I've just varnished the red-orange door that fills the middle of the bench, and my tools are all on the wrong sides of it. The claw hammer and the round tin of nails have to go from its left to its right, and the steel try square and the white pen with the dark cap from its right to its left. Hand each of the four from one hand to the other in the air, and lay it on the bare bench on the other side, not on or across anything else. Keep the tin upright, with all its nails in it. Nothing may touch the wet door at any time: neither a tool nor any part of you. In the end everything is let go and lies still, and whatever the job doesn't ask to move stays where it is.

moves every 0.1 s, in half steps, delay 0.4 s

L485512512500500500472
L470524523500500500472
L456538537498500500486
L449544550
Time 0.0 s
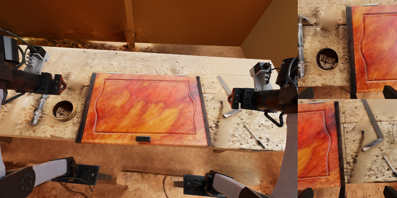C561 R587623315506589545600498491092 L416620330503587548600500494092

L450544558502504500500
L450542558502506500500
L450540560504506500500
L450542558504506498500
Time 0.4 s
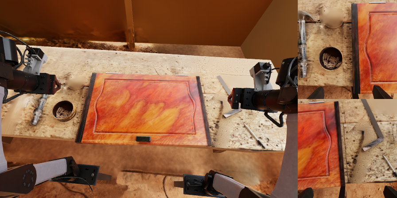C561 R587623315506589545600498491092 L410625332500589546600501497065

L450544558504506498500
L450544558502506498500
L450544558
L449544556502504498500
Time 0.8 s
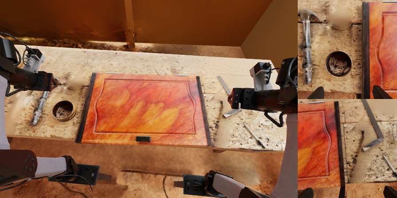C561 R587623315506589545600498491092 L401633339499590543600502499065

L448540558
L448536558504504500500
L446532562506504501500
L444528562508504501500
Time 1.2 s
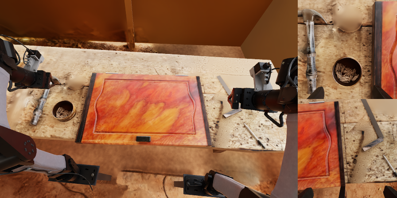C561 R587623315506589545600498491092 L392642347499592540600501499065

L442528562508502501500
L440530561506502501500
L440534561
L442536558504502502500
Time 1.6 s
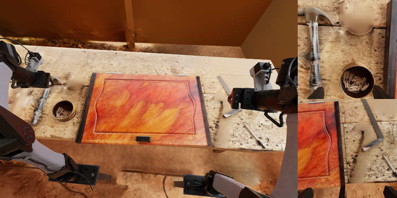C561 R587623315506589545600498491092 L384652353499593536600501500065

L444538556
L442538556502502500500
L441542552
L443542550502500500500
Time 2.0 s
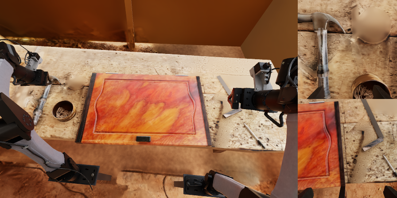C561 R587623315506589545600498491092 L375660361499594535600501501065

L463530532
L469526529
L471520527
L467522530
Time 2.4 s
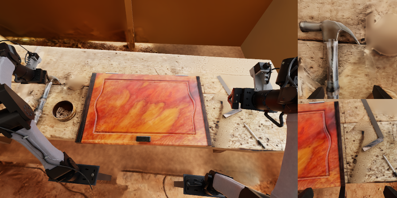C561 R587623315506589545600498491092 L366668369498594534600501502065

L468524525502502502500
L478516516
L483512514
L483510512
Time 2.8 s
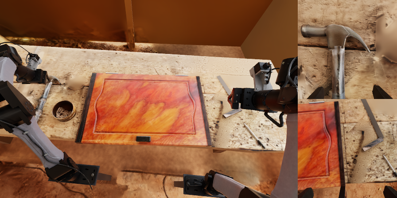C561 R587623315506589545600498491092 L362673373498594534600501503065

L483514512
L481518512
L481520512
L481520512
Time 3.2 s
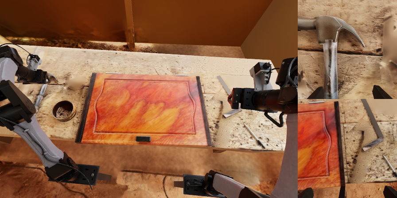C561 R587623315506589545600498491092 L360677374498594533600501503065

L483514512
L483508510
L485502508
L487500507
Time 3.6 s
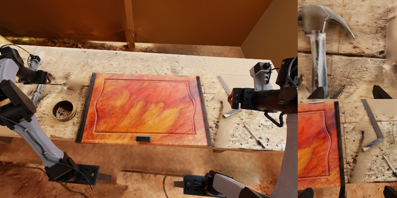C561 R587623315506589545600498491092 L359679375498594533600501502065

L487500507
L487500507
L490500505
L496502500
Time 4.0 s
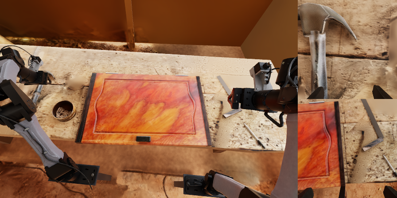C561 R587623315506589545600498491092 L359681376498594533600501502065

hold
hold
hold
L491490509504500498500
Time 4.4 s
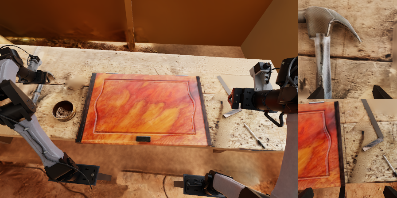C561 R587623315506589545600498491092 L357680377497594534600502502065

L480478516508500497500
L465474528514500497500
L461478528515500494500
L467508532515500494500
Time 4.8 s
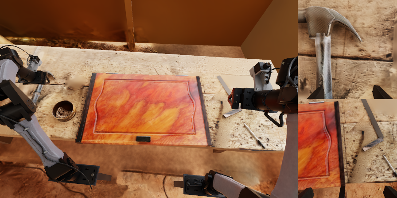C561 R587623315506589545600498491092 L357680377497594534600502502065

L475536533517502492500
L487556531517502494500
L491558533518502496500
L497550526516502496500
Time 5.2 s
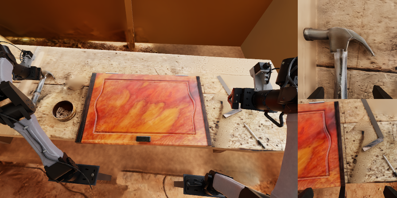C561 R587623315506589545600498491092 L349676383495590543600504503065

L499542526512500499500
L500538520508500497500
L504536516506500497500
L507536511
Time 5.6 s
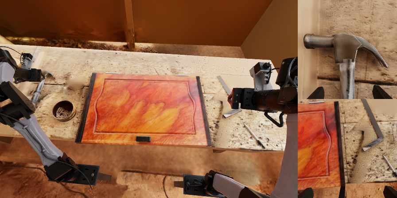C561 R587623315506589545600498491092 L346684386497587549600502503065

L509532509
L511530507
L513532507
L515532507
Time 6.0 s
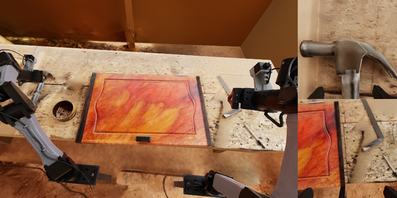C561 R587623315506589545600498491092 L345688389496585552600503503065

L517534504499500494500
L516528502499500494500
L516524502499500494500
L516520502499500494500
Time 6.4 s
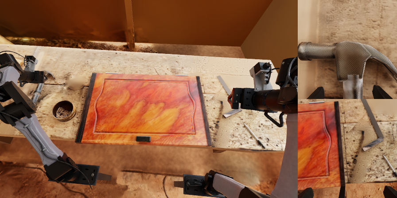C561 R587623315506589545600498491092 L344690390495585553600504503065

L518518500497500494500
L518518500497500494500
L518518500497500494500
L514518499497498494500
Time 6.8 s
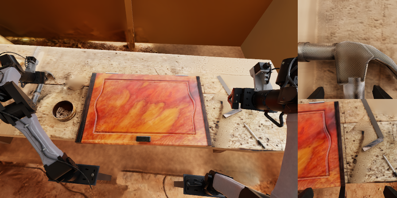C561 R587623315506589545600498491092 L344692390495584553600504503065

L512514499499498494500
L508506501
L506500503
L503494506
L502494504
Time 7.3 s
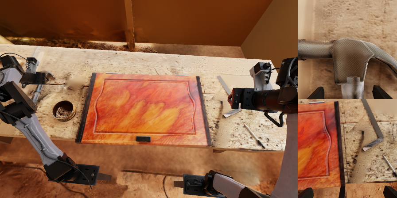C561 R587624315506589545600498491092 L344694390496585552600503503065

L502496502
L500496502
L498496500
hold
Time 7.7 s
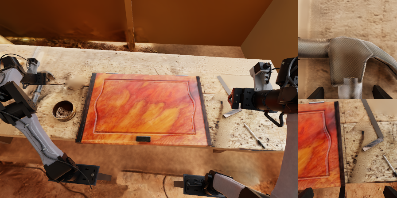C561 R587624315506589545600498491092 L345695390497585553600501504065

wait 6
R500500500500500500480 L498496500500500500460
R500500500500500500480 L500496500500500500460
R500500500500500500489 L500496500500500500460
L500496500500500500470
L500498500500500500470
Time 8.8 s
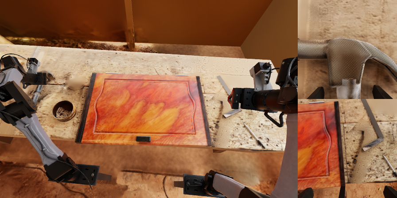C561 R587624315506589545600498491088 L345695390497585553600501504055

L500498500500500500470
L504476498
L506454495
L515428490
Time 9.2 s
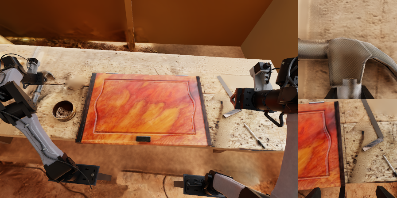C561 R587624315506589545600498491073 L345695390497585553600501504031

L525402485
L537378484
L548356483504500500490
L535358492508500503490
L538344498517498504490
L517352508521498508490
L525340505525498505490
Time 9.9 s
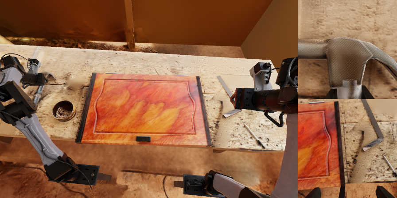C561 R587624315506589545600498491073 L349694387501588548600497503031

L515350512525498507490
R488504503 L533344509526498499490
R488504503 L530356513526500501490
R482508504500500502500 L545350507526498495490
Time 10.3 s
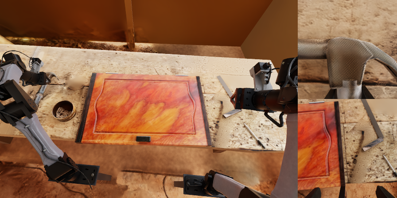C561 R587624315506589545600498491073 L355689384505590543600492504031

R486506503 L535362508526500499490
R474510505503500508500 L551360503525498491490
R463512508505500514500 L562354500525498487490
R466508506505500512500 L553364503525498489490
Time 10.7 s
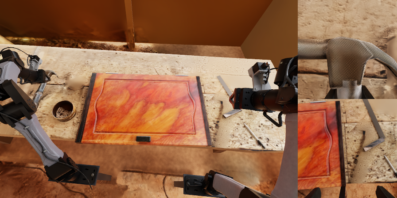C561 R585624316505589545600498492073 L359683383507590543599489506031

R462502506508498519500 L564362499525498487490
R456498507511496525500 L574362498526498483490
R446504508511494533500 L586364491526496477490
R456500505509494527500 L566372497526498483490
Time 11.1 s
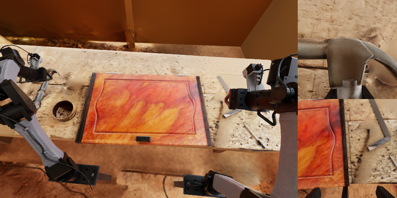C561 R582627317502590543600501492073 L365678381513589543598482508031

R454498507509494529500 L570372497526498483490
R451498509509494531500 L576376496528496481490
R443504508510494535500 L590378491528496475490
R441504508510492539500 L600376494529496473490
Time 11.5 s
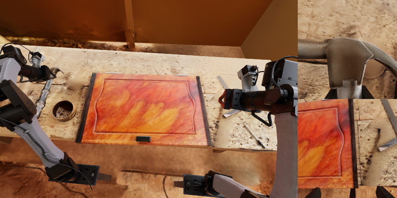C561 R577630318493590544599511494073 L374672379520588544595472511031

R437500509510492539500 L601372502533496472490
R437496511510492541500 L599374504533496472490
R435496511510492541500 L597378502535494470490
R435496511510492541500 L597384502535494468490
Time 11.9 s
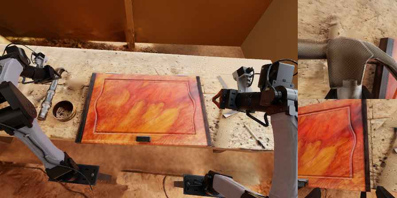C561 R572633319480587545597524496073 L385669375528586543591462515031

R433494509510492541500 L599388500535494468490
R435492509510492541500 L599388502535496466490
R435490509509492543500 L601386504537496466490
R435490511509492543500 L601386506539496466490
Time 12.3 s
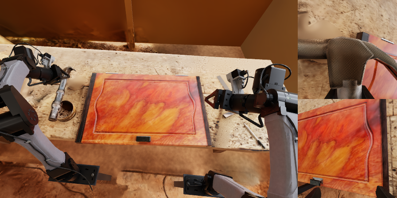C561 R564636321465582545592540499073 L399664372537581545585450519031

R435490511509492543500 L601388506538496464490
R435490509507494544500 L601388506538496464490
R437486509507494544500 L599386506540496464490
R437484509509494543500 L597386506542496463490
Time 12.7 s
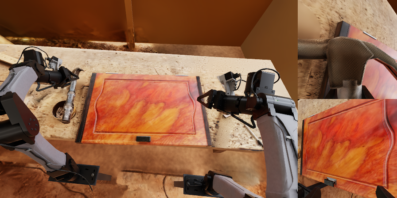C561 R556638322450574545583555501073 L413662368545575548576439523031

R439482508509494543500 L597384508542496461490
R439482508507494544500 L598382510544496461490
R439480510507494544500 L598380512546496461490
R441480510507494544500 L598378512548496459490
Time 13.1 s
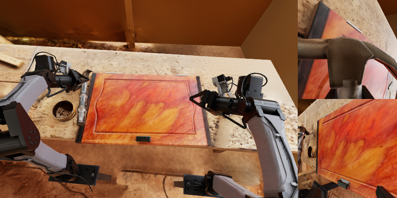C561 R548641324437564543572570501073 L427661365552568551566430527031

R441480510506494542500 L596374512550496459490
R443476510506494542500 L592372515550494461490
R456470507507494531500 L561368524551494469490
R459470508507494533500 L559364526553492468490
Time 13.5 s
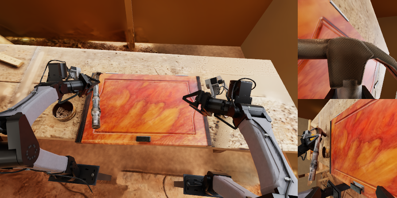C561 R540644325426552542558581501073 L442662361559560554554421530031

R470470505507494525500 L537362530554492474490
R462482504503494528500 L549364525555490472490
R454486505501494532500 L570362517555492466490
R462488502501494526500 L558362516555494470490
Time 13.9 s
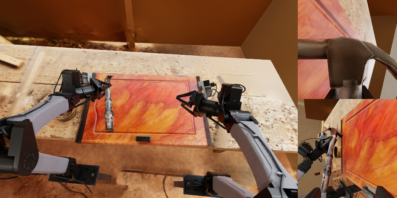C561 R533645327419540542544590500073 L455663358565553555542415531031

R476486502502494518500 L535358523556496474490
R488478505505496512500 L507354533556494478490
R490484501505494508500 L498356536556492482490
R476496500500494516500 L527360525556492474490
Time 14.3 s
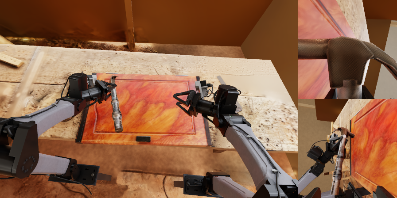C561 R528644328414531541534594500073 L463664356566548558535412532031

R462504502497494524500 L554364516555490466490
R452510505493494533500 L579370508554490458490
R451504511496496535500 L595374500554492454490
R451490515500498534500 L593378504551490452490
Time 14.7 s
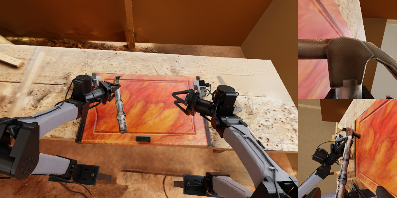C561 R527643329413526542529596501073 L466662356567544560532410531031

R452480517503500532500 L580384514549486453490
R467474515506502523500 L548382521546484457490
R476476519508506515500 L538376522546484459490
R480482518507508511500 L536370520546484461490
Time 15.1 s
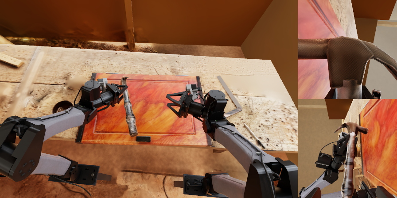C561 R520648329409517538516599494073 L478661353569535563523406526031

R478492516505506508500 L538372518546486463490
R482498516503506506500 L538376514544488463490
R488498517502508504500 L534374517543490465490
R490496517504508502500 L526368519545490465490
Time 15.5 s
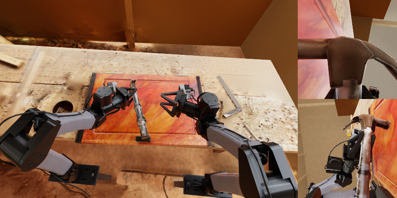C561 R514646330407507535505600494073 L488662351570529565516405526031

R492496517504506502500 L523364524545490465490
R492496517504506500500 L525360524544490463490
R494494517504506500500 L521358524544492463490
R496490517504506502500 L519356526544492463490
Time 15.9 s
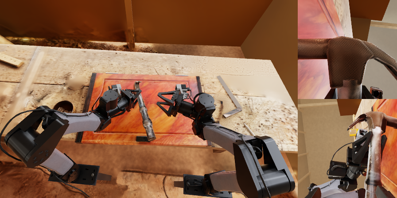C561 R511647330407505535503600494073 L493664350569528566515404525031

R498490516504506502500 L515352527544492463490
R500490516504506502500 L513352529546492463490
R500490516504506500500 L515352527546494463490
R499490514504506500500 L515352527546494463490
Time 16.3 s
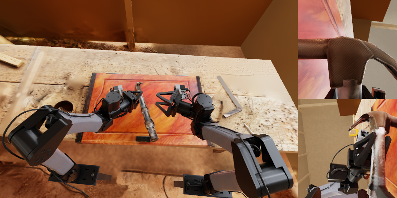C561 R509647331407505536503600494073 L495666349568529567515405526031

R499490514504504500500 L514358523545496465490
R495492513 L518374516539498468490
R493494509 L517396506533498472490
R492500505 L514418501528500477490
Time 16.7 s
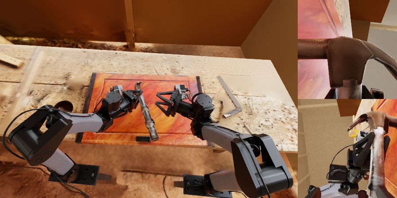C561 R509647331407505537502600493073 L495664350567527569513404524031

R496500502 L510432499524500481490
L504438502522500482490
L500440504520498482490
L500440504520498484490
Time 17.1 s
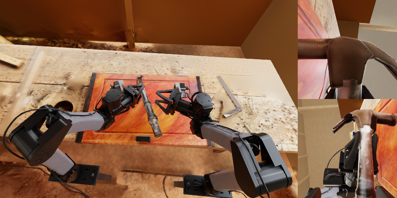C561 R509646333408504538502600495072 L497656352568516572507402516031

L502440504520500484490
L502440502520500484490
L502444502520500484490
L502452502517500486490
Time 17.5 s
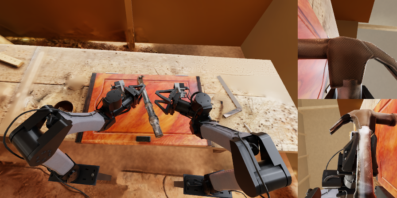C561 R508646333408504538502600495072 L498655352568515572506401515031

L502460500513500489490
L502474500509500493490
L500484500506500495490
L500492500
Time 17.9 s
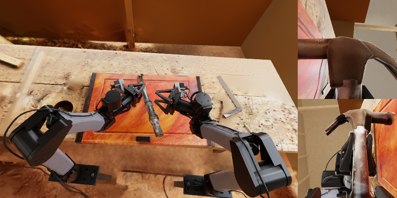C561 R508646333408504538502600495072 L498652352568510573503401511031

L500494500
L500496500
hold
hold
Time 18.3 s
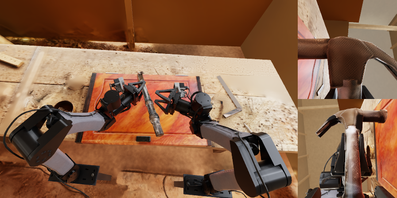C561 R508646333408504538502600495072 L498648352568505573499400507031

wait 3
L500496500
L498494500
L498494500
R483508510500492502500 L500494500
R470514519500486502500 L500494500
R470512517502486502500 L500494500
R466502506504482502500 L500494500
R464490498508480503500 L500494500
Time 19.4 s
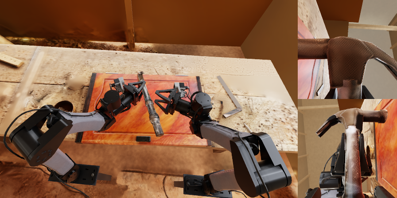C561 R508646333408504538502600495072 L498648352568505573499400507031

R462490500508480503500 L500494500
R465496496506482503500 L500494500
R473500493504484502500 L500494500
R475496493504488502500 L500494500
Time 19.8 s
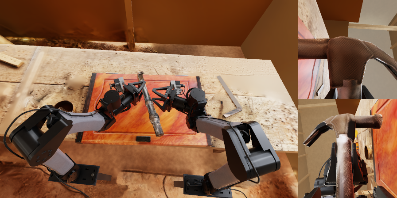C561 R505649338406505534503600493072 L498648352568505573499400507031

R477494494504490504500 L500494500
R475498495504492502500 L500494500
R476500497502494502500 L500496500
R481498496 L500494500
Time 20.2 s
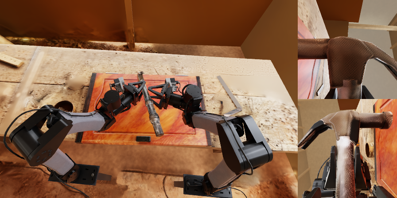C561 R500649340404504529503600495072 L498648352568505573499400507031

R487498495 L500494500
R494500497 L500494500
R494500497 L500494500
R493498495 L500496500
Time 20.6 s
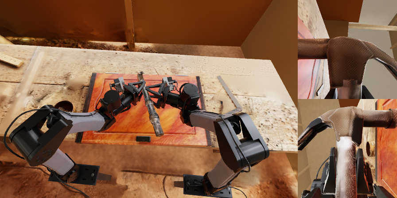C561 R498649340404504526503600496072 L498648352568505573499400507031

R493498495 L500494500
R496498496 L500494500
R498498496 L500494500
L500494500
L500494500
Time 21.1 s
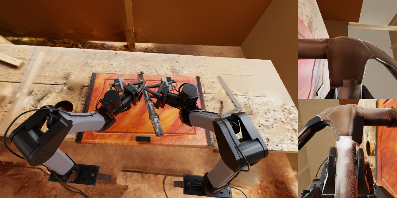C561 R497649339403504525503600496072 L498648352568505573499400507031

L500496500
L500496500
L500496500
L500496500
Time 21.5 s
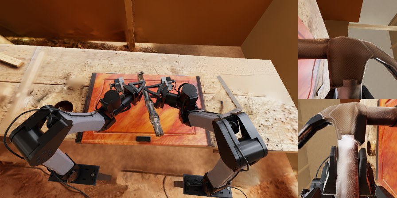C561 R496649339403503525502600497072 L498648352568505573499400507031

R500502500498500500490 L500496500
R500502500498500500490 L500496500
R500502500498500500481 L500494500
R500502500500500500481 L500496500
R500502500500500500481 L500496500
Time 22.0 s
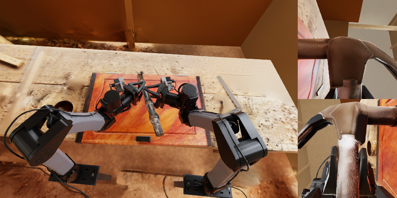C561 R496649339403503525502600497070 L498648352568505573499400507031

R500500500500500500481 L500496500
R500502500500500500481 L500494500
R500502500500500500481 L500494500
R500502500500500500490 L500494500
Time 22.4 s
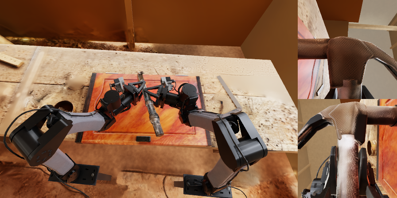C561 R496649339403503525502600497045 L498648352568505573499400507031

R500502500500500500490 L500494500
R500502500500500500490 L500494500
L500494500
L500494498
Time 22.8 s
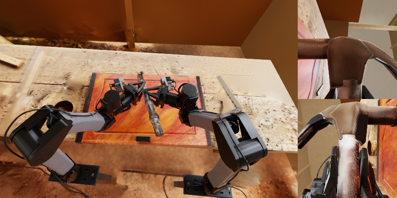C561 R496649339403502525502600497034 L499649352568505573499400507031

L500494500
L500494500
L500494500
L500496498
L500494498
L500494498
L500494500
L500496500
L500496500
L500496498
L500494498502500498540
L500496500502500500540
L500498498500500500534
R502488496 L500518496497502506500
R502486496 L500518496497502506500
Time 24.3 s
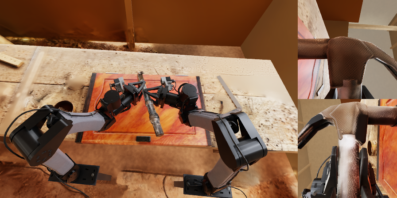C561 R496649339403502525502600497034 L498648353568504573499400507034

R502486496 L500518496497502506500
R502486496 L500516496497502506500
R502486496 L500516496497502506500
R524486496 L480518486497502506500
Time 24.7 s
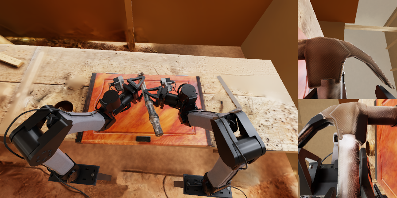C561 R496651340403504525502600494034 L498646353567501574496400504072

R548486495 L461516476497502506500
R572484495506500497490 L438518464497502506500
R595480506510504495490 L414514465497498508500
R613480526513512489490 L395514479497494514500
R616482530514514484490 L392528485495494525500
R596464514524504479490 L407586479479502546500
R580442498534492476490 L417638478464508562500
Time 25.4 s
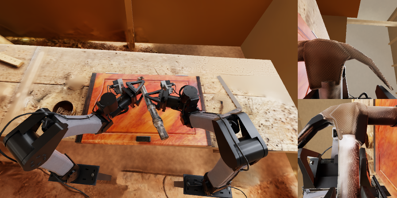C561 R499652335402504518503600493034 L496646347572502569497400506073

R543426491539482484490 L448660483456508557500
R517418494540480494490 L476666484453508547500
R499420494538480500490 L498668484450508537500
R495420492535482504490 L497656488453504531500
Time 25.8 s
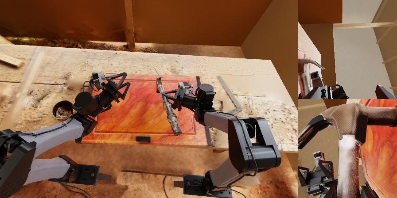C561 R520660342407517532512598482034 L479629346568489572495401489073

R496414498535482506490 L495644488457502527500
R524412503538484498490 L464644486456502539500
R553416509539486490490 L438634484457504549500
R577436508532490483490 L414608485463504554500
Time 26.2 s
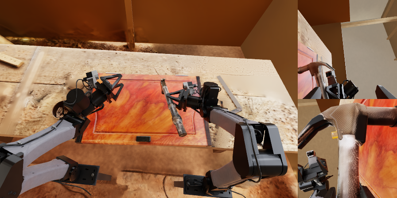C561 R524661340408525531520597484034 L474632345570497571507401490073

R584468499522492478490 L411584477469508553500
R579494486510490477490 L419574474471514553500
R572508478502490478490 L421572472471516553500
R573516482498492478490 L418574466469516553500
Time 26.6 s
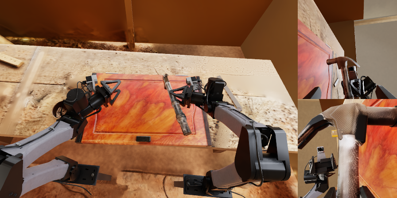C561 R529654343409525532525597497034 L469643345569514571520402499073

R575526486494492481490 L419572460469516551500
R577534488492494481490 L419568458471516549500
R575532486490494483490 L419568456471516547500
R573528486490496483490 L419570456469516546500
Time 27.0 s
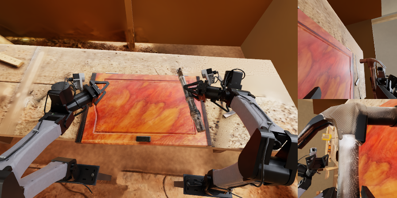C561 R544649345414536537542591508034 L454646346564532570544410501073

R569522489492496485490 L419574456467516546500
R569520491493496487490 L421572454468514544500
R569520491493496487490 L421568452470514543500
R572524493491498489490 L419564452470512543500
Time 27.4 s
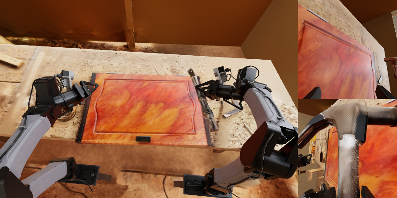C561 R560652347423550540558581510034 L439649345555548568565424501073

R570526493491498489490 L415562457470510543500
R570528493491498489490 L415560457472510543500
R570528495491498489490 L415560457472510543500
R570528495491500489490 L417560456472508541500
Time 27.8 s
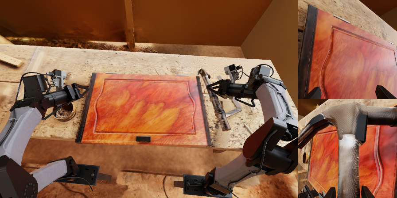C561 R575654348433561543571569512034 L426654345545562565581442499073

R570530495491500489490 L417556458474508541500
R570532495491502489490 L415556459474508541500
R570536497491502489490 L415556461476506539500
R570538499493502487490 L416556465478506537500
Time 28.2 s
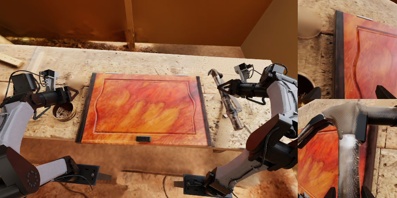C561 R589656350445569546581557512034 L412658344531571563593463497073

R572540501493502487490 L416556468479506534500
R575542502494502485490 L417558472481506528500
R579542508494502483490 L419562474482504520500
R581544510496502480490 L435566475481502510500
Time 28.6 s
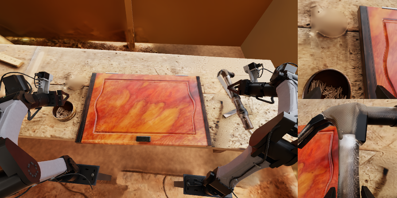C561 R604658351457576548589544511034 L398663343515577562599485494073

R586544513498502480490 L451566477482502504500
R586546513500504478490 L477552476484502498500
R588548515500504478490 L493542475483500494500
R590552517501504476490 L505534473483498490500
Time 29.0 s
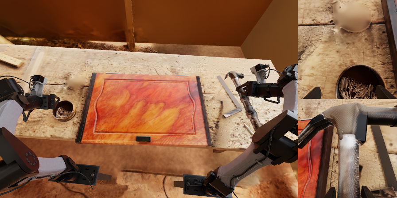C561 R617662351468582549595531509034 L384668342504579561600501492073

R591552521501504474490 L511536471481498488500
R591558521503506474490 L513536469480496486500
R593558521503506474490 L513538469480496486500
R591564521504506477490 L513534469480496486500
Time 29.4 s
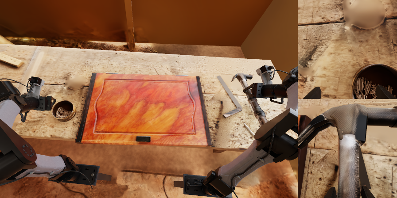C561 R630666352481585549598518507034 L378671343500579561599507491073

R588572519502504482490 L515528470483498488500
R580580520501504488490 L515522474485498490500
R570576519501504490490 L512514481489498493500
R556558516503502494490 L509510487491498495500
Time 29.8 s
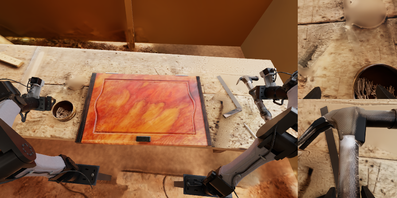C561 R642673354493586550600504506035 L378673343501580561599506491073

R542548516504502496490 L505506491496500496500
R534538517506502495490 L504502496
R530536517506502497490
R526538515
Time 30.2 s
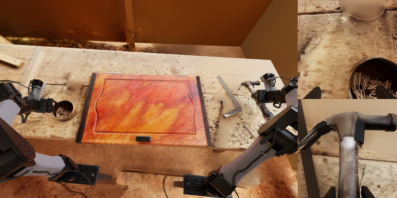C561 R652684355498587549600499505035 L379675340503583556600502491073

R523542512
R519546508
R515550505
R512554501499504506490
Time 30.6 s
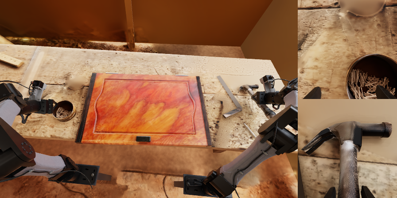C561 R655688356500587550600497505035 L380676339504584554600501491073

R510560499497504506490
R508560497497504506490
R506558495495504509490
R503556494493504509490
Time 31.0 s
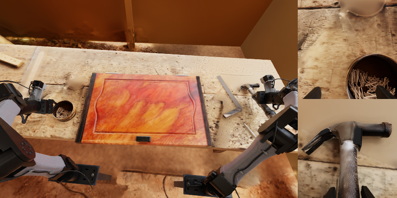C561 R657688357502585552600494506034 L380676339504584554600500491073

R501556492493504509490
R501556492493504509490
R501556492493504509490
R499554490493504509490
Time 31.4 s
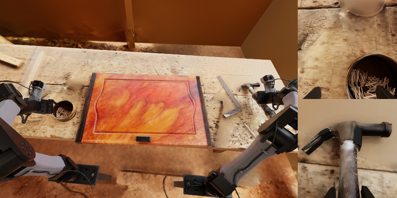C561 R658689358503584554600493506034 L380676339504584554600500491073

R497546488491504509490
R493530489491504507490
R493514491492504505490
R491504493494502505490
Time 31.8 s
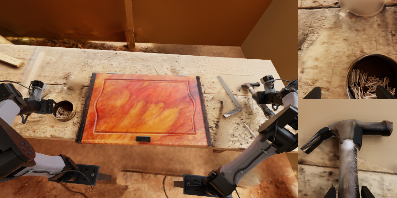C561 R659691359502584555600493506034 L380676339504584554600500491073

R493502491494504503490
R493502493494504503490
R495502490494504503490
R497502490496504502490
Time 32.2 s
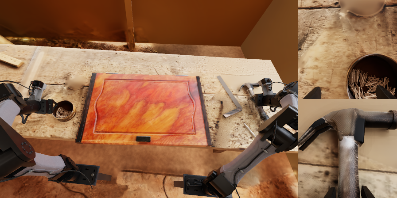C561 R659696358501584553600495506034 L380676339504584554600500491073

R497502490496504502490
R495502492
R495502492
R495500492
R495500494
R495500494
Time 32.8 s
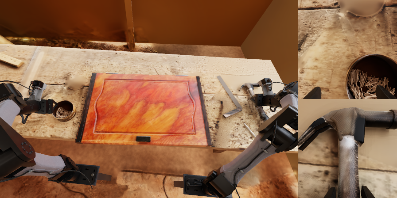C561 R659696358501585553600495505034 L380676339505584555600500491073

R496498496
R496496498
R496494498
R496494498
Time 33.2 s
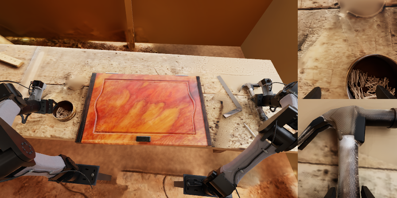C561 R659696357502585552600496503034 L380676339504584555600500491073

R496496498
R496496500
R496494500
R496496500
R496496500500498502524 L500510502500500500465
R498496500500498502524 L500518502500500500465
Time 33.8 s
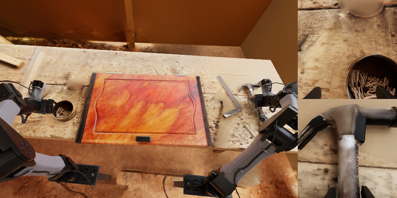C561 R659697357502586551600496503034 L380676339504584555600501491073

R500496502502498500516 L500532502498500500483
R503498506 L502548500
R503478506 L506560495496500496500
R502460504502498500500 L509562493494498497500
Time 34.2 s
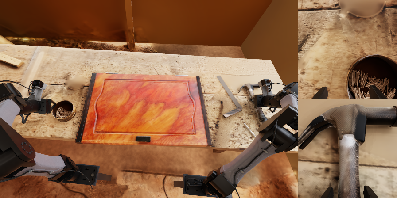C561 R658696356501586551600497503049 L380676339504583555600501491047

R502444504 L507552493
R505436506 L506542495
R502440504 L506536495
R500452502 L507534493
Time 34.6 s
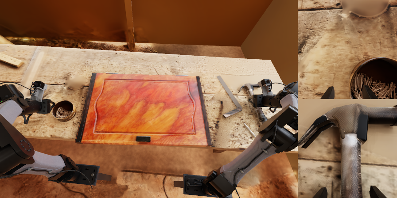C561 R658696356500586550600498503057 L379680340504583556600502491038

R502472502 L509530491496498496500
R502478502 L511530489494498497500
R502480502 L511530489493498495500
R504476504 L511530489493498495500
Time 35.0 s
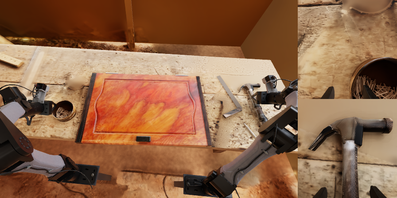C561 R658687356500586551600497504057 L378683341503582557600503491038

R507472505500500498500 L511532489493498495500
R507468505 L513532489493498495500
R507472505 L513532487491498495500
R504486502 L513530487491498495500
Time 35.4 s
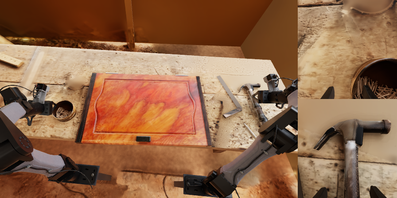C561 R657685356499586550600499504057 L378684341503582557600503491038

R504494500 L513528489493498495500
R506496501 L513526489493500495500
R508494503 L513526487493500495500
R508494503 L513526487491498495500
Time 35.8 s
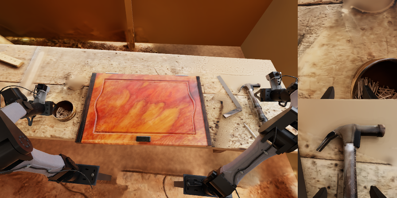C561 R657681356500586551600498504057 L378685341503582557600503491038

R509494505 L511522489493498495500
R509496505 L507512493
R506500503 L502506496
R504506500
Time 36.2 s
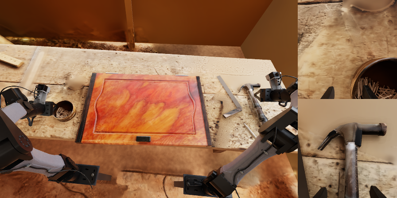C561 R657681356499587550600499504057 L379686341503582557600503491038

R502510498
R502510498
R500510500
R500510500
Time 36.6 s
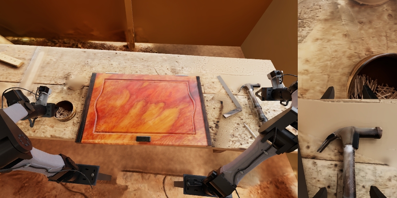C561 R658679356500586551600497504057 L379688339504583555600501491038

R502510498498500500490 L500500498498500502490
R502508498498500500490 L500500498498500502490
R502508498498500500493 L500500500498500502481
R500508500 L500500500500500500481
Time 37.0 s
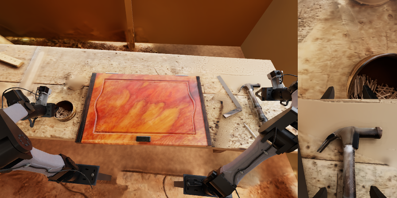C561 R658679356500586551600497504057 L379688339504583555600500492038

R500508498 L500500500500502500484
R500508500 L502500500500502500489
R500508500 L502500500500502500493
R500508500
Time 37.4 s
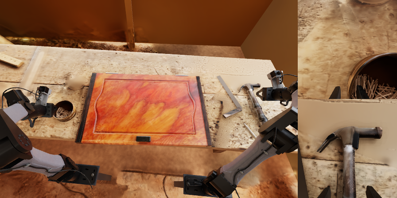C561 R658679356500586551600497504047 L379688339504584555600501492018

R500508500
R500506500
R490488499 L504478502
R482468500 L506456501
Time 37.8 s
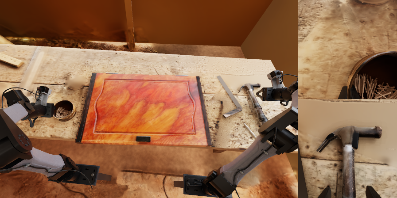C561 R658679356501586551600497503047 L379688339503584555600501492005

R464448498 L517430504
R448428499 L523404508
R428414501 L532386517506502503496
R415404499506498497500 L536382520508500503496
R409410495506498497500 L548396519506500501496
R411424495 L558408514504500500496
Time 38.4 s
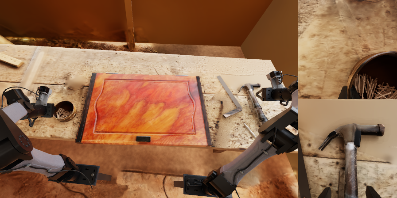C561 R656679356499587549600499504047 L381686338505585552600499491005

R413440495502498500500 L566416513504502500496
R413448495 L566418515506502499496
R413450495504498500500 L568422519508502501496
R411448493 L569424523508502501496
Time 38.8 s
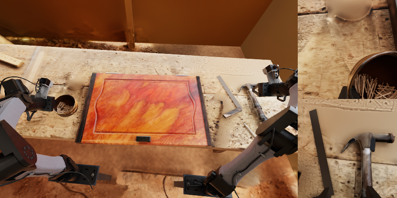C561 R645669357499587550600498506047 L388674341506585553599501487005

R411446497506498497500 L571430525510500501496
R413446499508498497500 L571430525510500501496
R414450501508498497500 L571434525512500501496
R415454499508500497500 L571434527512500501496
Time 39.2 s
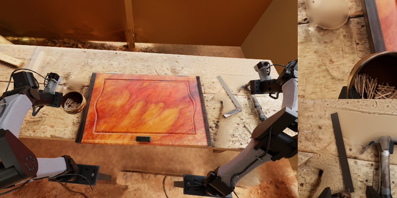C561 R631664357496588548600499510047 L401667343510586550598499481005

R418456501510500497500 L571436529514498501496
R418456501510500497500 L572438531514498501496
R418456503510500497500 L572442533514498501496
R418456503510500497500 L572444533514498499496
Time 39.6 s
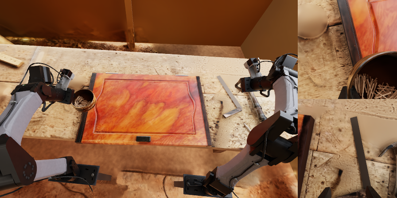C561 R617660357494588547599500514047 L415664345514587548597499475005

R418460501510500497500 L572452535514498499496
R418462501510502497500 L572460537512498499496
R418462501512502497500 L572464539512498499496
R418462503512502497500 L575462544514498497496
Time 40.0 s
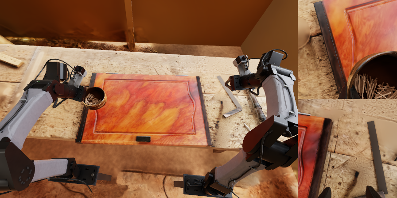C561 R602657357492588547599500517047 L429661347516586548595500469005

R420464502512502499500 L577458546516500496496
R422464502512502499500 L580458550516500496496
R422466500512502499500 L582458552517500494496
R422466500512502499500 L584458552517500494496
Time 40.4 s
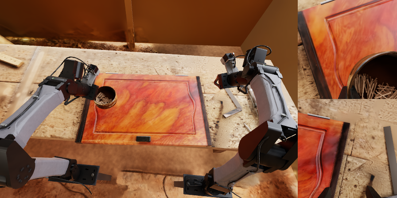C561 R588655358491588546598500521047 L442661348517587546593500464005

R420466502512502499500 L584460550517500494496
R422466502512504501500 L586460553519500492496
R422466502512504501500 L586460553519500492496
R422464504514504501500 L588460553519500492496
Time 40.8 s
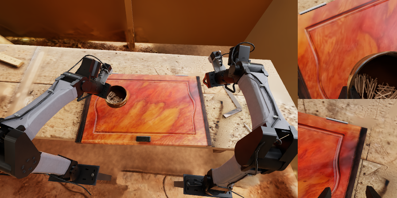C561 R573653358489588546597500524047 L456662351520588544591500459005

R422462508514504501500 L590460553519500492496
R423460512516504500500 L592462553519500490496
R423458516516504502500 L592464553517500490496
R421462518514504503500 L592466551517498490496
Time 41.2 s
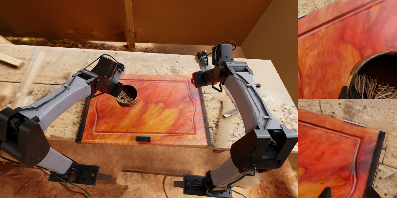C561 R559653358487588545596500528047 L469663353522588543589500454005

R422472520512504503500 L584466550517496490496
R419486518508502501500 L575466542517496490496
R419498516506504501500 L548462539515494490496
R425500514506504501500 L528460535515492490496
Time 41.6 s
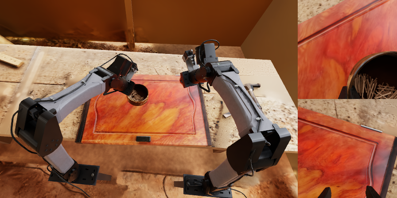C561 R545650357486587546595499531047 L483664357524587542587501450005

R449496513506506501500 L513456533515492492496
R457492515506506501500 L511458531515492492496
R463492516508508501500 L511458531515494492496
R461496514506506501500 L513458529515494492496
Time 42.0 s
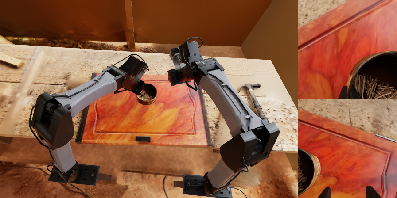C561 R531649358484586548594499534047 L492666359525587542586500449005

R463500510504506500500 L511464525513494493496
R475496513506506501500 L508476517509496493496
R483498510506506499500 L505486510506498495496
R487500507506506499500 L505492506
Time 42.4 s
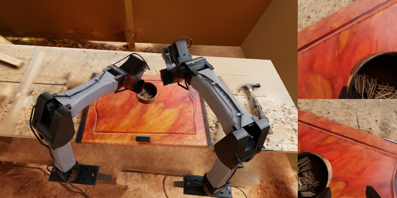C561 R524649359483586548594499533047 L492665360524587544586501450005

R483504510504506500500 L502492504
R479506510504504502500 L502494502
R479506512506504501500 L502496502
R481504512506504501500 L500496500
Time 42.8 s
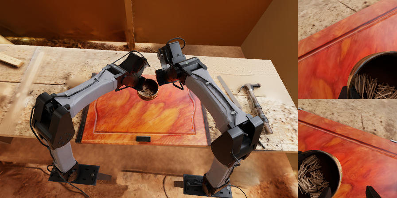C561 R519650359484586548594499533047 L494662362526584548588501452005

R485498512508504501500
R487498513508504501500
R492496515508506501500
R494496517508506503500
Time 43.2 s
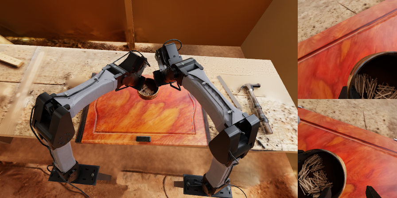C561 R517652359484587547594499533047 L494661363526583549588501452005

R492496515508504503500
R492496515508504501500
R493498513506504501500
R497500508
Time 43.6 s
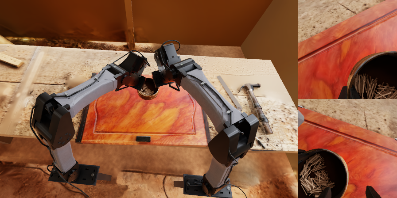C561 R516652359484587547594499533047 L494661363526583549588501452005

R498500504
hold
hold
hold
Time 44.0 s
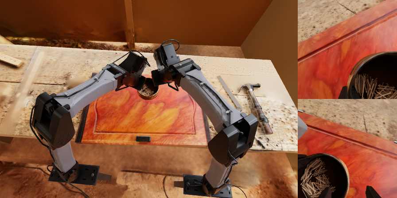C561 R515651360484585550595499532047 L494661363526583549588501452005

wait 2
R502522498
R504538500
R504538498
R504532500
R501522506
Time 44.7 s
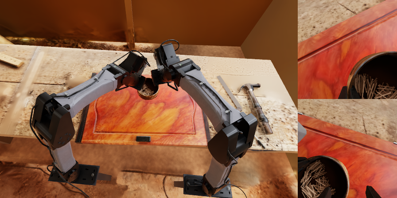C561 R515651361485585551595499531047 L494661363526583549588501452005

R502524504
R504520502
R504514502
R504512502
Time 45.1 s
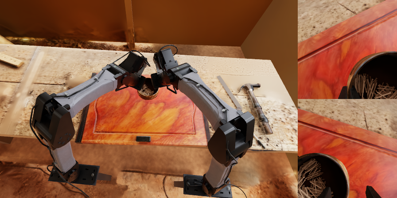C561 R515658360485586549595499531047 L494661363526583549588501452005

R504512502
R504512502
R504514502
R504508502
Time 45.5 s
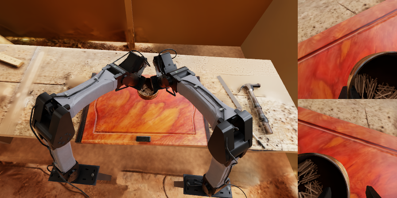C561 R515662361485586549595499531047 L494661363526583549588501452005

R506506499
R506502499
R506504497
R506504497
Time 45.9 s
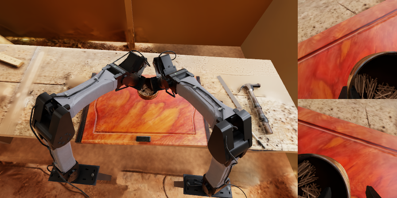C561 R515664361485585550595499531047 L494661363526583549588501452005

R508504497
R506502497
R504498498
R500494498
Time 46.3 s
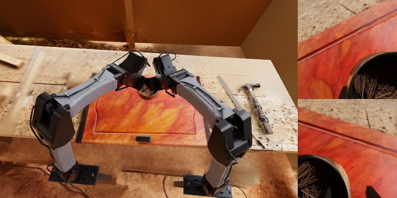C561 R515664361485585551595499531047 L494661363526583549588501452005

R500494498
R500494498
R500494498
R500492498
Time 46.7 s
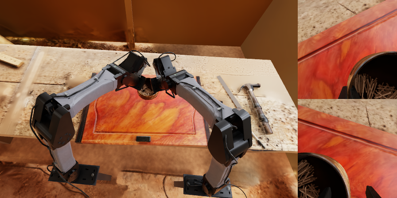C561 R515665361485585550595499531047 L494661363526583549588501452005

R498490500
R498492500
R498492500502498502490
R500492500502498502490
R500492500502498502481
R500492500500498500481
R500490500502500500481
R500490500502500500485
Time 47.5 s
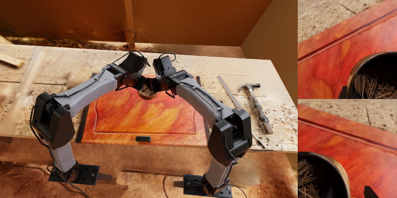C561 R515666361485586550595499531040 L494661363526583549588501452005

R502492500500500500488
R502492500500502500491
R502494500500500500495
R502494500500500500495
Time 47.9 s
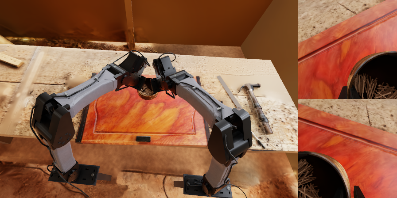C561 R515666361485585550595499532012 L494661363526583549588501452005

R500494500500500500495
R500494500
R500494500
R500494500
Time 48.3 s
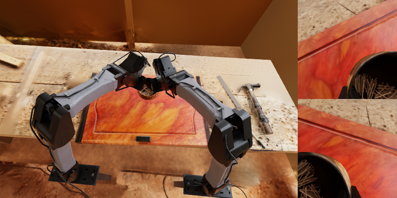C561 R515666361485585550595499531008 L494661363526583549588500453005

R500494500
R500494500
hold
L500504498
L500506498
L500506500
L498506500
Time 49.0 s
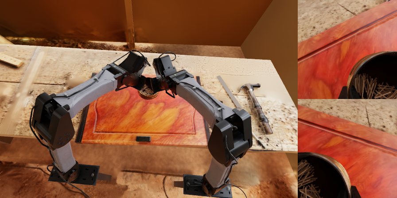C561 R515665361485585550595498531008 L494660363526583549588500453005

L500506500
L500506498
R500500498500500500490 L500506498500502502540
L498506500500502502540
R498500500500498502495 L496508502498498502528
R494496505504500504495 L498508500498494498500
R495496507504500504495 L498508500498494498500
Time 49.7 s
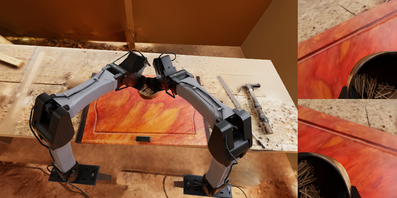C561 R515665361485585550595498531007 L495660362527583549588500452011

R497496508 L498508500498494498500
R497498508 L498508500498494498500
R497498508 L498508500498494498500
R497500506 L498486500
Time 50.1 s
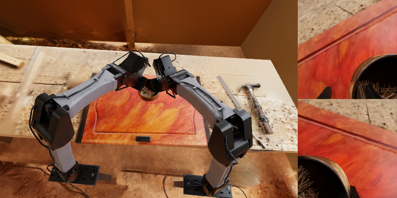C561 R515665360486586548595498532006 L495660362527583549586502449046

R498502504 L496466498
R522502498 L489440495496496498500
R543502491500504500495 L485420490493496495500
R571500487 L480432482484494484500
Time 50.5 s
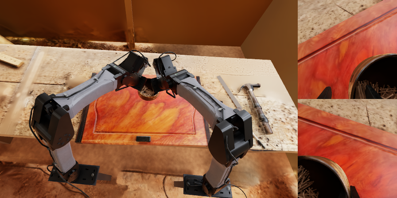C561 R515665360485586549595498532006 L495660362527583549587501450046

R583496485498506498495 L473452473473492475500
R585496485500508498495 L474468466464490466500
R581502482498508498495 L482472464464492460500
R578506480498510498495 L490472461463492456500
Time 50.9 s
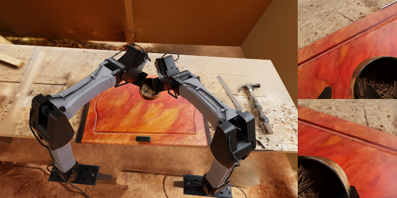C561 R519664360485585550595499531006 L495652363529582550588499452046

R578508480496512498495 L493474456465494453500
R580508480496514498495 L491486451465494451500
R581508482496516498495 L491498451463496452500
R582510479496516498495 L496496458466496447500
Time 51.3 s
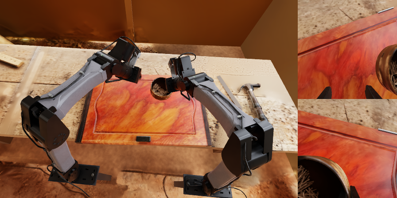C561 R533662358488584552597499524006 L490647362537582543590481460046

R582510479496516498495 L500490466472494445500
R580512478496516498495 L503488468476494444500
R580510478496516498495 L505484469478496442500
R578512478496516498495 L505482473482496442500
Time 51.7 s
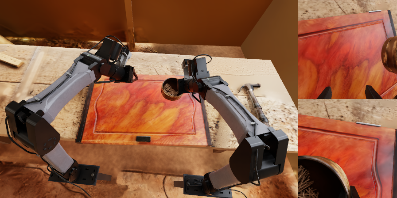C561 R547661356493584554599499514006 L486645357551579534586457472046

R580512480494516499495 L503482474482496440500
R580514480494516501495 L501482474484496439500
R580516478494516501495 L501480476486496439500
R578518474492516501495 L502478478490498439500
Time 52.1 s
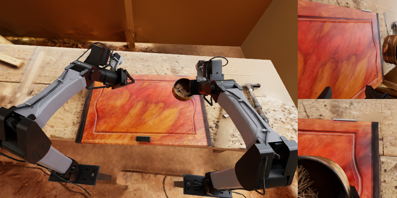C561 R561660353500584554600499503006 L482647353566570528575435486046

R576518474492516501495 L502476480492498439500
R576516476492514501495 L500474480496498438500
R576518474492514501495 L498472480498498438500
R576520472492514501495 L496470480500496440500
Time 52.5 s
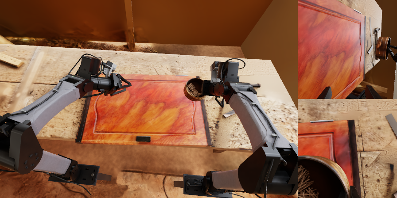C561 R576659351506583555600499491006 L480650349579555528557418500046

R574520472492514501495 L494466483502496439500
R574520474492514501495 L492466479506498443500
R574520476492514503495 L488474477509498449500
R574522478492514503495 L490480483508502465500
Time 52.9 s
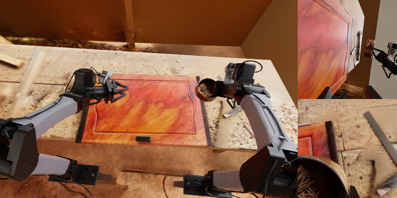C561 R590658349513583554598498480006 L477653345588535531533406511046

R577522482492516503495 L495478488510504477500
R577522486492516503495 L499472494513506487500
R580524492492514505495 L499486494507506493500
R582526495492514505495 L499504492502506498500
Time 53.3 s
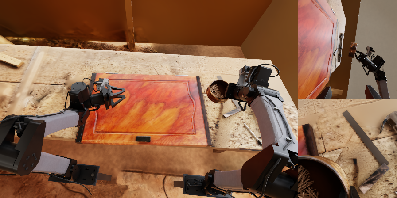C561 R604658345519583552595498469006 L475654342592514537508402515046

R582530495492514505495 L499512492498506500500
R580532494492516505495 L499514494
R582530495492516505495 L500514496
R584530497494516505495 L500508498
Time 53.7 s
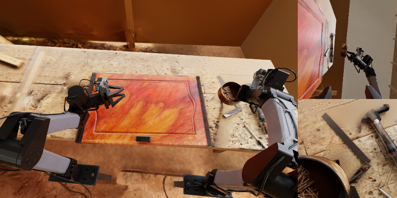C561 R618658342525583550591498458006 L475649342592504538500400510046

R586530497494516505495 L500504498
R586534495494516505495
R586536497494516505495
R588538497494516505495
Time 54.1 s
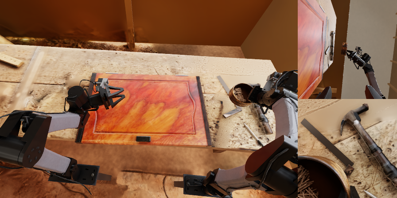C561 R631659339530583547586498449006 L475650342593504536500401511046

R588538497494518505495
R588540497494518505495
R588542495495518507495
R590546493495520507495
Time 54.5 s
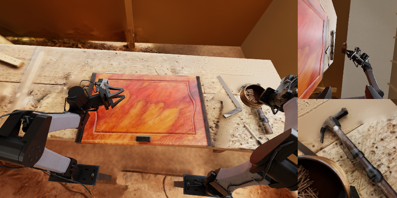C561 R645660336535583543580498440006 L475651341593504535500401511046

R589550489495522507495
R587556487495522509495
R585560487495524509495
R587564487493524509495
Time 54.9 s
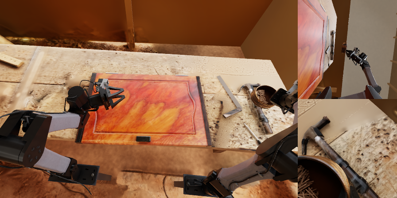C561 R659661335539583540574498433006 L475651341593504535500401511046

R585568487493526509495
R583572485493524509495
R580580480491524511495
R576588480491520511495
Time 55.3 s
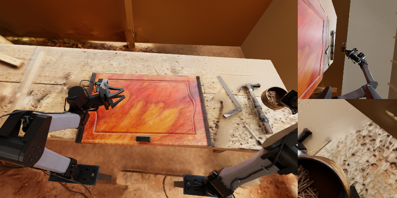C561 R673663334543582538568498426006 L475651341593504535501401511046

R572594480491516513495
R562604481491512513495
R553604484491510513495
R535596488491508513495
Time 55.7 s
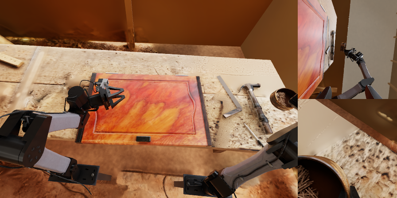C561 R685666334547581536562499421006 L475651341593504535501401511046

R525590493491504511495
R520582496493504509495
R518580496493502509495
R518576496493502507495
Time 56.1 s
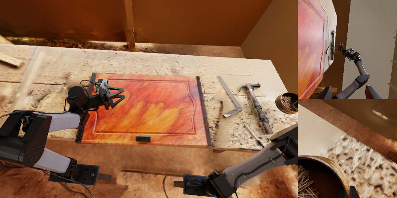C561 R697675331548582532557499418006 L475651341593505535501401511046

R518572498495502507495
R516568498494502505495
R514566499494502505495
R512566499494502505495
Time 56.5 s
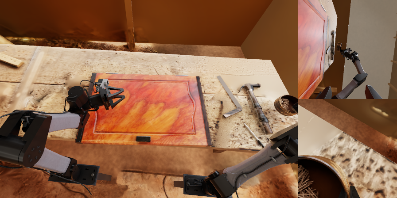C561 R699680331547583530556499417006 L475651341593505535501401511046

R512570499494502505495
R510570497495502507495
R508566497495502507495
R506564495493502507495
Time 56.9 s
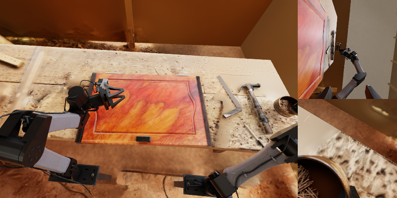C561 R701683331547583530555499417006 L475651341593505535501401511046

R506560495493502507495
R504560496493502507495
R504560496493502507495
R501554494495500507495
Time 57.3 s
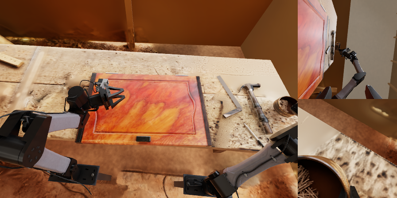C561 R702684331547583531555499417006 L475651341593505535501401511046

R501536494497500506495
R502512496
R504496498
R500492500
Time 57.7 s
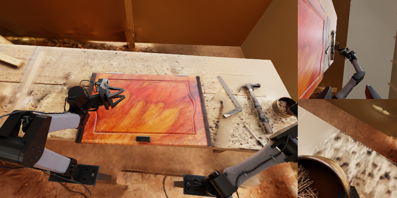C561 R702688331546584530555499417006 L475651341593505535501401511046

R498496502
hold
hold
R496500500
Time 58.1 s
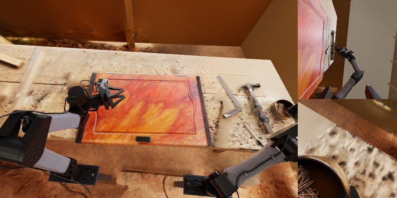C561 R702692331545585529555499416006 L475651341593505535501401511046

R496502500
R496502498
R496502500
R496502500
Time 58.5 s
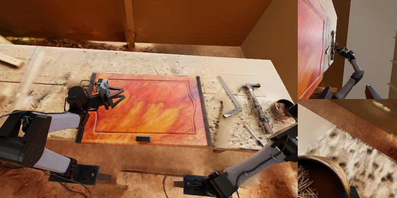C561 R703691331545584529555499416006 L475651341593505535501401511046

R496502498498500500525
R496502500498500500525
R496500500498500500518
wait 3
R498480498
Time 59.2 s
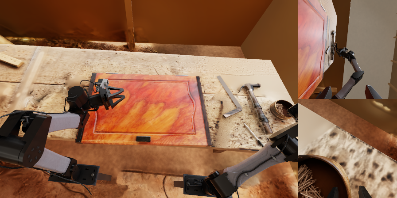C561 R702691331545585529555499416029 L475651341593505535501401511046

R498458498
R486434497
R474422497
R447424491
R431410495
R415412499498502498500
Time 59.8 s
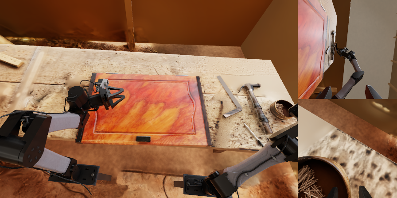C561 R703688331546584529555499416029 L475651341593505535501401511046

R407428500496506500500
R403456498492508503500
R403478492491512507500
R402490486489514507500
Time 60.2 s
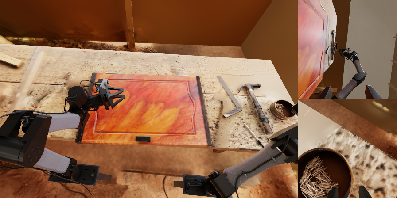C561 R697680330544585529556499417029 L475651341593505535501401511046

R402488484490516505500
R402486484490516503500
R404486484490516503500
R406488484490516503500
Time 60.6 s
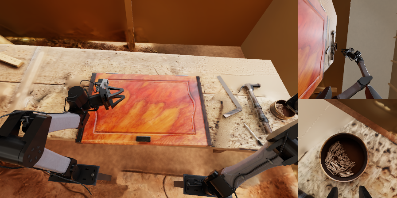C561 R683673332543586527557497418029 L475651341593505535501401511046

R406496482490516503500
R403502478488518503500
R403504478488518503500
R403504478488518503500
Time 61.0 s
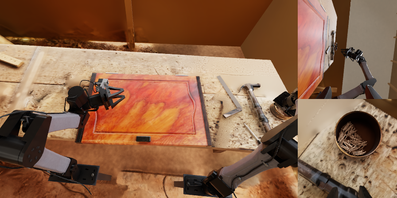C561 R668672333542588522555495416029 L475651341593505535501401511046

R405506476488518503500
R405510472488518503500
R406514470486518503500
R406516470486518503500
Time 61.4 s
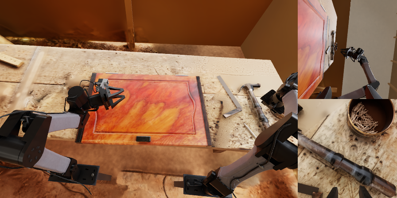C561 R653672334540590517553493415029 L475651341593505535501401511046

R408518469486518503500
R408520467486518501500
R414522465486520501500
R440514464488518499500
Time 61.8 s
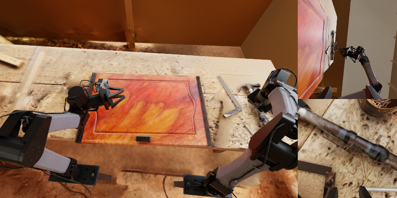C561 R638674335538591513550491414029 L475651341593505535501401511046

R452514463490516499500
R460516462490514497500
R458518462490512497500
R458514468492510497500
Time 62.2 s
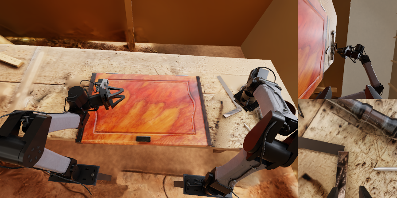C561 R624678336536593508548489413029 L475651341593505535501401511046

R475506468494510497500
R485506467493510495500
R489508467493510495500
R485510469493508495500
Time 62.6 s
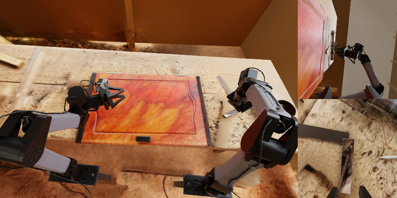C561 R617681336535594505546488412029 L475651341593505535501401511046

R485512471493506495500
R485512473493506495500
R487512475495506494500
R492510477495506494500
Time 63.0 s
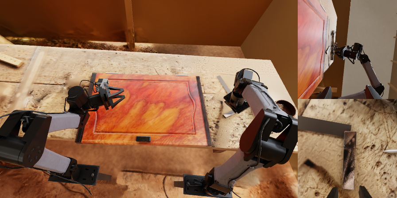C561 R615683335534594504544488411029 L475651341593505535501401511046

R496508476495506494500
R498504478497506494500
R500504478495506494500
R500502476495506494500
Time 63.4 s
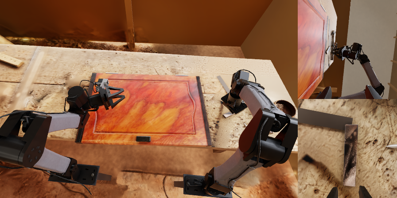C561 R612685335534594503544487411029 L475651341593505535501401511046

R500502476495506492500
R498500480495504494500
R499494488
R502492496
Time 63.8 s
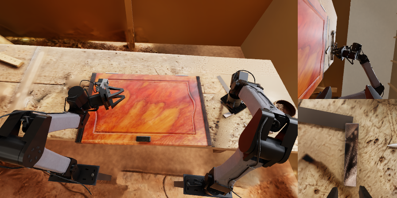C561 R612685335534594503544487411029 L475651341593505535501401511046

R502494496
R500500496
R498502496
R498502496
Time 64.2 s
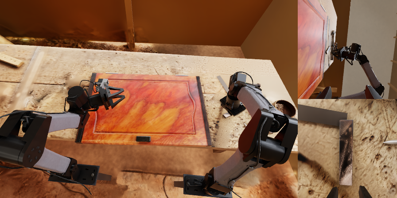C561 R612686333536593501542485410029 L475651341593505535501401511046

hold
R506520499500500500518
R512534501500500500518
R512532503500500500510
R515536508
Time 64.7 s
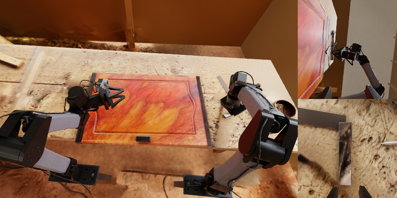C561 R612685333537593501541485410029 L475651341593505535501401511046

R515540510
R515548507
R515550505
R514550503
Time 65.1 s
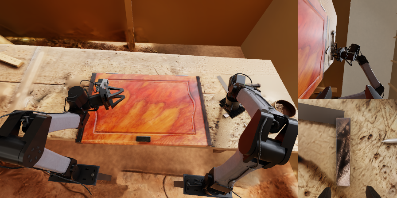C561 R612687332537593501541484410047 L475651341593505535501401511046

R514550501494500503500
R512548501494498503500
R512548501494498503500
R512548499492498503500
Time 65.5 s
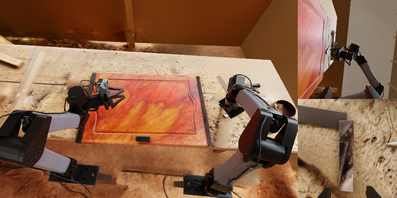C561 R613690333538593503541486410047 L475651341593505535501401511046

R510544499492498505500
R510540499492498505500
R508534499494498503500
R508532499494496503500
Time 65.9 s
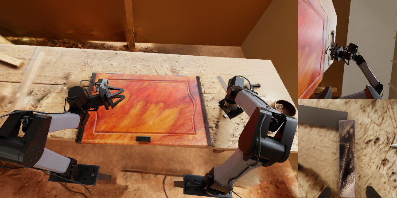C561 R613692333538592503540487409047 L475651341593505535501401511046

R508532497492496503500
R506532497492496505500
R506528497494498505500
R502516500
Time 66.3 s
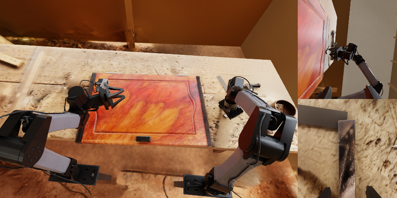C561 R614693333538592503540487409047 L475651341593505535501401511046

R498506504
R496502504
R496502502
R496502500
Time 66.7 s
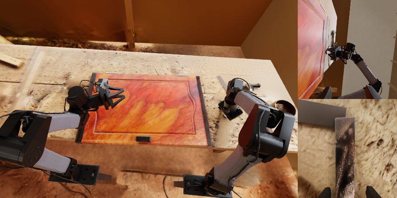C561 R615697332537593500541484410047 L475651341593505535501401511046

hold
hold
hold
hold
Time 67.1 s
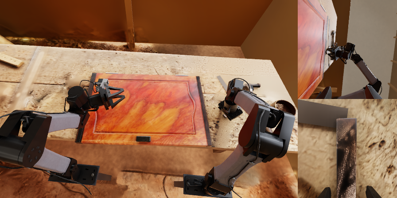C561 R615697333537593501541485410047 L475651341593505535501401511046

R500500500498500500460 L500500500500500500518
R500500500498500498460 L500500500500500500518
R500500500498500498473 L500500500500500500509
R500498500500500498476
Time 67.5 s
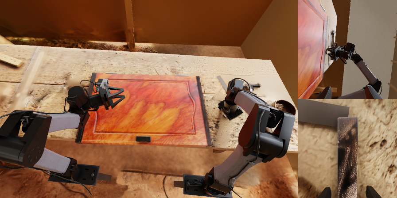C561 R615697333536593501541485410047 L475651341593505535501401511046

R500500498498500498476
R502500498498500498476
R498478498
R496456500
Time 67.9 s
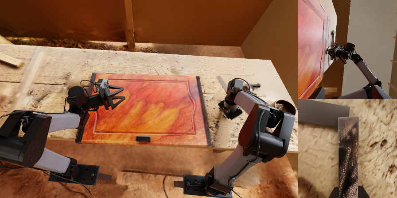C561 R615697333536593501541485410025 L475651341593505535501401511063

R492428501
R486404501
R474388505508498499490
R465374510514498499490
R455366513526492503490
R450364517537490508490
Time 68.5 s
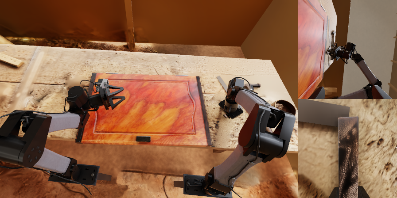C561 R614695332535594498542483411025 L475651341593505535501401511063

R440374518546484515490
R432386519548480519490
R419404514547474523490
R411418515545470527490
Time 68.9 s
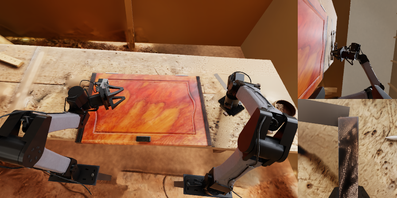C561 R609685332533595500546484413025 L475651341593505535501401511063

R406424522547468529490
R404424528551468531490
R401422534554468533490
R397420539556470534490
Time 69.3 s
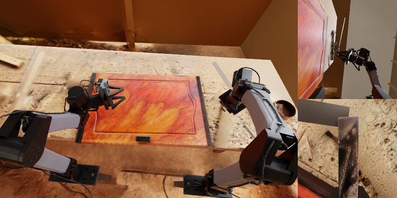C561 R599672332522596518553504415025 L475651341593505535501401511063

R396420541556470534490
R394422541558470536490
R392422539556470540490
R392420539557472542490
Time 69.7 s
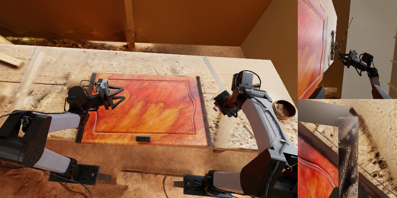C561 R586668332504595532560523424025 L475651341593505535501401511063

R390418542557472544490
R386416540557472546490
R386414540555472549490
R385410538556472551490
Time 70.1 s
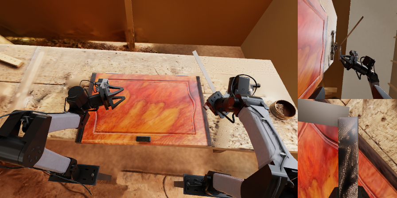C561 R572665333484589543564542436025 L475651341593505535501401511063

R385408538556472553490
R383406534556472554490
R383402532554472557490
R383400532554470557490
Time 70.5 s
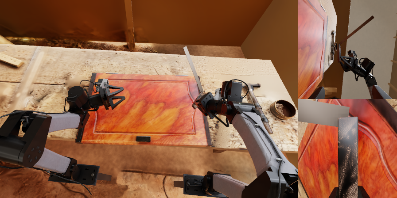C561 R557665334463579549560561447025 L475651341593505535501401511063

R385400532552470559490
R386406530550470559490
R386414524544470560490 L513502505
R387414520542470560490 L527506509
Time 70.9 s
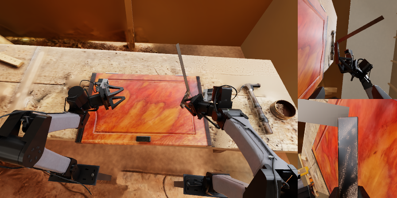C561 R542664335443564551549577458025 L475651341593505535501401511063

R389408516542470560490 L542508518498500500500
R395402513544472560490 L551512525496498500500
R422398508543476548490 L539512528
R432396505542480540490 L531512529494494501500
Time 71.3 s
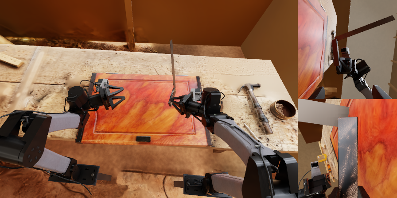C561 R527664337426545550532589467025 L475651341593505535501401511063

R440396504542482534490 L527512527494494501500
R440406500540484532490 L529512527494496501500
R447414497535484529490 L527516523492496501500
R456412501537488524490 L522518522492496501500
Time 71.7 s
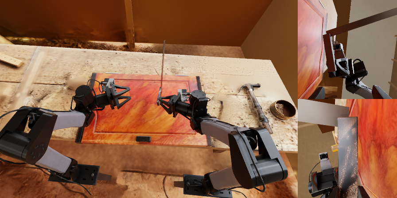C561 R513665339415528545515594470025 L482651342594505534501401511063

R464410502536490520490 L520518520492496501500
R466410504538492516490 L518516520492498501500
R468414505536494516490 L518516518492498501500
R471414509536494514490 L518516518492498501500
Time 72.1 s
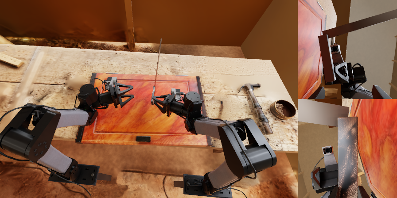C561 R507664339412519543508596473025 L485651344594505535501401510063

R471416511536496514490 L518518516492498501500
R475412513536496514490 L516518514492498501500
R479410512536496514490 L512516515492498501500
R485410512536496514490 L509514513492498501500
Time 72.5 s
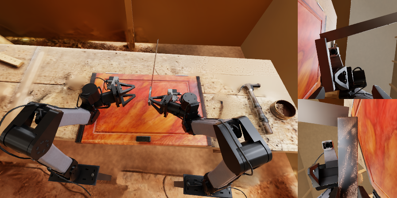C561 R503663338410516540505596473025 L487651345593505535501401511063

R487410511536496514490 L509514513492498501500
R487412511536496514490 L507516511492498501500
R487412511536496514490 L507514511492498501500
R489418509533496513490 L507514509494500501500
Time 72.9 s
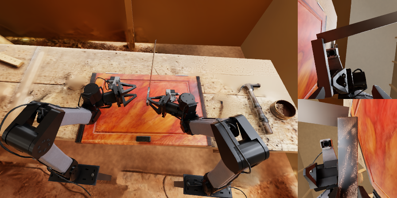C561 R501664338410516539505596473025 L488652345593505535501401511063

R492432505529498511490 L505508506
R496450500523498508490 L502504502
R498462498517498506490
R500470498513500505490
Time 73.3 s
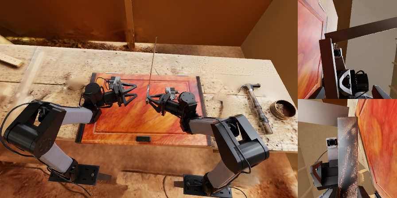C561 R500660339409512540503597478025 L489653346593506536502401513063

R500478496508500503490
R500484496
R500490496
R502494498
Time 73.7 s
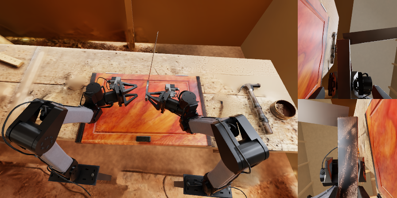C561 R499655340409506541500599486025 L489654347593507536502401514063

hold
R500504498
R500506498
R502506498
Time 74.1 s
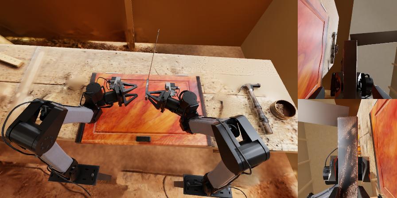C561 R499653340409504541499599489025 L489654347593507536502401514063

R502506500
R502506500
R502506500
R502506500
R502506500
R502504500 L519496508
R500504500 L536492514
R502504500 L532492515
R502504500 L528498517502498500500
R500504498 L522506520
R500504498 L526506519
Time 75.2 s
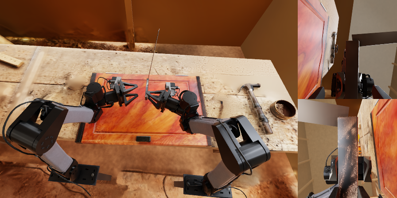C561 R499652340409503541499599490025 L491653347593506535502401514063

R502504500 L524500516
R502504500 L518498514
R500504500 L514502515
R500504498 L514508515
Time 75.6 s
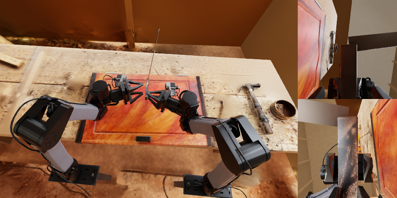C561 R499652340409503541499599490025 L496653349594505534501401512063

R502504500 L513508513
R500504498 L515508512
L509506511
L505506510
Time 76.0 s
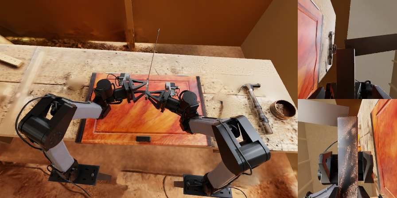C561 R499652340409503541499599490025 L500652350594504534501401511063

L499506508
L499506508
L499506506
L499506506
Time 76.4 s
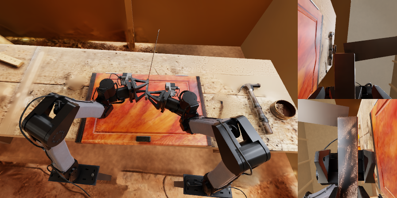C561 R499653340409504540499599489025 L502652351594505534501401511063

L499504506
L498504504
hold
hold
hold
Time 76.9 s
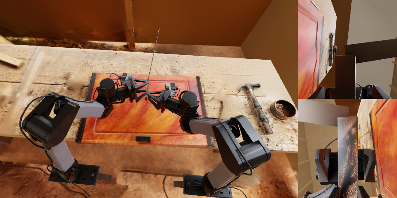C561 R499653340409504540499599489025 L502653352594505535501401512063

hold
L500500500502500500490
L500500500502500500490
L500498500502500500481
L500498500502500500481
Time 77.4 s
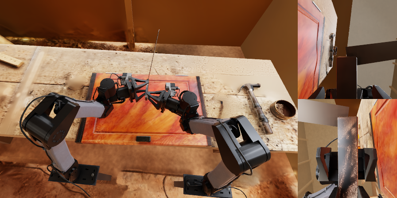C561 R499653340409504540499599489025 L502653352593506535502401512063

L500498500502500500481
L500498500502500500481
L500496500502500500481
L500496500502500500483
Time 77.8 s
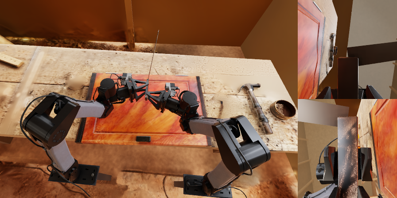C561 R499653339409504540499599489025 L502653352593506535502401513043

L500496500502500500490
L500496500502500500490
L500496500502500500490
hold
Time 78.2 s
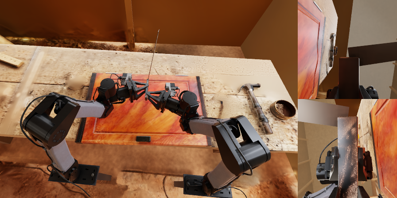C561 R499653339409504540499599489025 L502653352593506535502401513025

hold
L500496500
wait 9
R500500500500500500540
R500500502500500500540
R500502502500500500531
R500510502 L500492498
R500512502 L500490498
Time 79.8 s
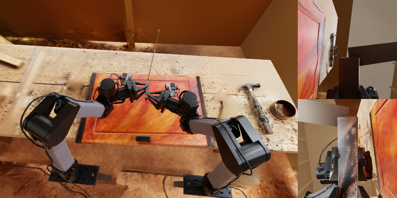C561 R499653339409504540499599489029 L502653352593506535502401513025

R500512502 L500490498
R500512502 L500492498
R521514494 L481490496
R545514487 L465490494
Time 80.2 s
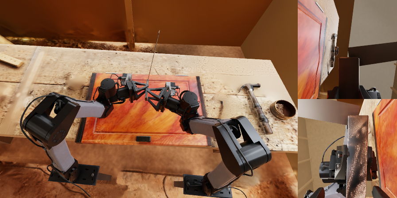C561 R499651339409502541499600491063 L502654352593508535503401513025

R568516477496500496500 L445490490502500500490
R583508471498502496500 L428488485504498502490
R585502467501508492500 L422480482507496507490
R581508463501512486500 L425478480507496511490
R579518466496522478500 L427490477504494520490
R579528472491530473500 L425504480501490526490
R580538476487538469500 L423520480495488531490
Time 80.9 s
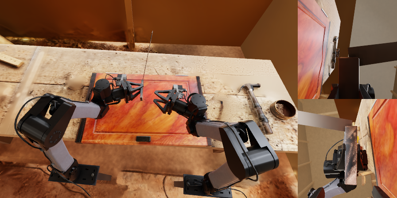C561 R509653337410504544499599489063 L495655353592509539504401514025

R583548481480544466500 L423530480494486535490
R587558485476548466500 L422536480490484535490
R591564485472550467500 L420540482488482535490
R593570484468552467500 L418542482486480536490
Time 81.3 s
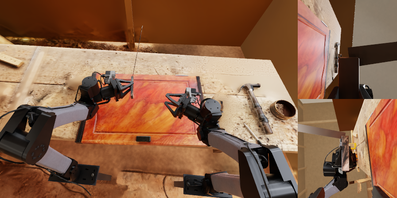C561 R521649332416508553505600493063 L483649352588513546510401508025

R595570482464552468500 L418544482484480536490
R596570480462552468500 L418540482484480536490
R598568478463552470500 L418532484485480534490
R598562478461552472500 L420522486487480533490
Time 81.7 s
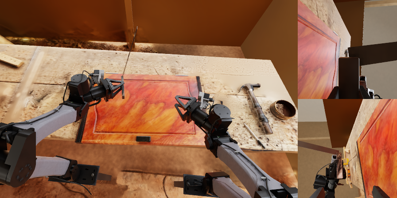C561 R532649330431519570515598488063 L472648351581525554524403508025

R598554478463552474500 L421512490489480533490
R600542479463552474500 L421506490491480531490
R600532479465552475500 L421506490489480531490
R600526478465552477500 L420510488487480531490
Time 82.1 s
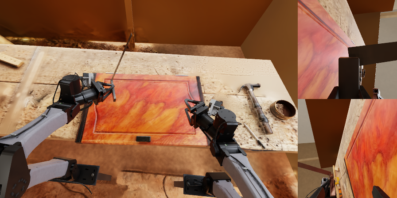C561 R544654328452535581522594472063 L460653350568541560539410518025

R600526474466552479500 L420510488485480530490
R600528472464554482500 L420512486485480530490
R599526470462554486500 L420512486485480530490
R597526468463554488500 L420512484485480528490
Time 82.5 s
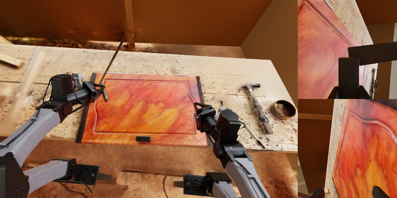C561 R557660326476551582523586454063 L448654350553553566550417526025

R597530466461554490500 L420510484485478528490
R595534464459554492500 L420510486483478528490
R595534462457554494500 L420512486481478526490
R592528460459554496500 L420516486481478526490
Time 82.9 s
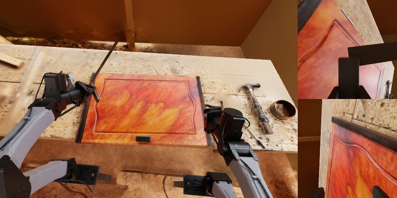C561 R570662324499562578517577439063 L436657350537564567558428537025

R590528458460554498500 L420526486476476525490
R588528455458554500500 L422536484472476525490
R588530453458554502500 L420538482472476523490
R585528451458554504500 L420538482472474523490
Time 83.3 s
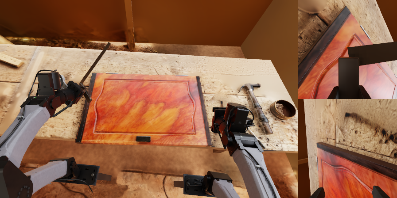C561 R583665322518574565503566425063 L425657349520572567563439547025

R581528447458552506500 L420538482472474523490
R577530446459552508500 L422540484472474523490
R575530444457552511500 L424544482470474523490
R572530442457550513500 L423546480470472521490
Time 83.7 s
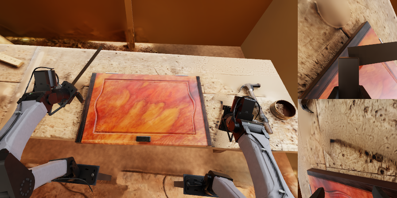C561 R596668320530583547483553417063 L414661349503579561564451560025

R570530442457550515500 L425548480468472521490
R566530439457550516500 L427554477470474519490
R562530437458550520500 L431556477472474517490
R558532436458550522500 L437560476477478512490
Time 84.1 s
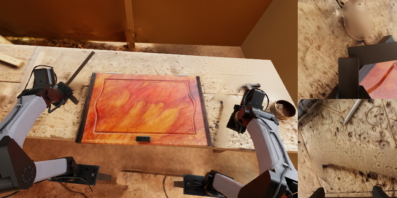C561 R609671318534590527460540418063 L404667349487584552561465571025

R555532434458550524500 L442562482483482510490
R555534432459548526500 L450564487491488507490
R551536430461544528500 L458572486492492505490
R527530435466532524500 L474564481490496503490
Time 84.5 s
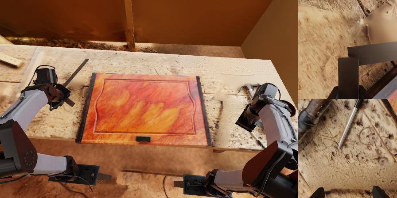C561 R622674316532594509439528426063 L395675348475588540556480580025

R516528438470522523500 L482560478490496501490
R510528443474516521500 L486550479492496501490
R515528450476514519500 L488548479492496501490
R513530450478512518500 L489550475490496499490
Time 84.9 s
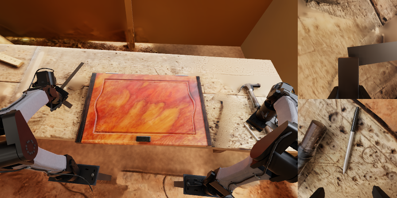C561 R635678313524597494422516440063 L388682349470588537552483583025

R497526456478508518500 L491542475488496499490
R492526459480504518500 L493540473488496499490
R490526461480502516500 L495538472488496499490
R492530461480502516500 L495538470488496499490
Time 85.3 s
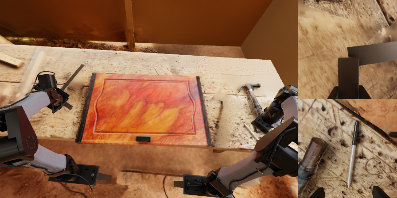C561 R641680310521597489417511445063 L387686349470587538553482583025

R496532460482502516500 L495542468488496497490
R498532462482500516500 L495542468488496497490
R500532466483500514500 L495542468488494497490
R497528470483500514500 L497538470488494497490
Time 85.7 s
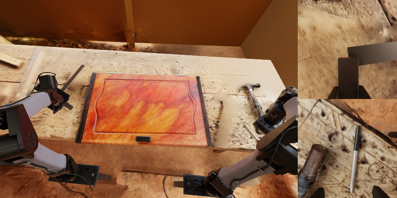C561 R643681309519597488416510447063 L386688350469587538553482583025

R493524473485500512500 L497536470488496497490
R491520473485500512500 L499532470488496497490
R491518473485500512500 L499532468488496497490
R489518473485500512500 L498534466486496497490
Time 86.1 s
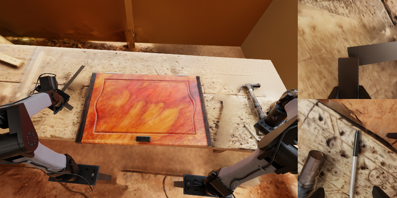C561 R644683307518597486415508448063 L386689350469587538553482583025

R489518471485500514500 L498534466486494497490
R489516473485500512500 L497528470488496497490
R488508477487500509500 L498518478490496499490
R488502483491498507500 L499508486494496499490
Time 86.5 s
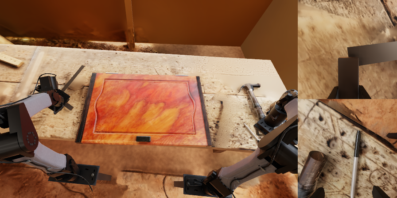C561 R645684307518597486415508448063 L386690350469587539553482583025

R493498489492498505500 L501504490
R495498492 L501504492
R499498494 L501504494
R500500496
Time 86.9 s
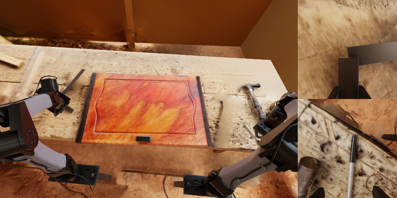C561 R644687305514597482415502448063 L386693347469589535552485584025

hold
hold
hold
hold
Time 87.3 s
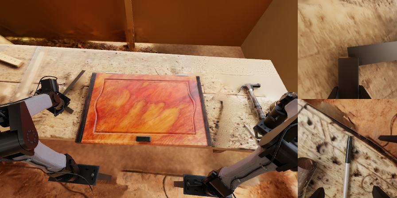C561 R643686304512597480415499447063 L386693346469589533552486584025

R500510502502500498468 L500498502500500500519
R500518504502500498468 L500498502500500500519
R500532504502500498483 L500498502500500500514
R500544504
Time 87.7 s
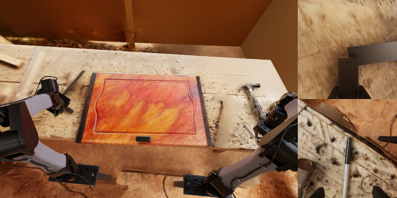C561 R643686303512597479415499447063 L386693346470589533551487585025

R500552502 L500478502
R502552502 L500460500
R504542504 L500442500
R504534504 L502434500
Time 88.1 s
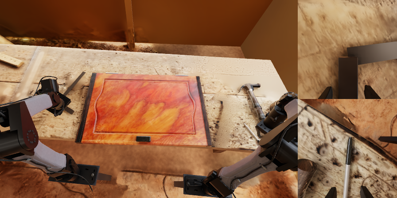C561 R643687303512597479415499447032 L386693346469589533551487585043

R504528504 L502434498
R504526502 L503444494
R502524500 L503456492
R502522500 L503462492
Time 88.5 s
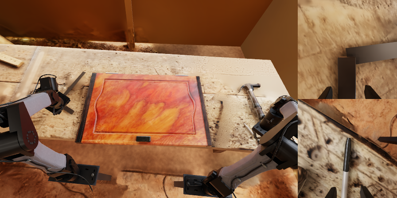C561 R643693303512597479415498447032 L385690346470590532551487585044

R502520498 L503462494
R502518498 L502460496
R500518498 L502458496
R500520496 L502458498
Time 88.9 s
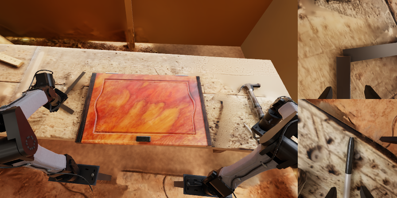C561 R644695303512597479415499447032 L385684347469590532551487585044

R500518496 L502466498
R498518496 L502472498
R500516496 L502476498
R500514496 L502476498
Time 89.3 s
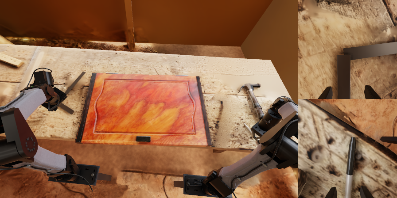C561 R644696304513597480415500447032 L386681346470590531551487585044

R500514496 L500476500
R500510498 L500478500
R500506500 L500486502
hold
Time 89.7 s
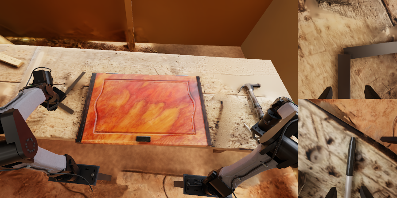C561 R644697304513597480415500447032 L386680346470590531551488585044

hold
hold
hold
hold
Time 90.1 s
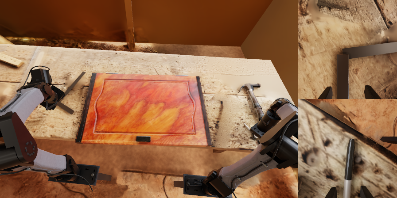C561 R644698303513597480415500447032 L386677346469589533551486585044

R500500500500502502468
R500500500500502502468
R500500500500500502488
R498498500500500502492
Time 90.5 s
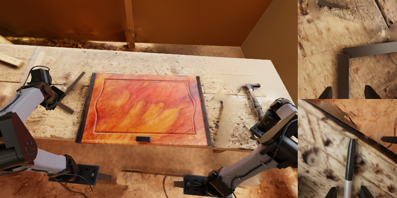C561 R644698303513597480415501447032 L386677346469589532551487585044

R498498502500500502492
R498498502500500502492
R496478502 L502488502
R492456505 L506476501
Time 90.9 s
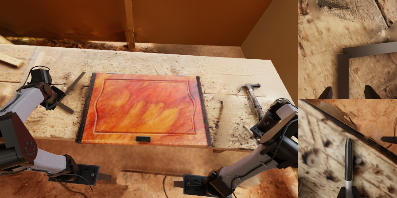C561 R644698303513597480415501447009 L386677346469589532551487585044

R485430508 L514460499
R479408512 L521452494
R467396511504498498492 L533448489
R455386517507496493492 L543450485498502498500
R442384520511488489492 L552460482500506496500
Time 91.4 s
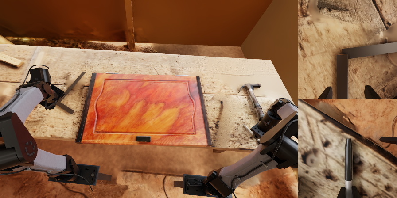C561 R644697303512597479415499447009 L385675347469589533551486585044

R438388523515482486492 L554468478501506494500
R434402521518474482492 L558472480507510489500
R427418516520466482492 L562474481510516485500
R423434516520460484492 L569482483512520479500
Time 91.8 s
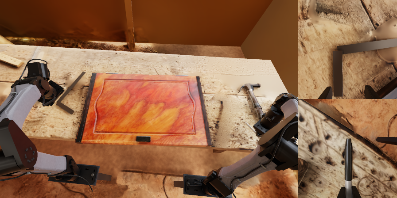C561 R640687304512597478417498445009 L389667347470589535552485584044

R430440527526456481492 L574494480510524477500
R435446537532454481492 L580506480507528473500
R434448541536454480492 L583510481507530473500
R432450545538454482492 L585508481509532473500
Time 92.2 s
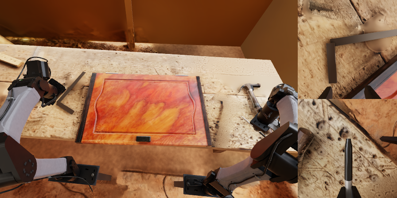C561 R629674307520597488425507434009 L396659345474587542556478580044

R429452550541452484492 L585506483511532473500
R427456552543452487492 L585504487511534473500
R425458554543452489492 L586502491513534472500
R421458554545452491492 L586502495513534470500
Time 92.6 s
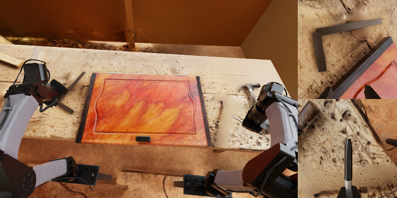C561 R619669308527596500440517421009 L403656343485585550560468574044

R419460557546450493492 L588500495515534470500
R417460557548450497492 L586498495515532470500
R415458557548452499492 L588496495515532470500
R411458557550450501492 L588496495515532468500
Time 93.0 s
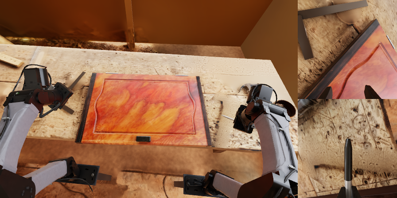C561 R605665312530593521464531412008 L414654340503583555564456563044

R408458560551450503492 L586496495515532468500
R407458558551450507492 L586496493513530467500
R406454560551450509492 L588494493513530467500
R404452560551450511492 L588494493512530465500
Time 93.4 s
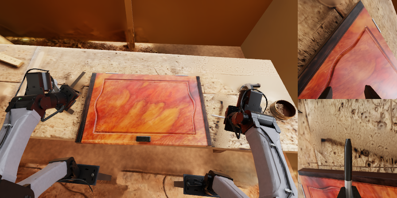C561 R592663316523589540485544411008 L424653338520579558565445552044

R400450559554448513492 L588494491510528465500
R398450559554448516492 L586494491510528463500
R395448557554448518492 L585492489508528463500
R393442557554446520492 L585490489508528463500
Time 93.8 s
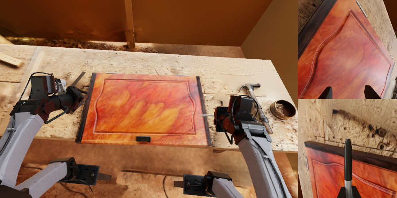C561 R580663320511584553501554416008 L432653337535573559563436543044

R389438556555446522492 L585490487508528463500
R387438554555446524492 L585490487506528463500
R385442552553446527492 L583492485506528463500
R384446548549444529492 L583492485504528463500
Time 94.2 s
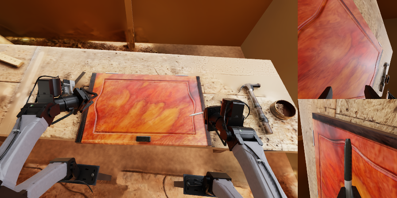C561 R566664324490576565515565426008 L443653336552565555557425533044

R384446546547444531492 L583496485502528462500
R384440544548444533492 L583498485498528462500
R382438540548444535492 L581498484498528464500
R381436537548444535492 L581496484498528464500
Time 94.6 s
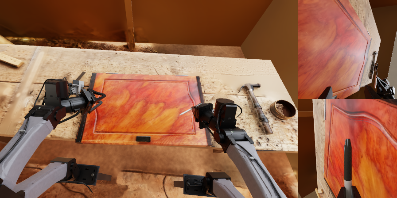C561 R552663329468565569522576439008 L454651334566555551549417526044

R383436532546444537492 L579496482498528464500
R382434528542444540492 L577496482496528464500
R384432526541446544492 L576496480496526466500
R384424526539448544492 L576494480499524470500
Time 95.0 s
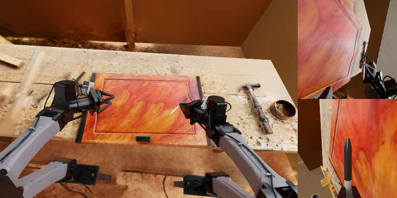C561 R537665334445554564524584450008 L464652333578545543539411522044

R388414530541450544492 L572494478499522474500
R414402525540462536492 L552494482500516480500
R424404520537468530492 L543496484500512484500
R431412513533474527492 L539502484501510488500
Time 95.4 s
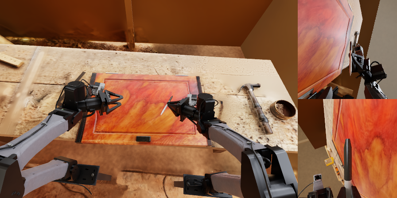C561 R523669336425542552521588458008 L474652333587534534528407522044

R431424513529476523492 L538510482499510490500
R439434508526480521492 L533514485499508494500
R448434507524484520492 L527514487500504496500
R455434509524486518492 L521514490
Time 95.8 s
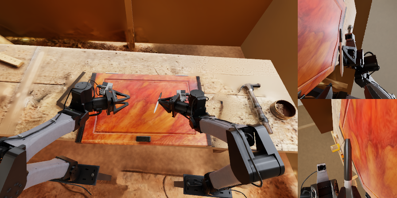C561 R512667340415530543515593466008 L481651332592527530522405520044

R459434508524488516492 L519516492
R461436508524488514492 L517518492
R462440506524488514492 L519516492
R463442508524490514492 L519514492
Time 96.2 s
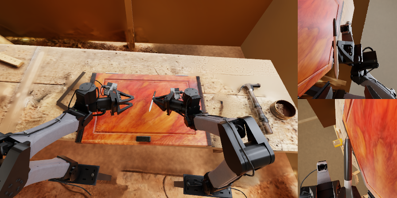C561 R506666341411525539513594468008 L486650331593525527520404520044

R467442507522492514492 L517512492
R473440507521492512492 L513510493
R477438506523494512492 L511508493
R481440508523494512492 L509508493
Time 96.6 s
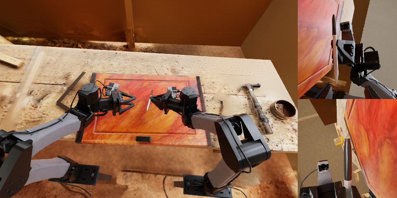C561 R503666342410524537512594469008 L487651331593525527520404520044

R481442506521494512492 L509508491
R481442506521494512492 L509508491
R482448504519494510492 L507508491
R488458501517496508492 L503510492
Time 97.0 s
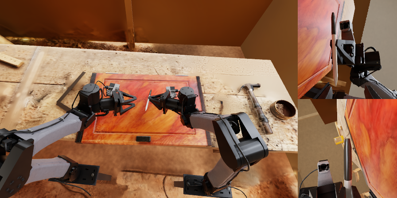C561 R502666342410523536512594469008 L488652331593525528520404521044

R494470499513496507492 L501508494
R498480498508496503492 L500504496
R498486496
R500492498
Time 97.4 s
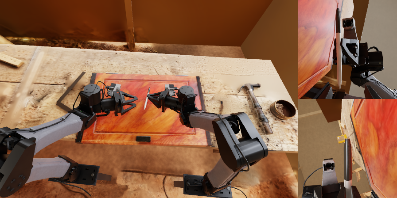C561 R500662343409519536509596474008 L489652331593524527519404520044

R500494498
R502494500
R502496500
R502496500
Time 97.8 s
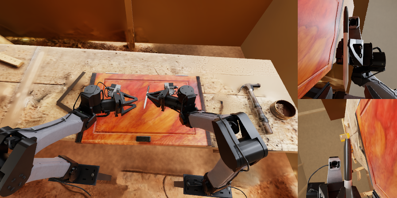C561 R499660343408516536508597478008 L489652331593524527519404520044

R502496500
R502496500
R502496500
R502496500
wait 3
R500504500
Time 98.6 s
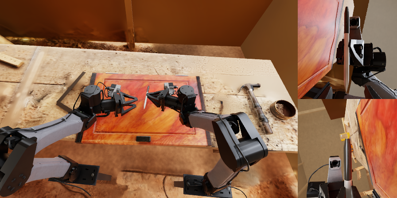C561 R499659343408515535508597478008 L489652331593524527519404520044

hold
hold
hold
hold
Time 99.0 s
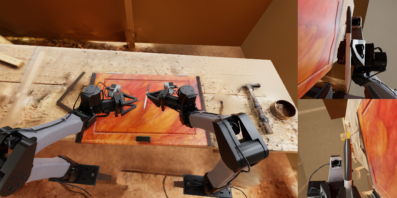C561 R499658343408515535508597479008 L489652330593524526519404520044

hold
L517506504500502498500
L531508507
L531506509
L533494513506500495500
L533482523510496495500
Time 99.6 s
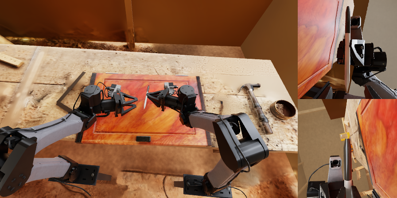C561 R499659343408515535508597478008 L489653330593524526519404520044

L533480527512496495500
L531476529511496493500
L527470529513494493500
L525468530511494493500
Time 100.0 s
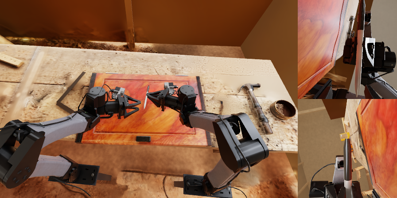C561 R499659343408515535508597478008 L493657329594526522521405523044

L527468527511494493500
L529470529511494493500
L525472528512494495500
L521472526510494495500
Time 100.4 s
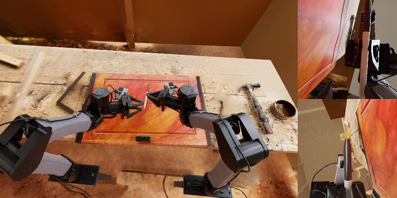C561 R499659343408515535508597478008 L496659329594526521521405523044

L515470525510494495500
L512472523510494495500
L512474523510494495500
L512474523510494495500
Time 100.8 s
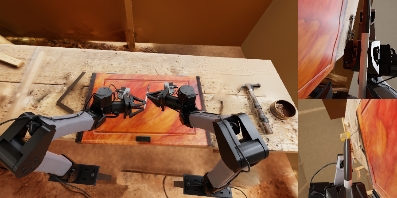C561 R499659343408515535508597478008 L499659330594526521521405522044

L510478519508494495500
L505484512506496497500
L501494506
hold
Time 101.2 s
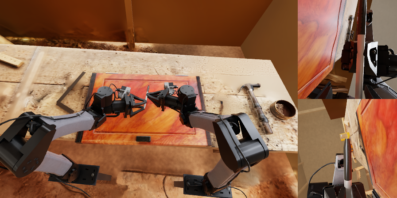C561 R499659343408515535508597478008 L500658331594525522520404521044

hold
hold
L500500500500500500490
L500500500500500500490
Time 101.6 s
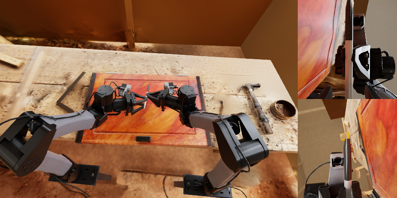C561 R499659343408515535508597478008 L501655333594523524518404519044

L500500500500500500481
L500500500500500500481
L500500500500500500482
L500500500500500500486
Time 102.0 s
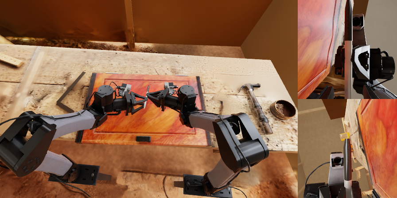C561 R499659343408515535508597478008 L501655333594523524518403519037

L500500500500500500489
L500500500500500500492
L500500498500500500495
L500500498500500500495
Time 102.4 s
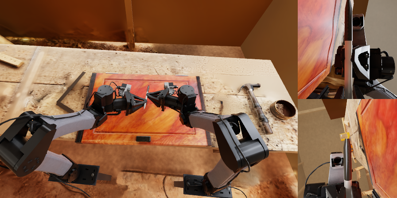C561 R499659343408515535508597479008 L501655333594523524518403519011

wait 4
R500502500500500500540 L500500498500500500490
R500502500500500500540
R500502500500500500527
hold
hold
hold
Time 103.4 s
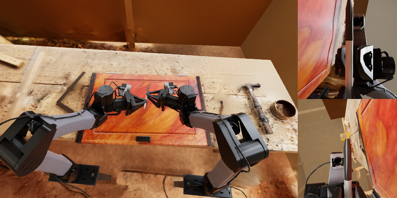C561 R499659343408515535508597479033 L501655333594523524518403519009

hold
R519498494 L477496496
R537496488 L455494495
R556492478 L429494491500498504492
R573490468 L410496485501498510492
R575490464 L403504478502496520492
R572496462496492498500 L407516472501494530492
R570502462494492499500 L406530470498490538492
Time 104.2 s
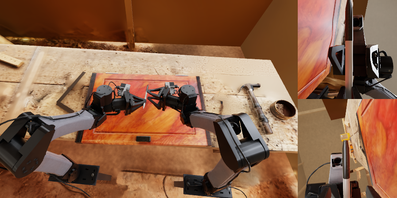C561 R501658343408515536508597479047 L498654333594522526518403518009

R570506462492490497500 L404542468494488543492
R567506467492490499500 L401550472491486547492
R565504471492488499500 L399546476491482547492
R556502478492488499500 L399538478493482547492
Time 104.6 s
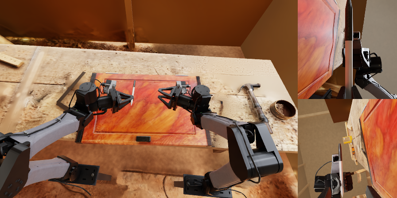C561 R514654342409514540507598482047 L484648334590525534522403513009

R547496485494488501500 L399530478493482547492
R525490485496488502500 L397528479493482547492
R508492483496488502500 L397528477491480547492
R498496480496490502500 L397530475489480545492
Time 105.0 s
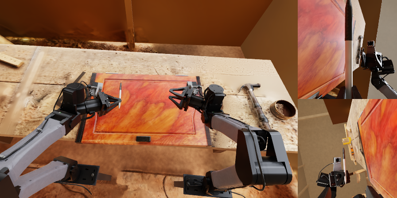C561 R525653342410515540508598481047 L472651331582540541537408515009

R498496482496492502500 L399528472487480546492
R499494486498492502500 L399528472487480546492
R499492486498492502500 L398528470485482546492
R499492490 L398528470482480544492
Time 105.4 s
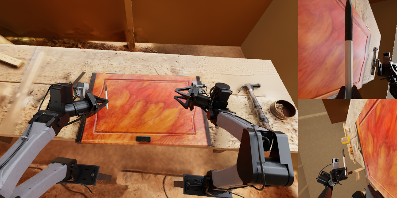C561 R532654342409516539509597479047 L455653331564556552554419521009

R501492494 L398528470482480544492
R502494496 L400528468480480542492
L400528468480480542492
L400530470478478540492
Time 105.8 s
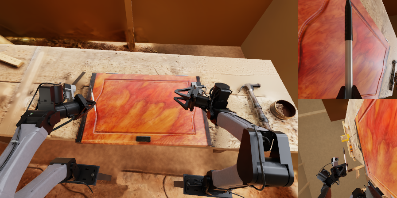C561 R531654340408516536509597478047 L441655330544570556566432532009

L402534470476478541492
L402538470474476539492
L402542470472476539492
L402544470472474539492
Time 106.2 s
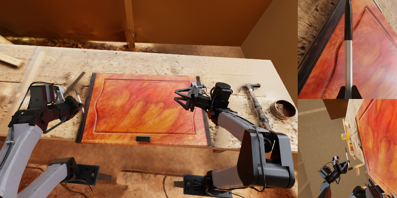C561 R531653339408516535509597478047 L426658328523579556573448544008

L404548470470474537492
L406554470468474538492
L409560471468472536492
L415568473471476533492
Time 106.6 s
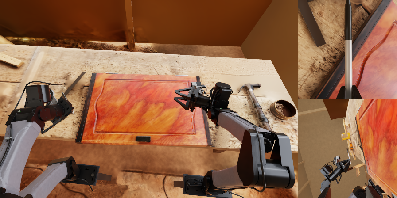C561 R531653339407516535509597478047 L413663327501586551575465557008

L418576470475478529492
L430584469478484520492
L441578474483488514492
L458562480489494509492
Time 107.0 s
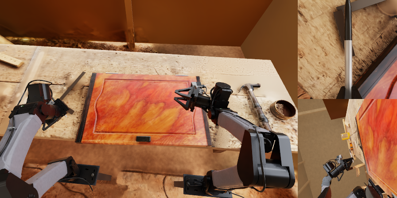C561 R531653339407516535509597478047 L401670326481590539571485569008

L470552483493498507492
L478548484493500507492
L482548482492500505492
L486546479490500503492
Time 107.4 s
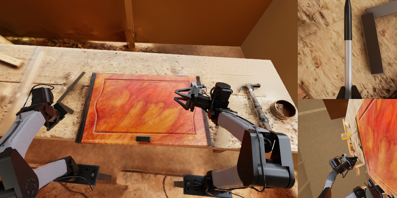C561 R531653339407516535509597478047 L392682324470591530565497576008

L488538477490500501492
L490536477490500501492
L493536475490498501492
L495540472488498499492
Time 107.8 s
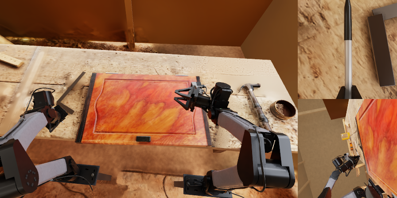C561 R531653339407516535509597478047 L389687325468589531565497576008

L495540472488498499492
L495536472488498499492
L497528470488498499492
L497524470488498499492
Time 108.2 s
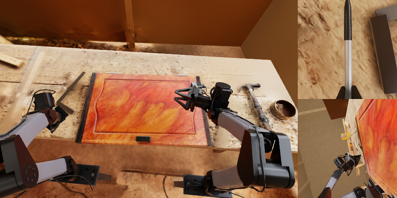C561 R531653339407516535509597478047 L388690326467589532565497576008

L497522470488498499492
L497522468486498499492
L496524466486498499492
L499520470488500499492
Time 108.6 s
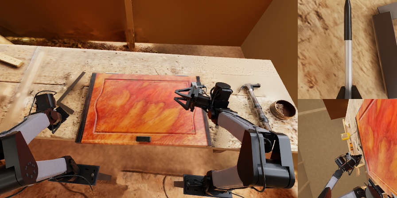C561 R531653339407516535509597478047 L388692326467589532565497576008

L500514476490500499492
L501508486492500499492
L501504490
L501502494
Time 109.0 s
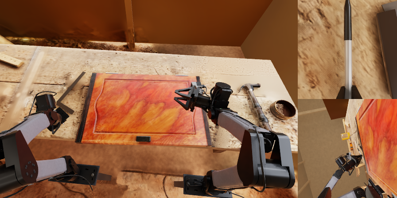C561 R531653339407516535509597478047 L388693325467589531565498576008

hold
hold
L500496502
L500496502
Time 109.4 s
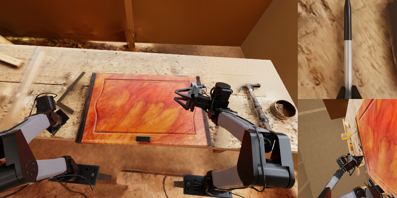C561 R531653339407516535509597478047 L388695322467590527565501576008

L500496502
L500496502
L500496502
L498496504
L498496504
L499496506
L499496506
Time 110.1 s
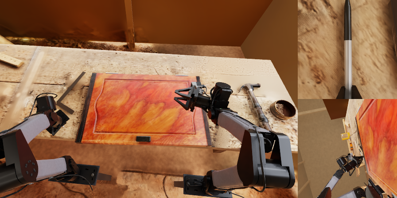C561 R531653339407516535509597478047 L388695322467591526565501576008

L499496506
L499498506504500502516
L499498506504500502516
L499498506504500502513
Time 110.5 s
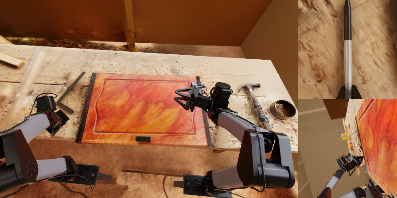C561 R531653339407516535509597479047 L388695321468591526565502576008

L499498506
L499498506
L498498504
L500480502
L500460500
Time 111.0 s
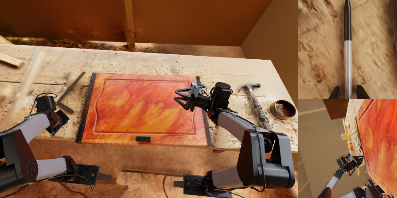C561 R532653339408516535509597479047 L388695322468591526565502576023

L500436500
L502420498
L505420487
L508426477489500495500
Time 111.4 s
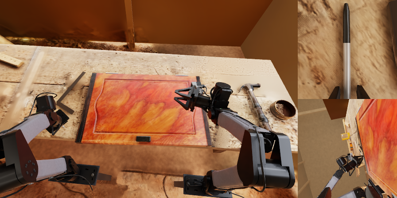C561 R532653339408516535509597479047 L388694322467590527565501576023

L511440471487500495500
L511446471487500495500
L511472471487500495500
L509488475487500495500
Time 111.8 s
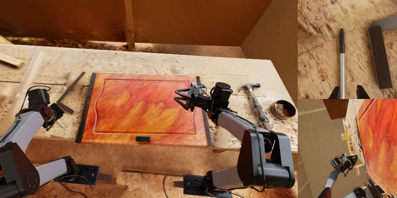C561 R532653339408516535509597479047 L387681326465588532565498576023

L508500477489500495500
L506500481492500497500
L505498487494500499500
L503496490
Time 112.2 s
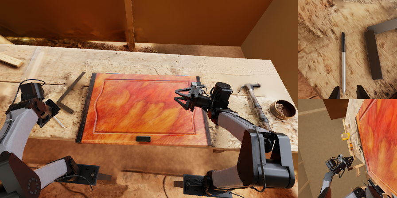C561 R532653339408516535509597479047 L387672325466589531565499576023

L503496492
L502496496
L502498498
hold
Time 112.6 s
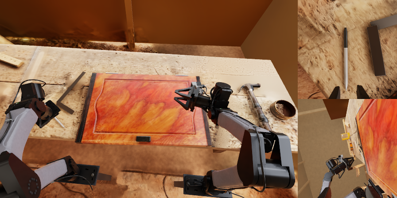C561 R532653339408516535509597479047 L388673323467590528565500576023

hold
hold
hold
hold
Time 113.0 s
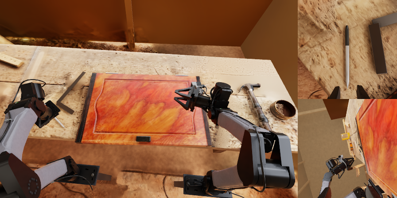C561 R532653339408516535509597479047 L388672322467591526565501576023

hold
hold
hold
hold
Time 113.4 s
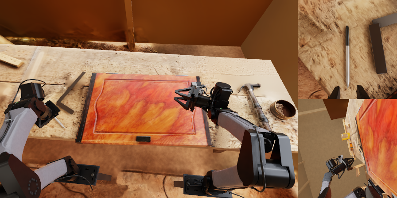C561 R532653339408516535509597479047 L388672322467591526565502576023

hold
hold
hold
hold
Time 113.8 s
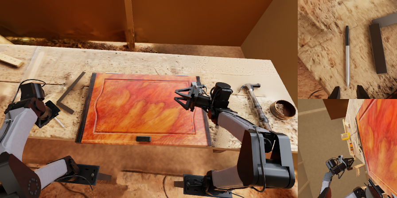C561 R532653339408516535509597479047 L388672322467591526565502576023

hold
hold
hold
hold
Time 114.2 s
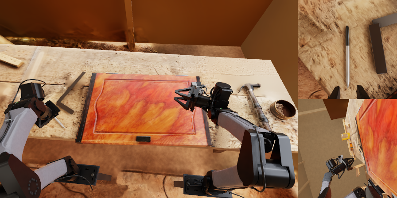C561 R532653339408516535509597479047 L388672322467591526565502576023

done
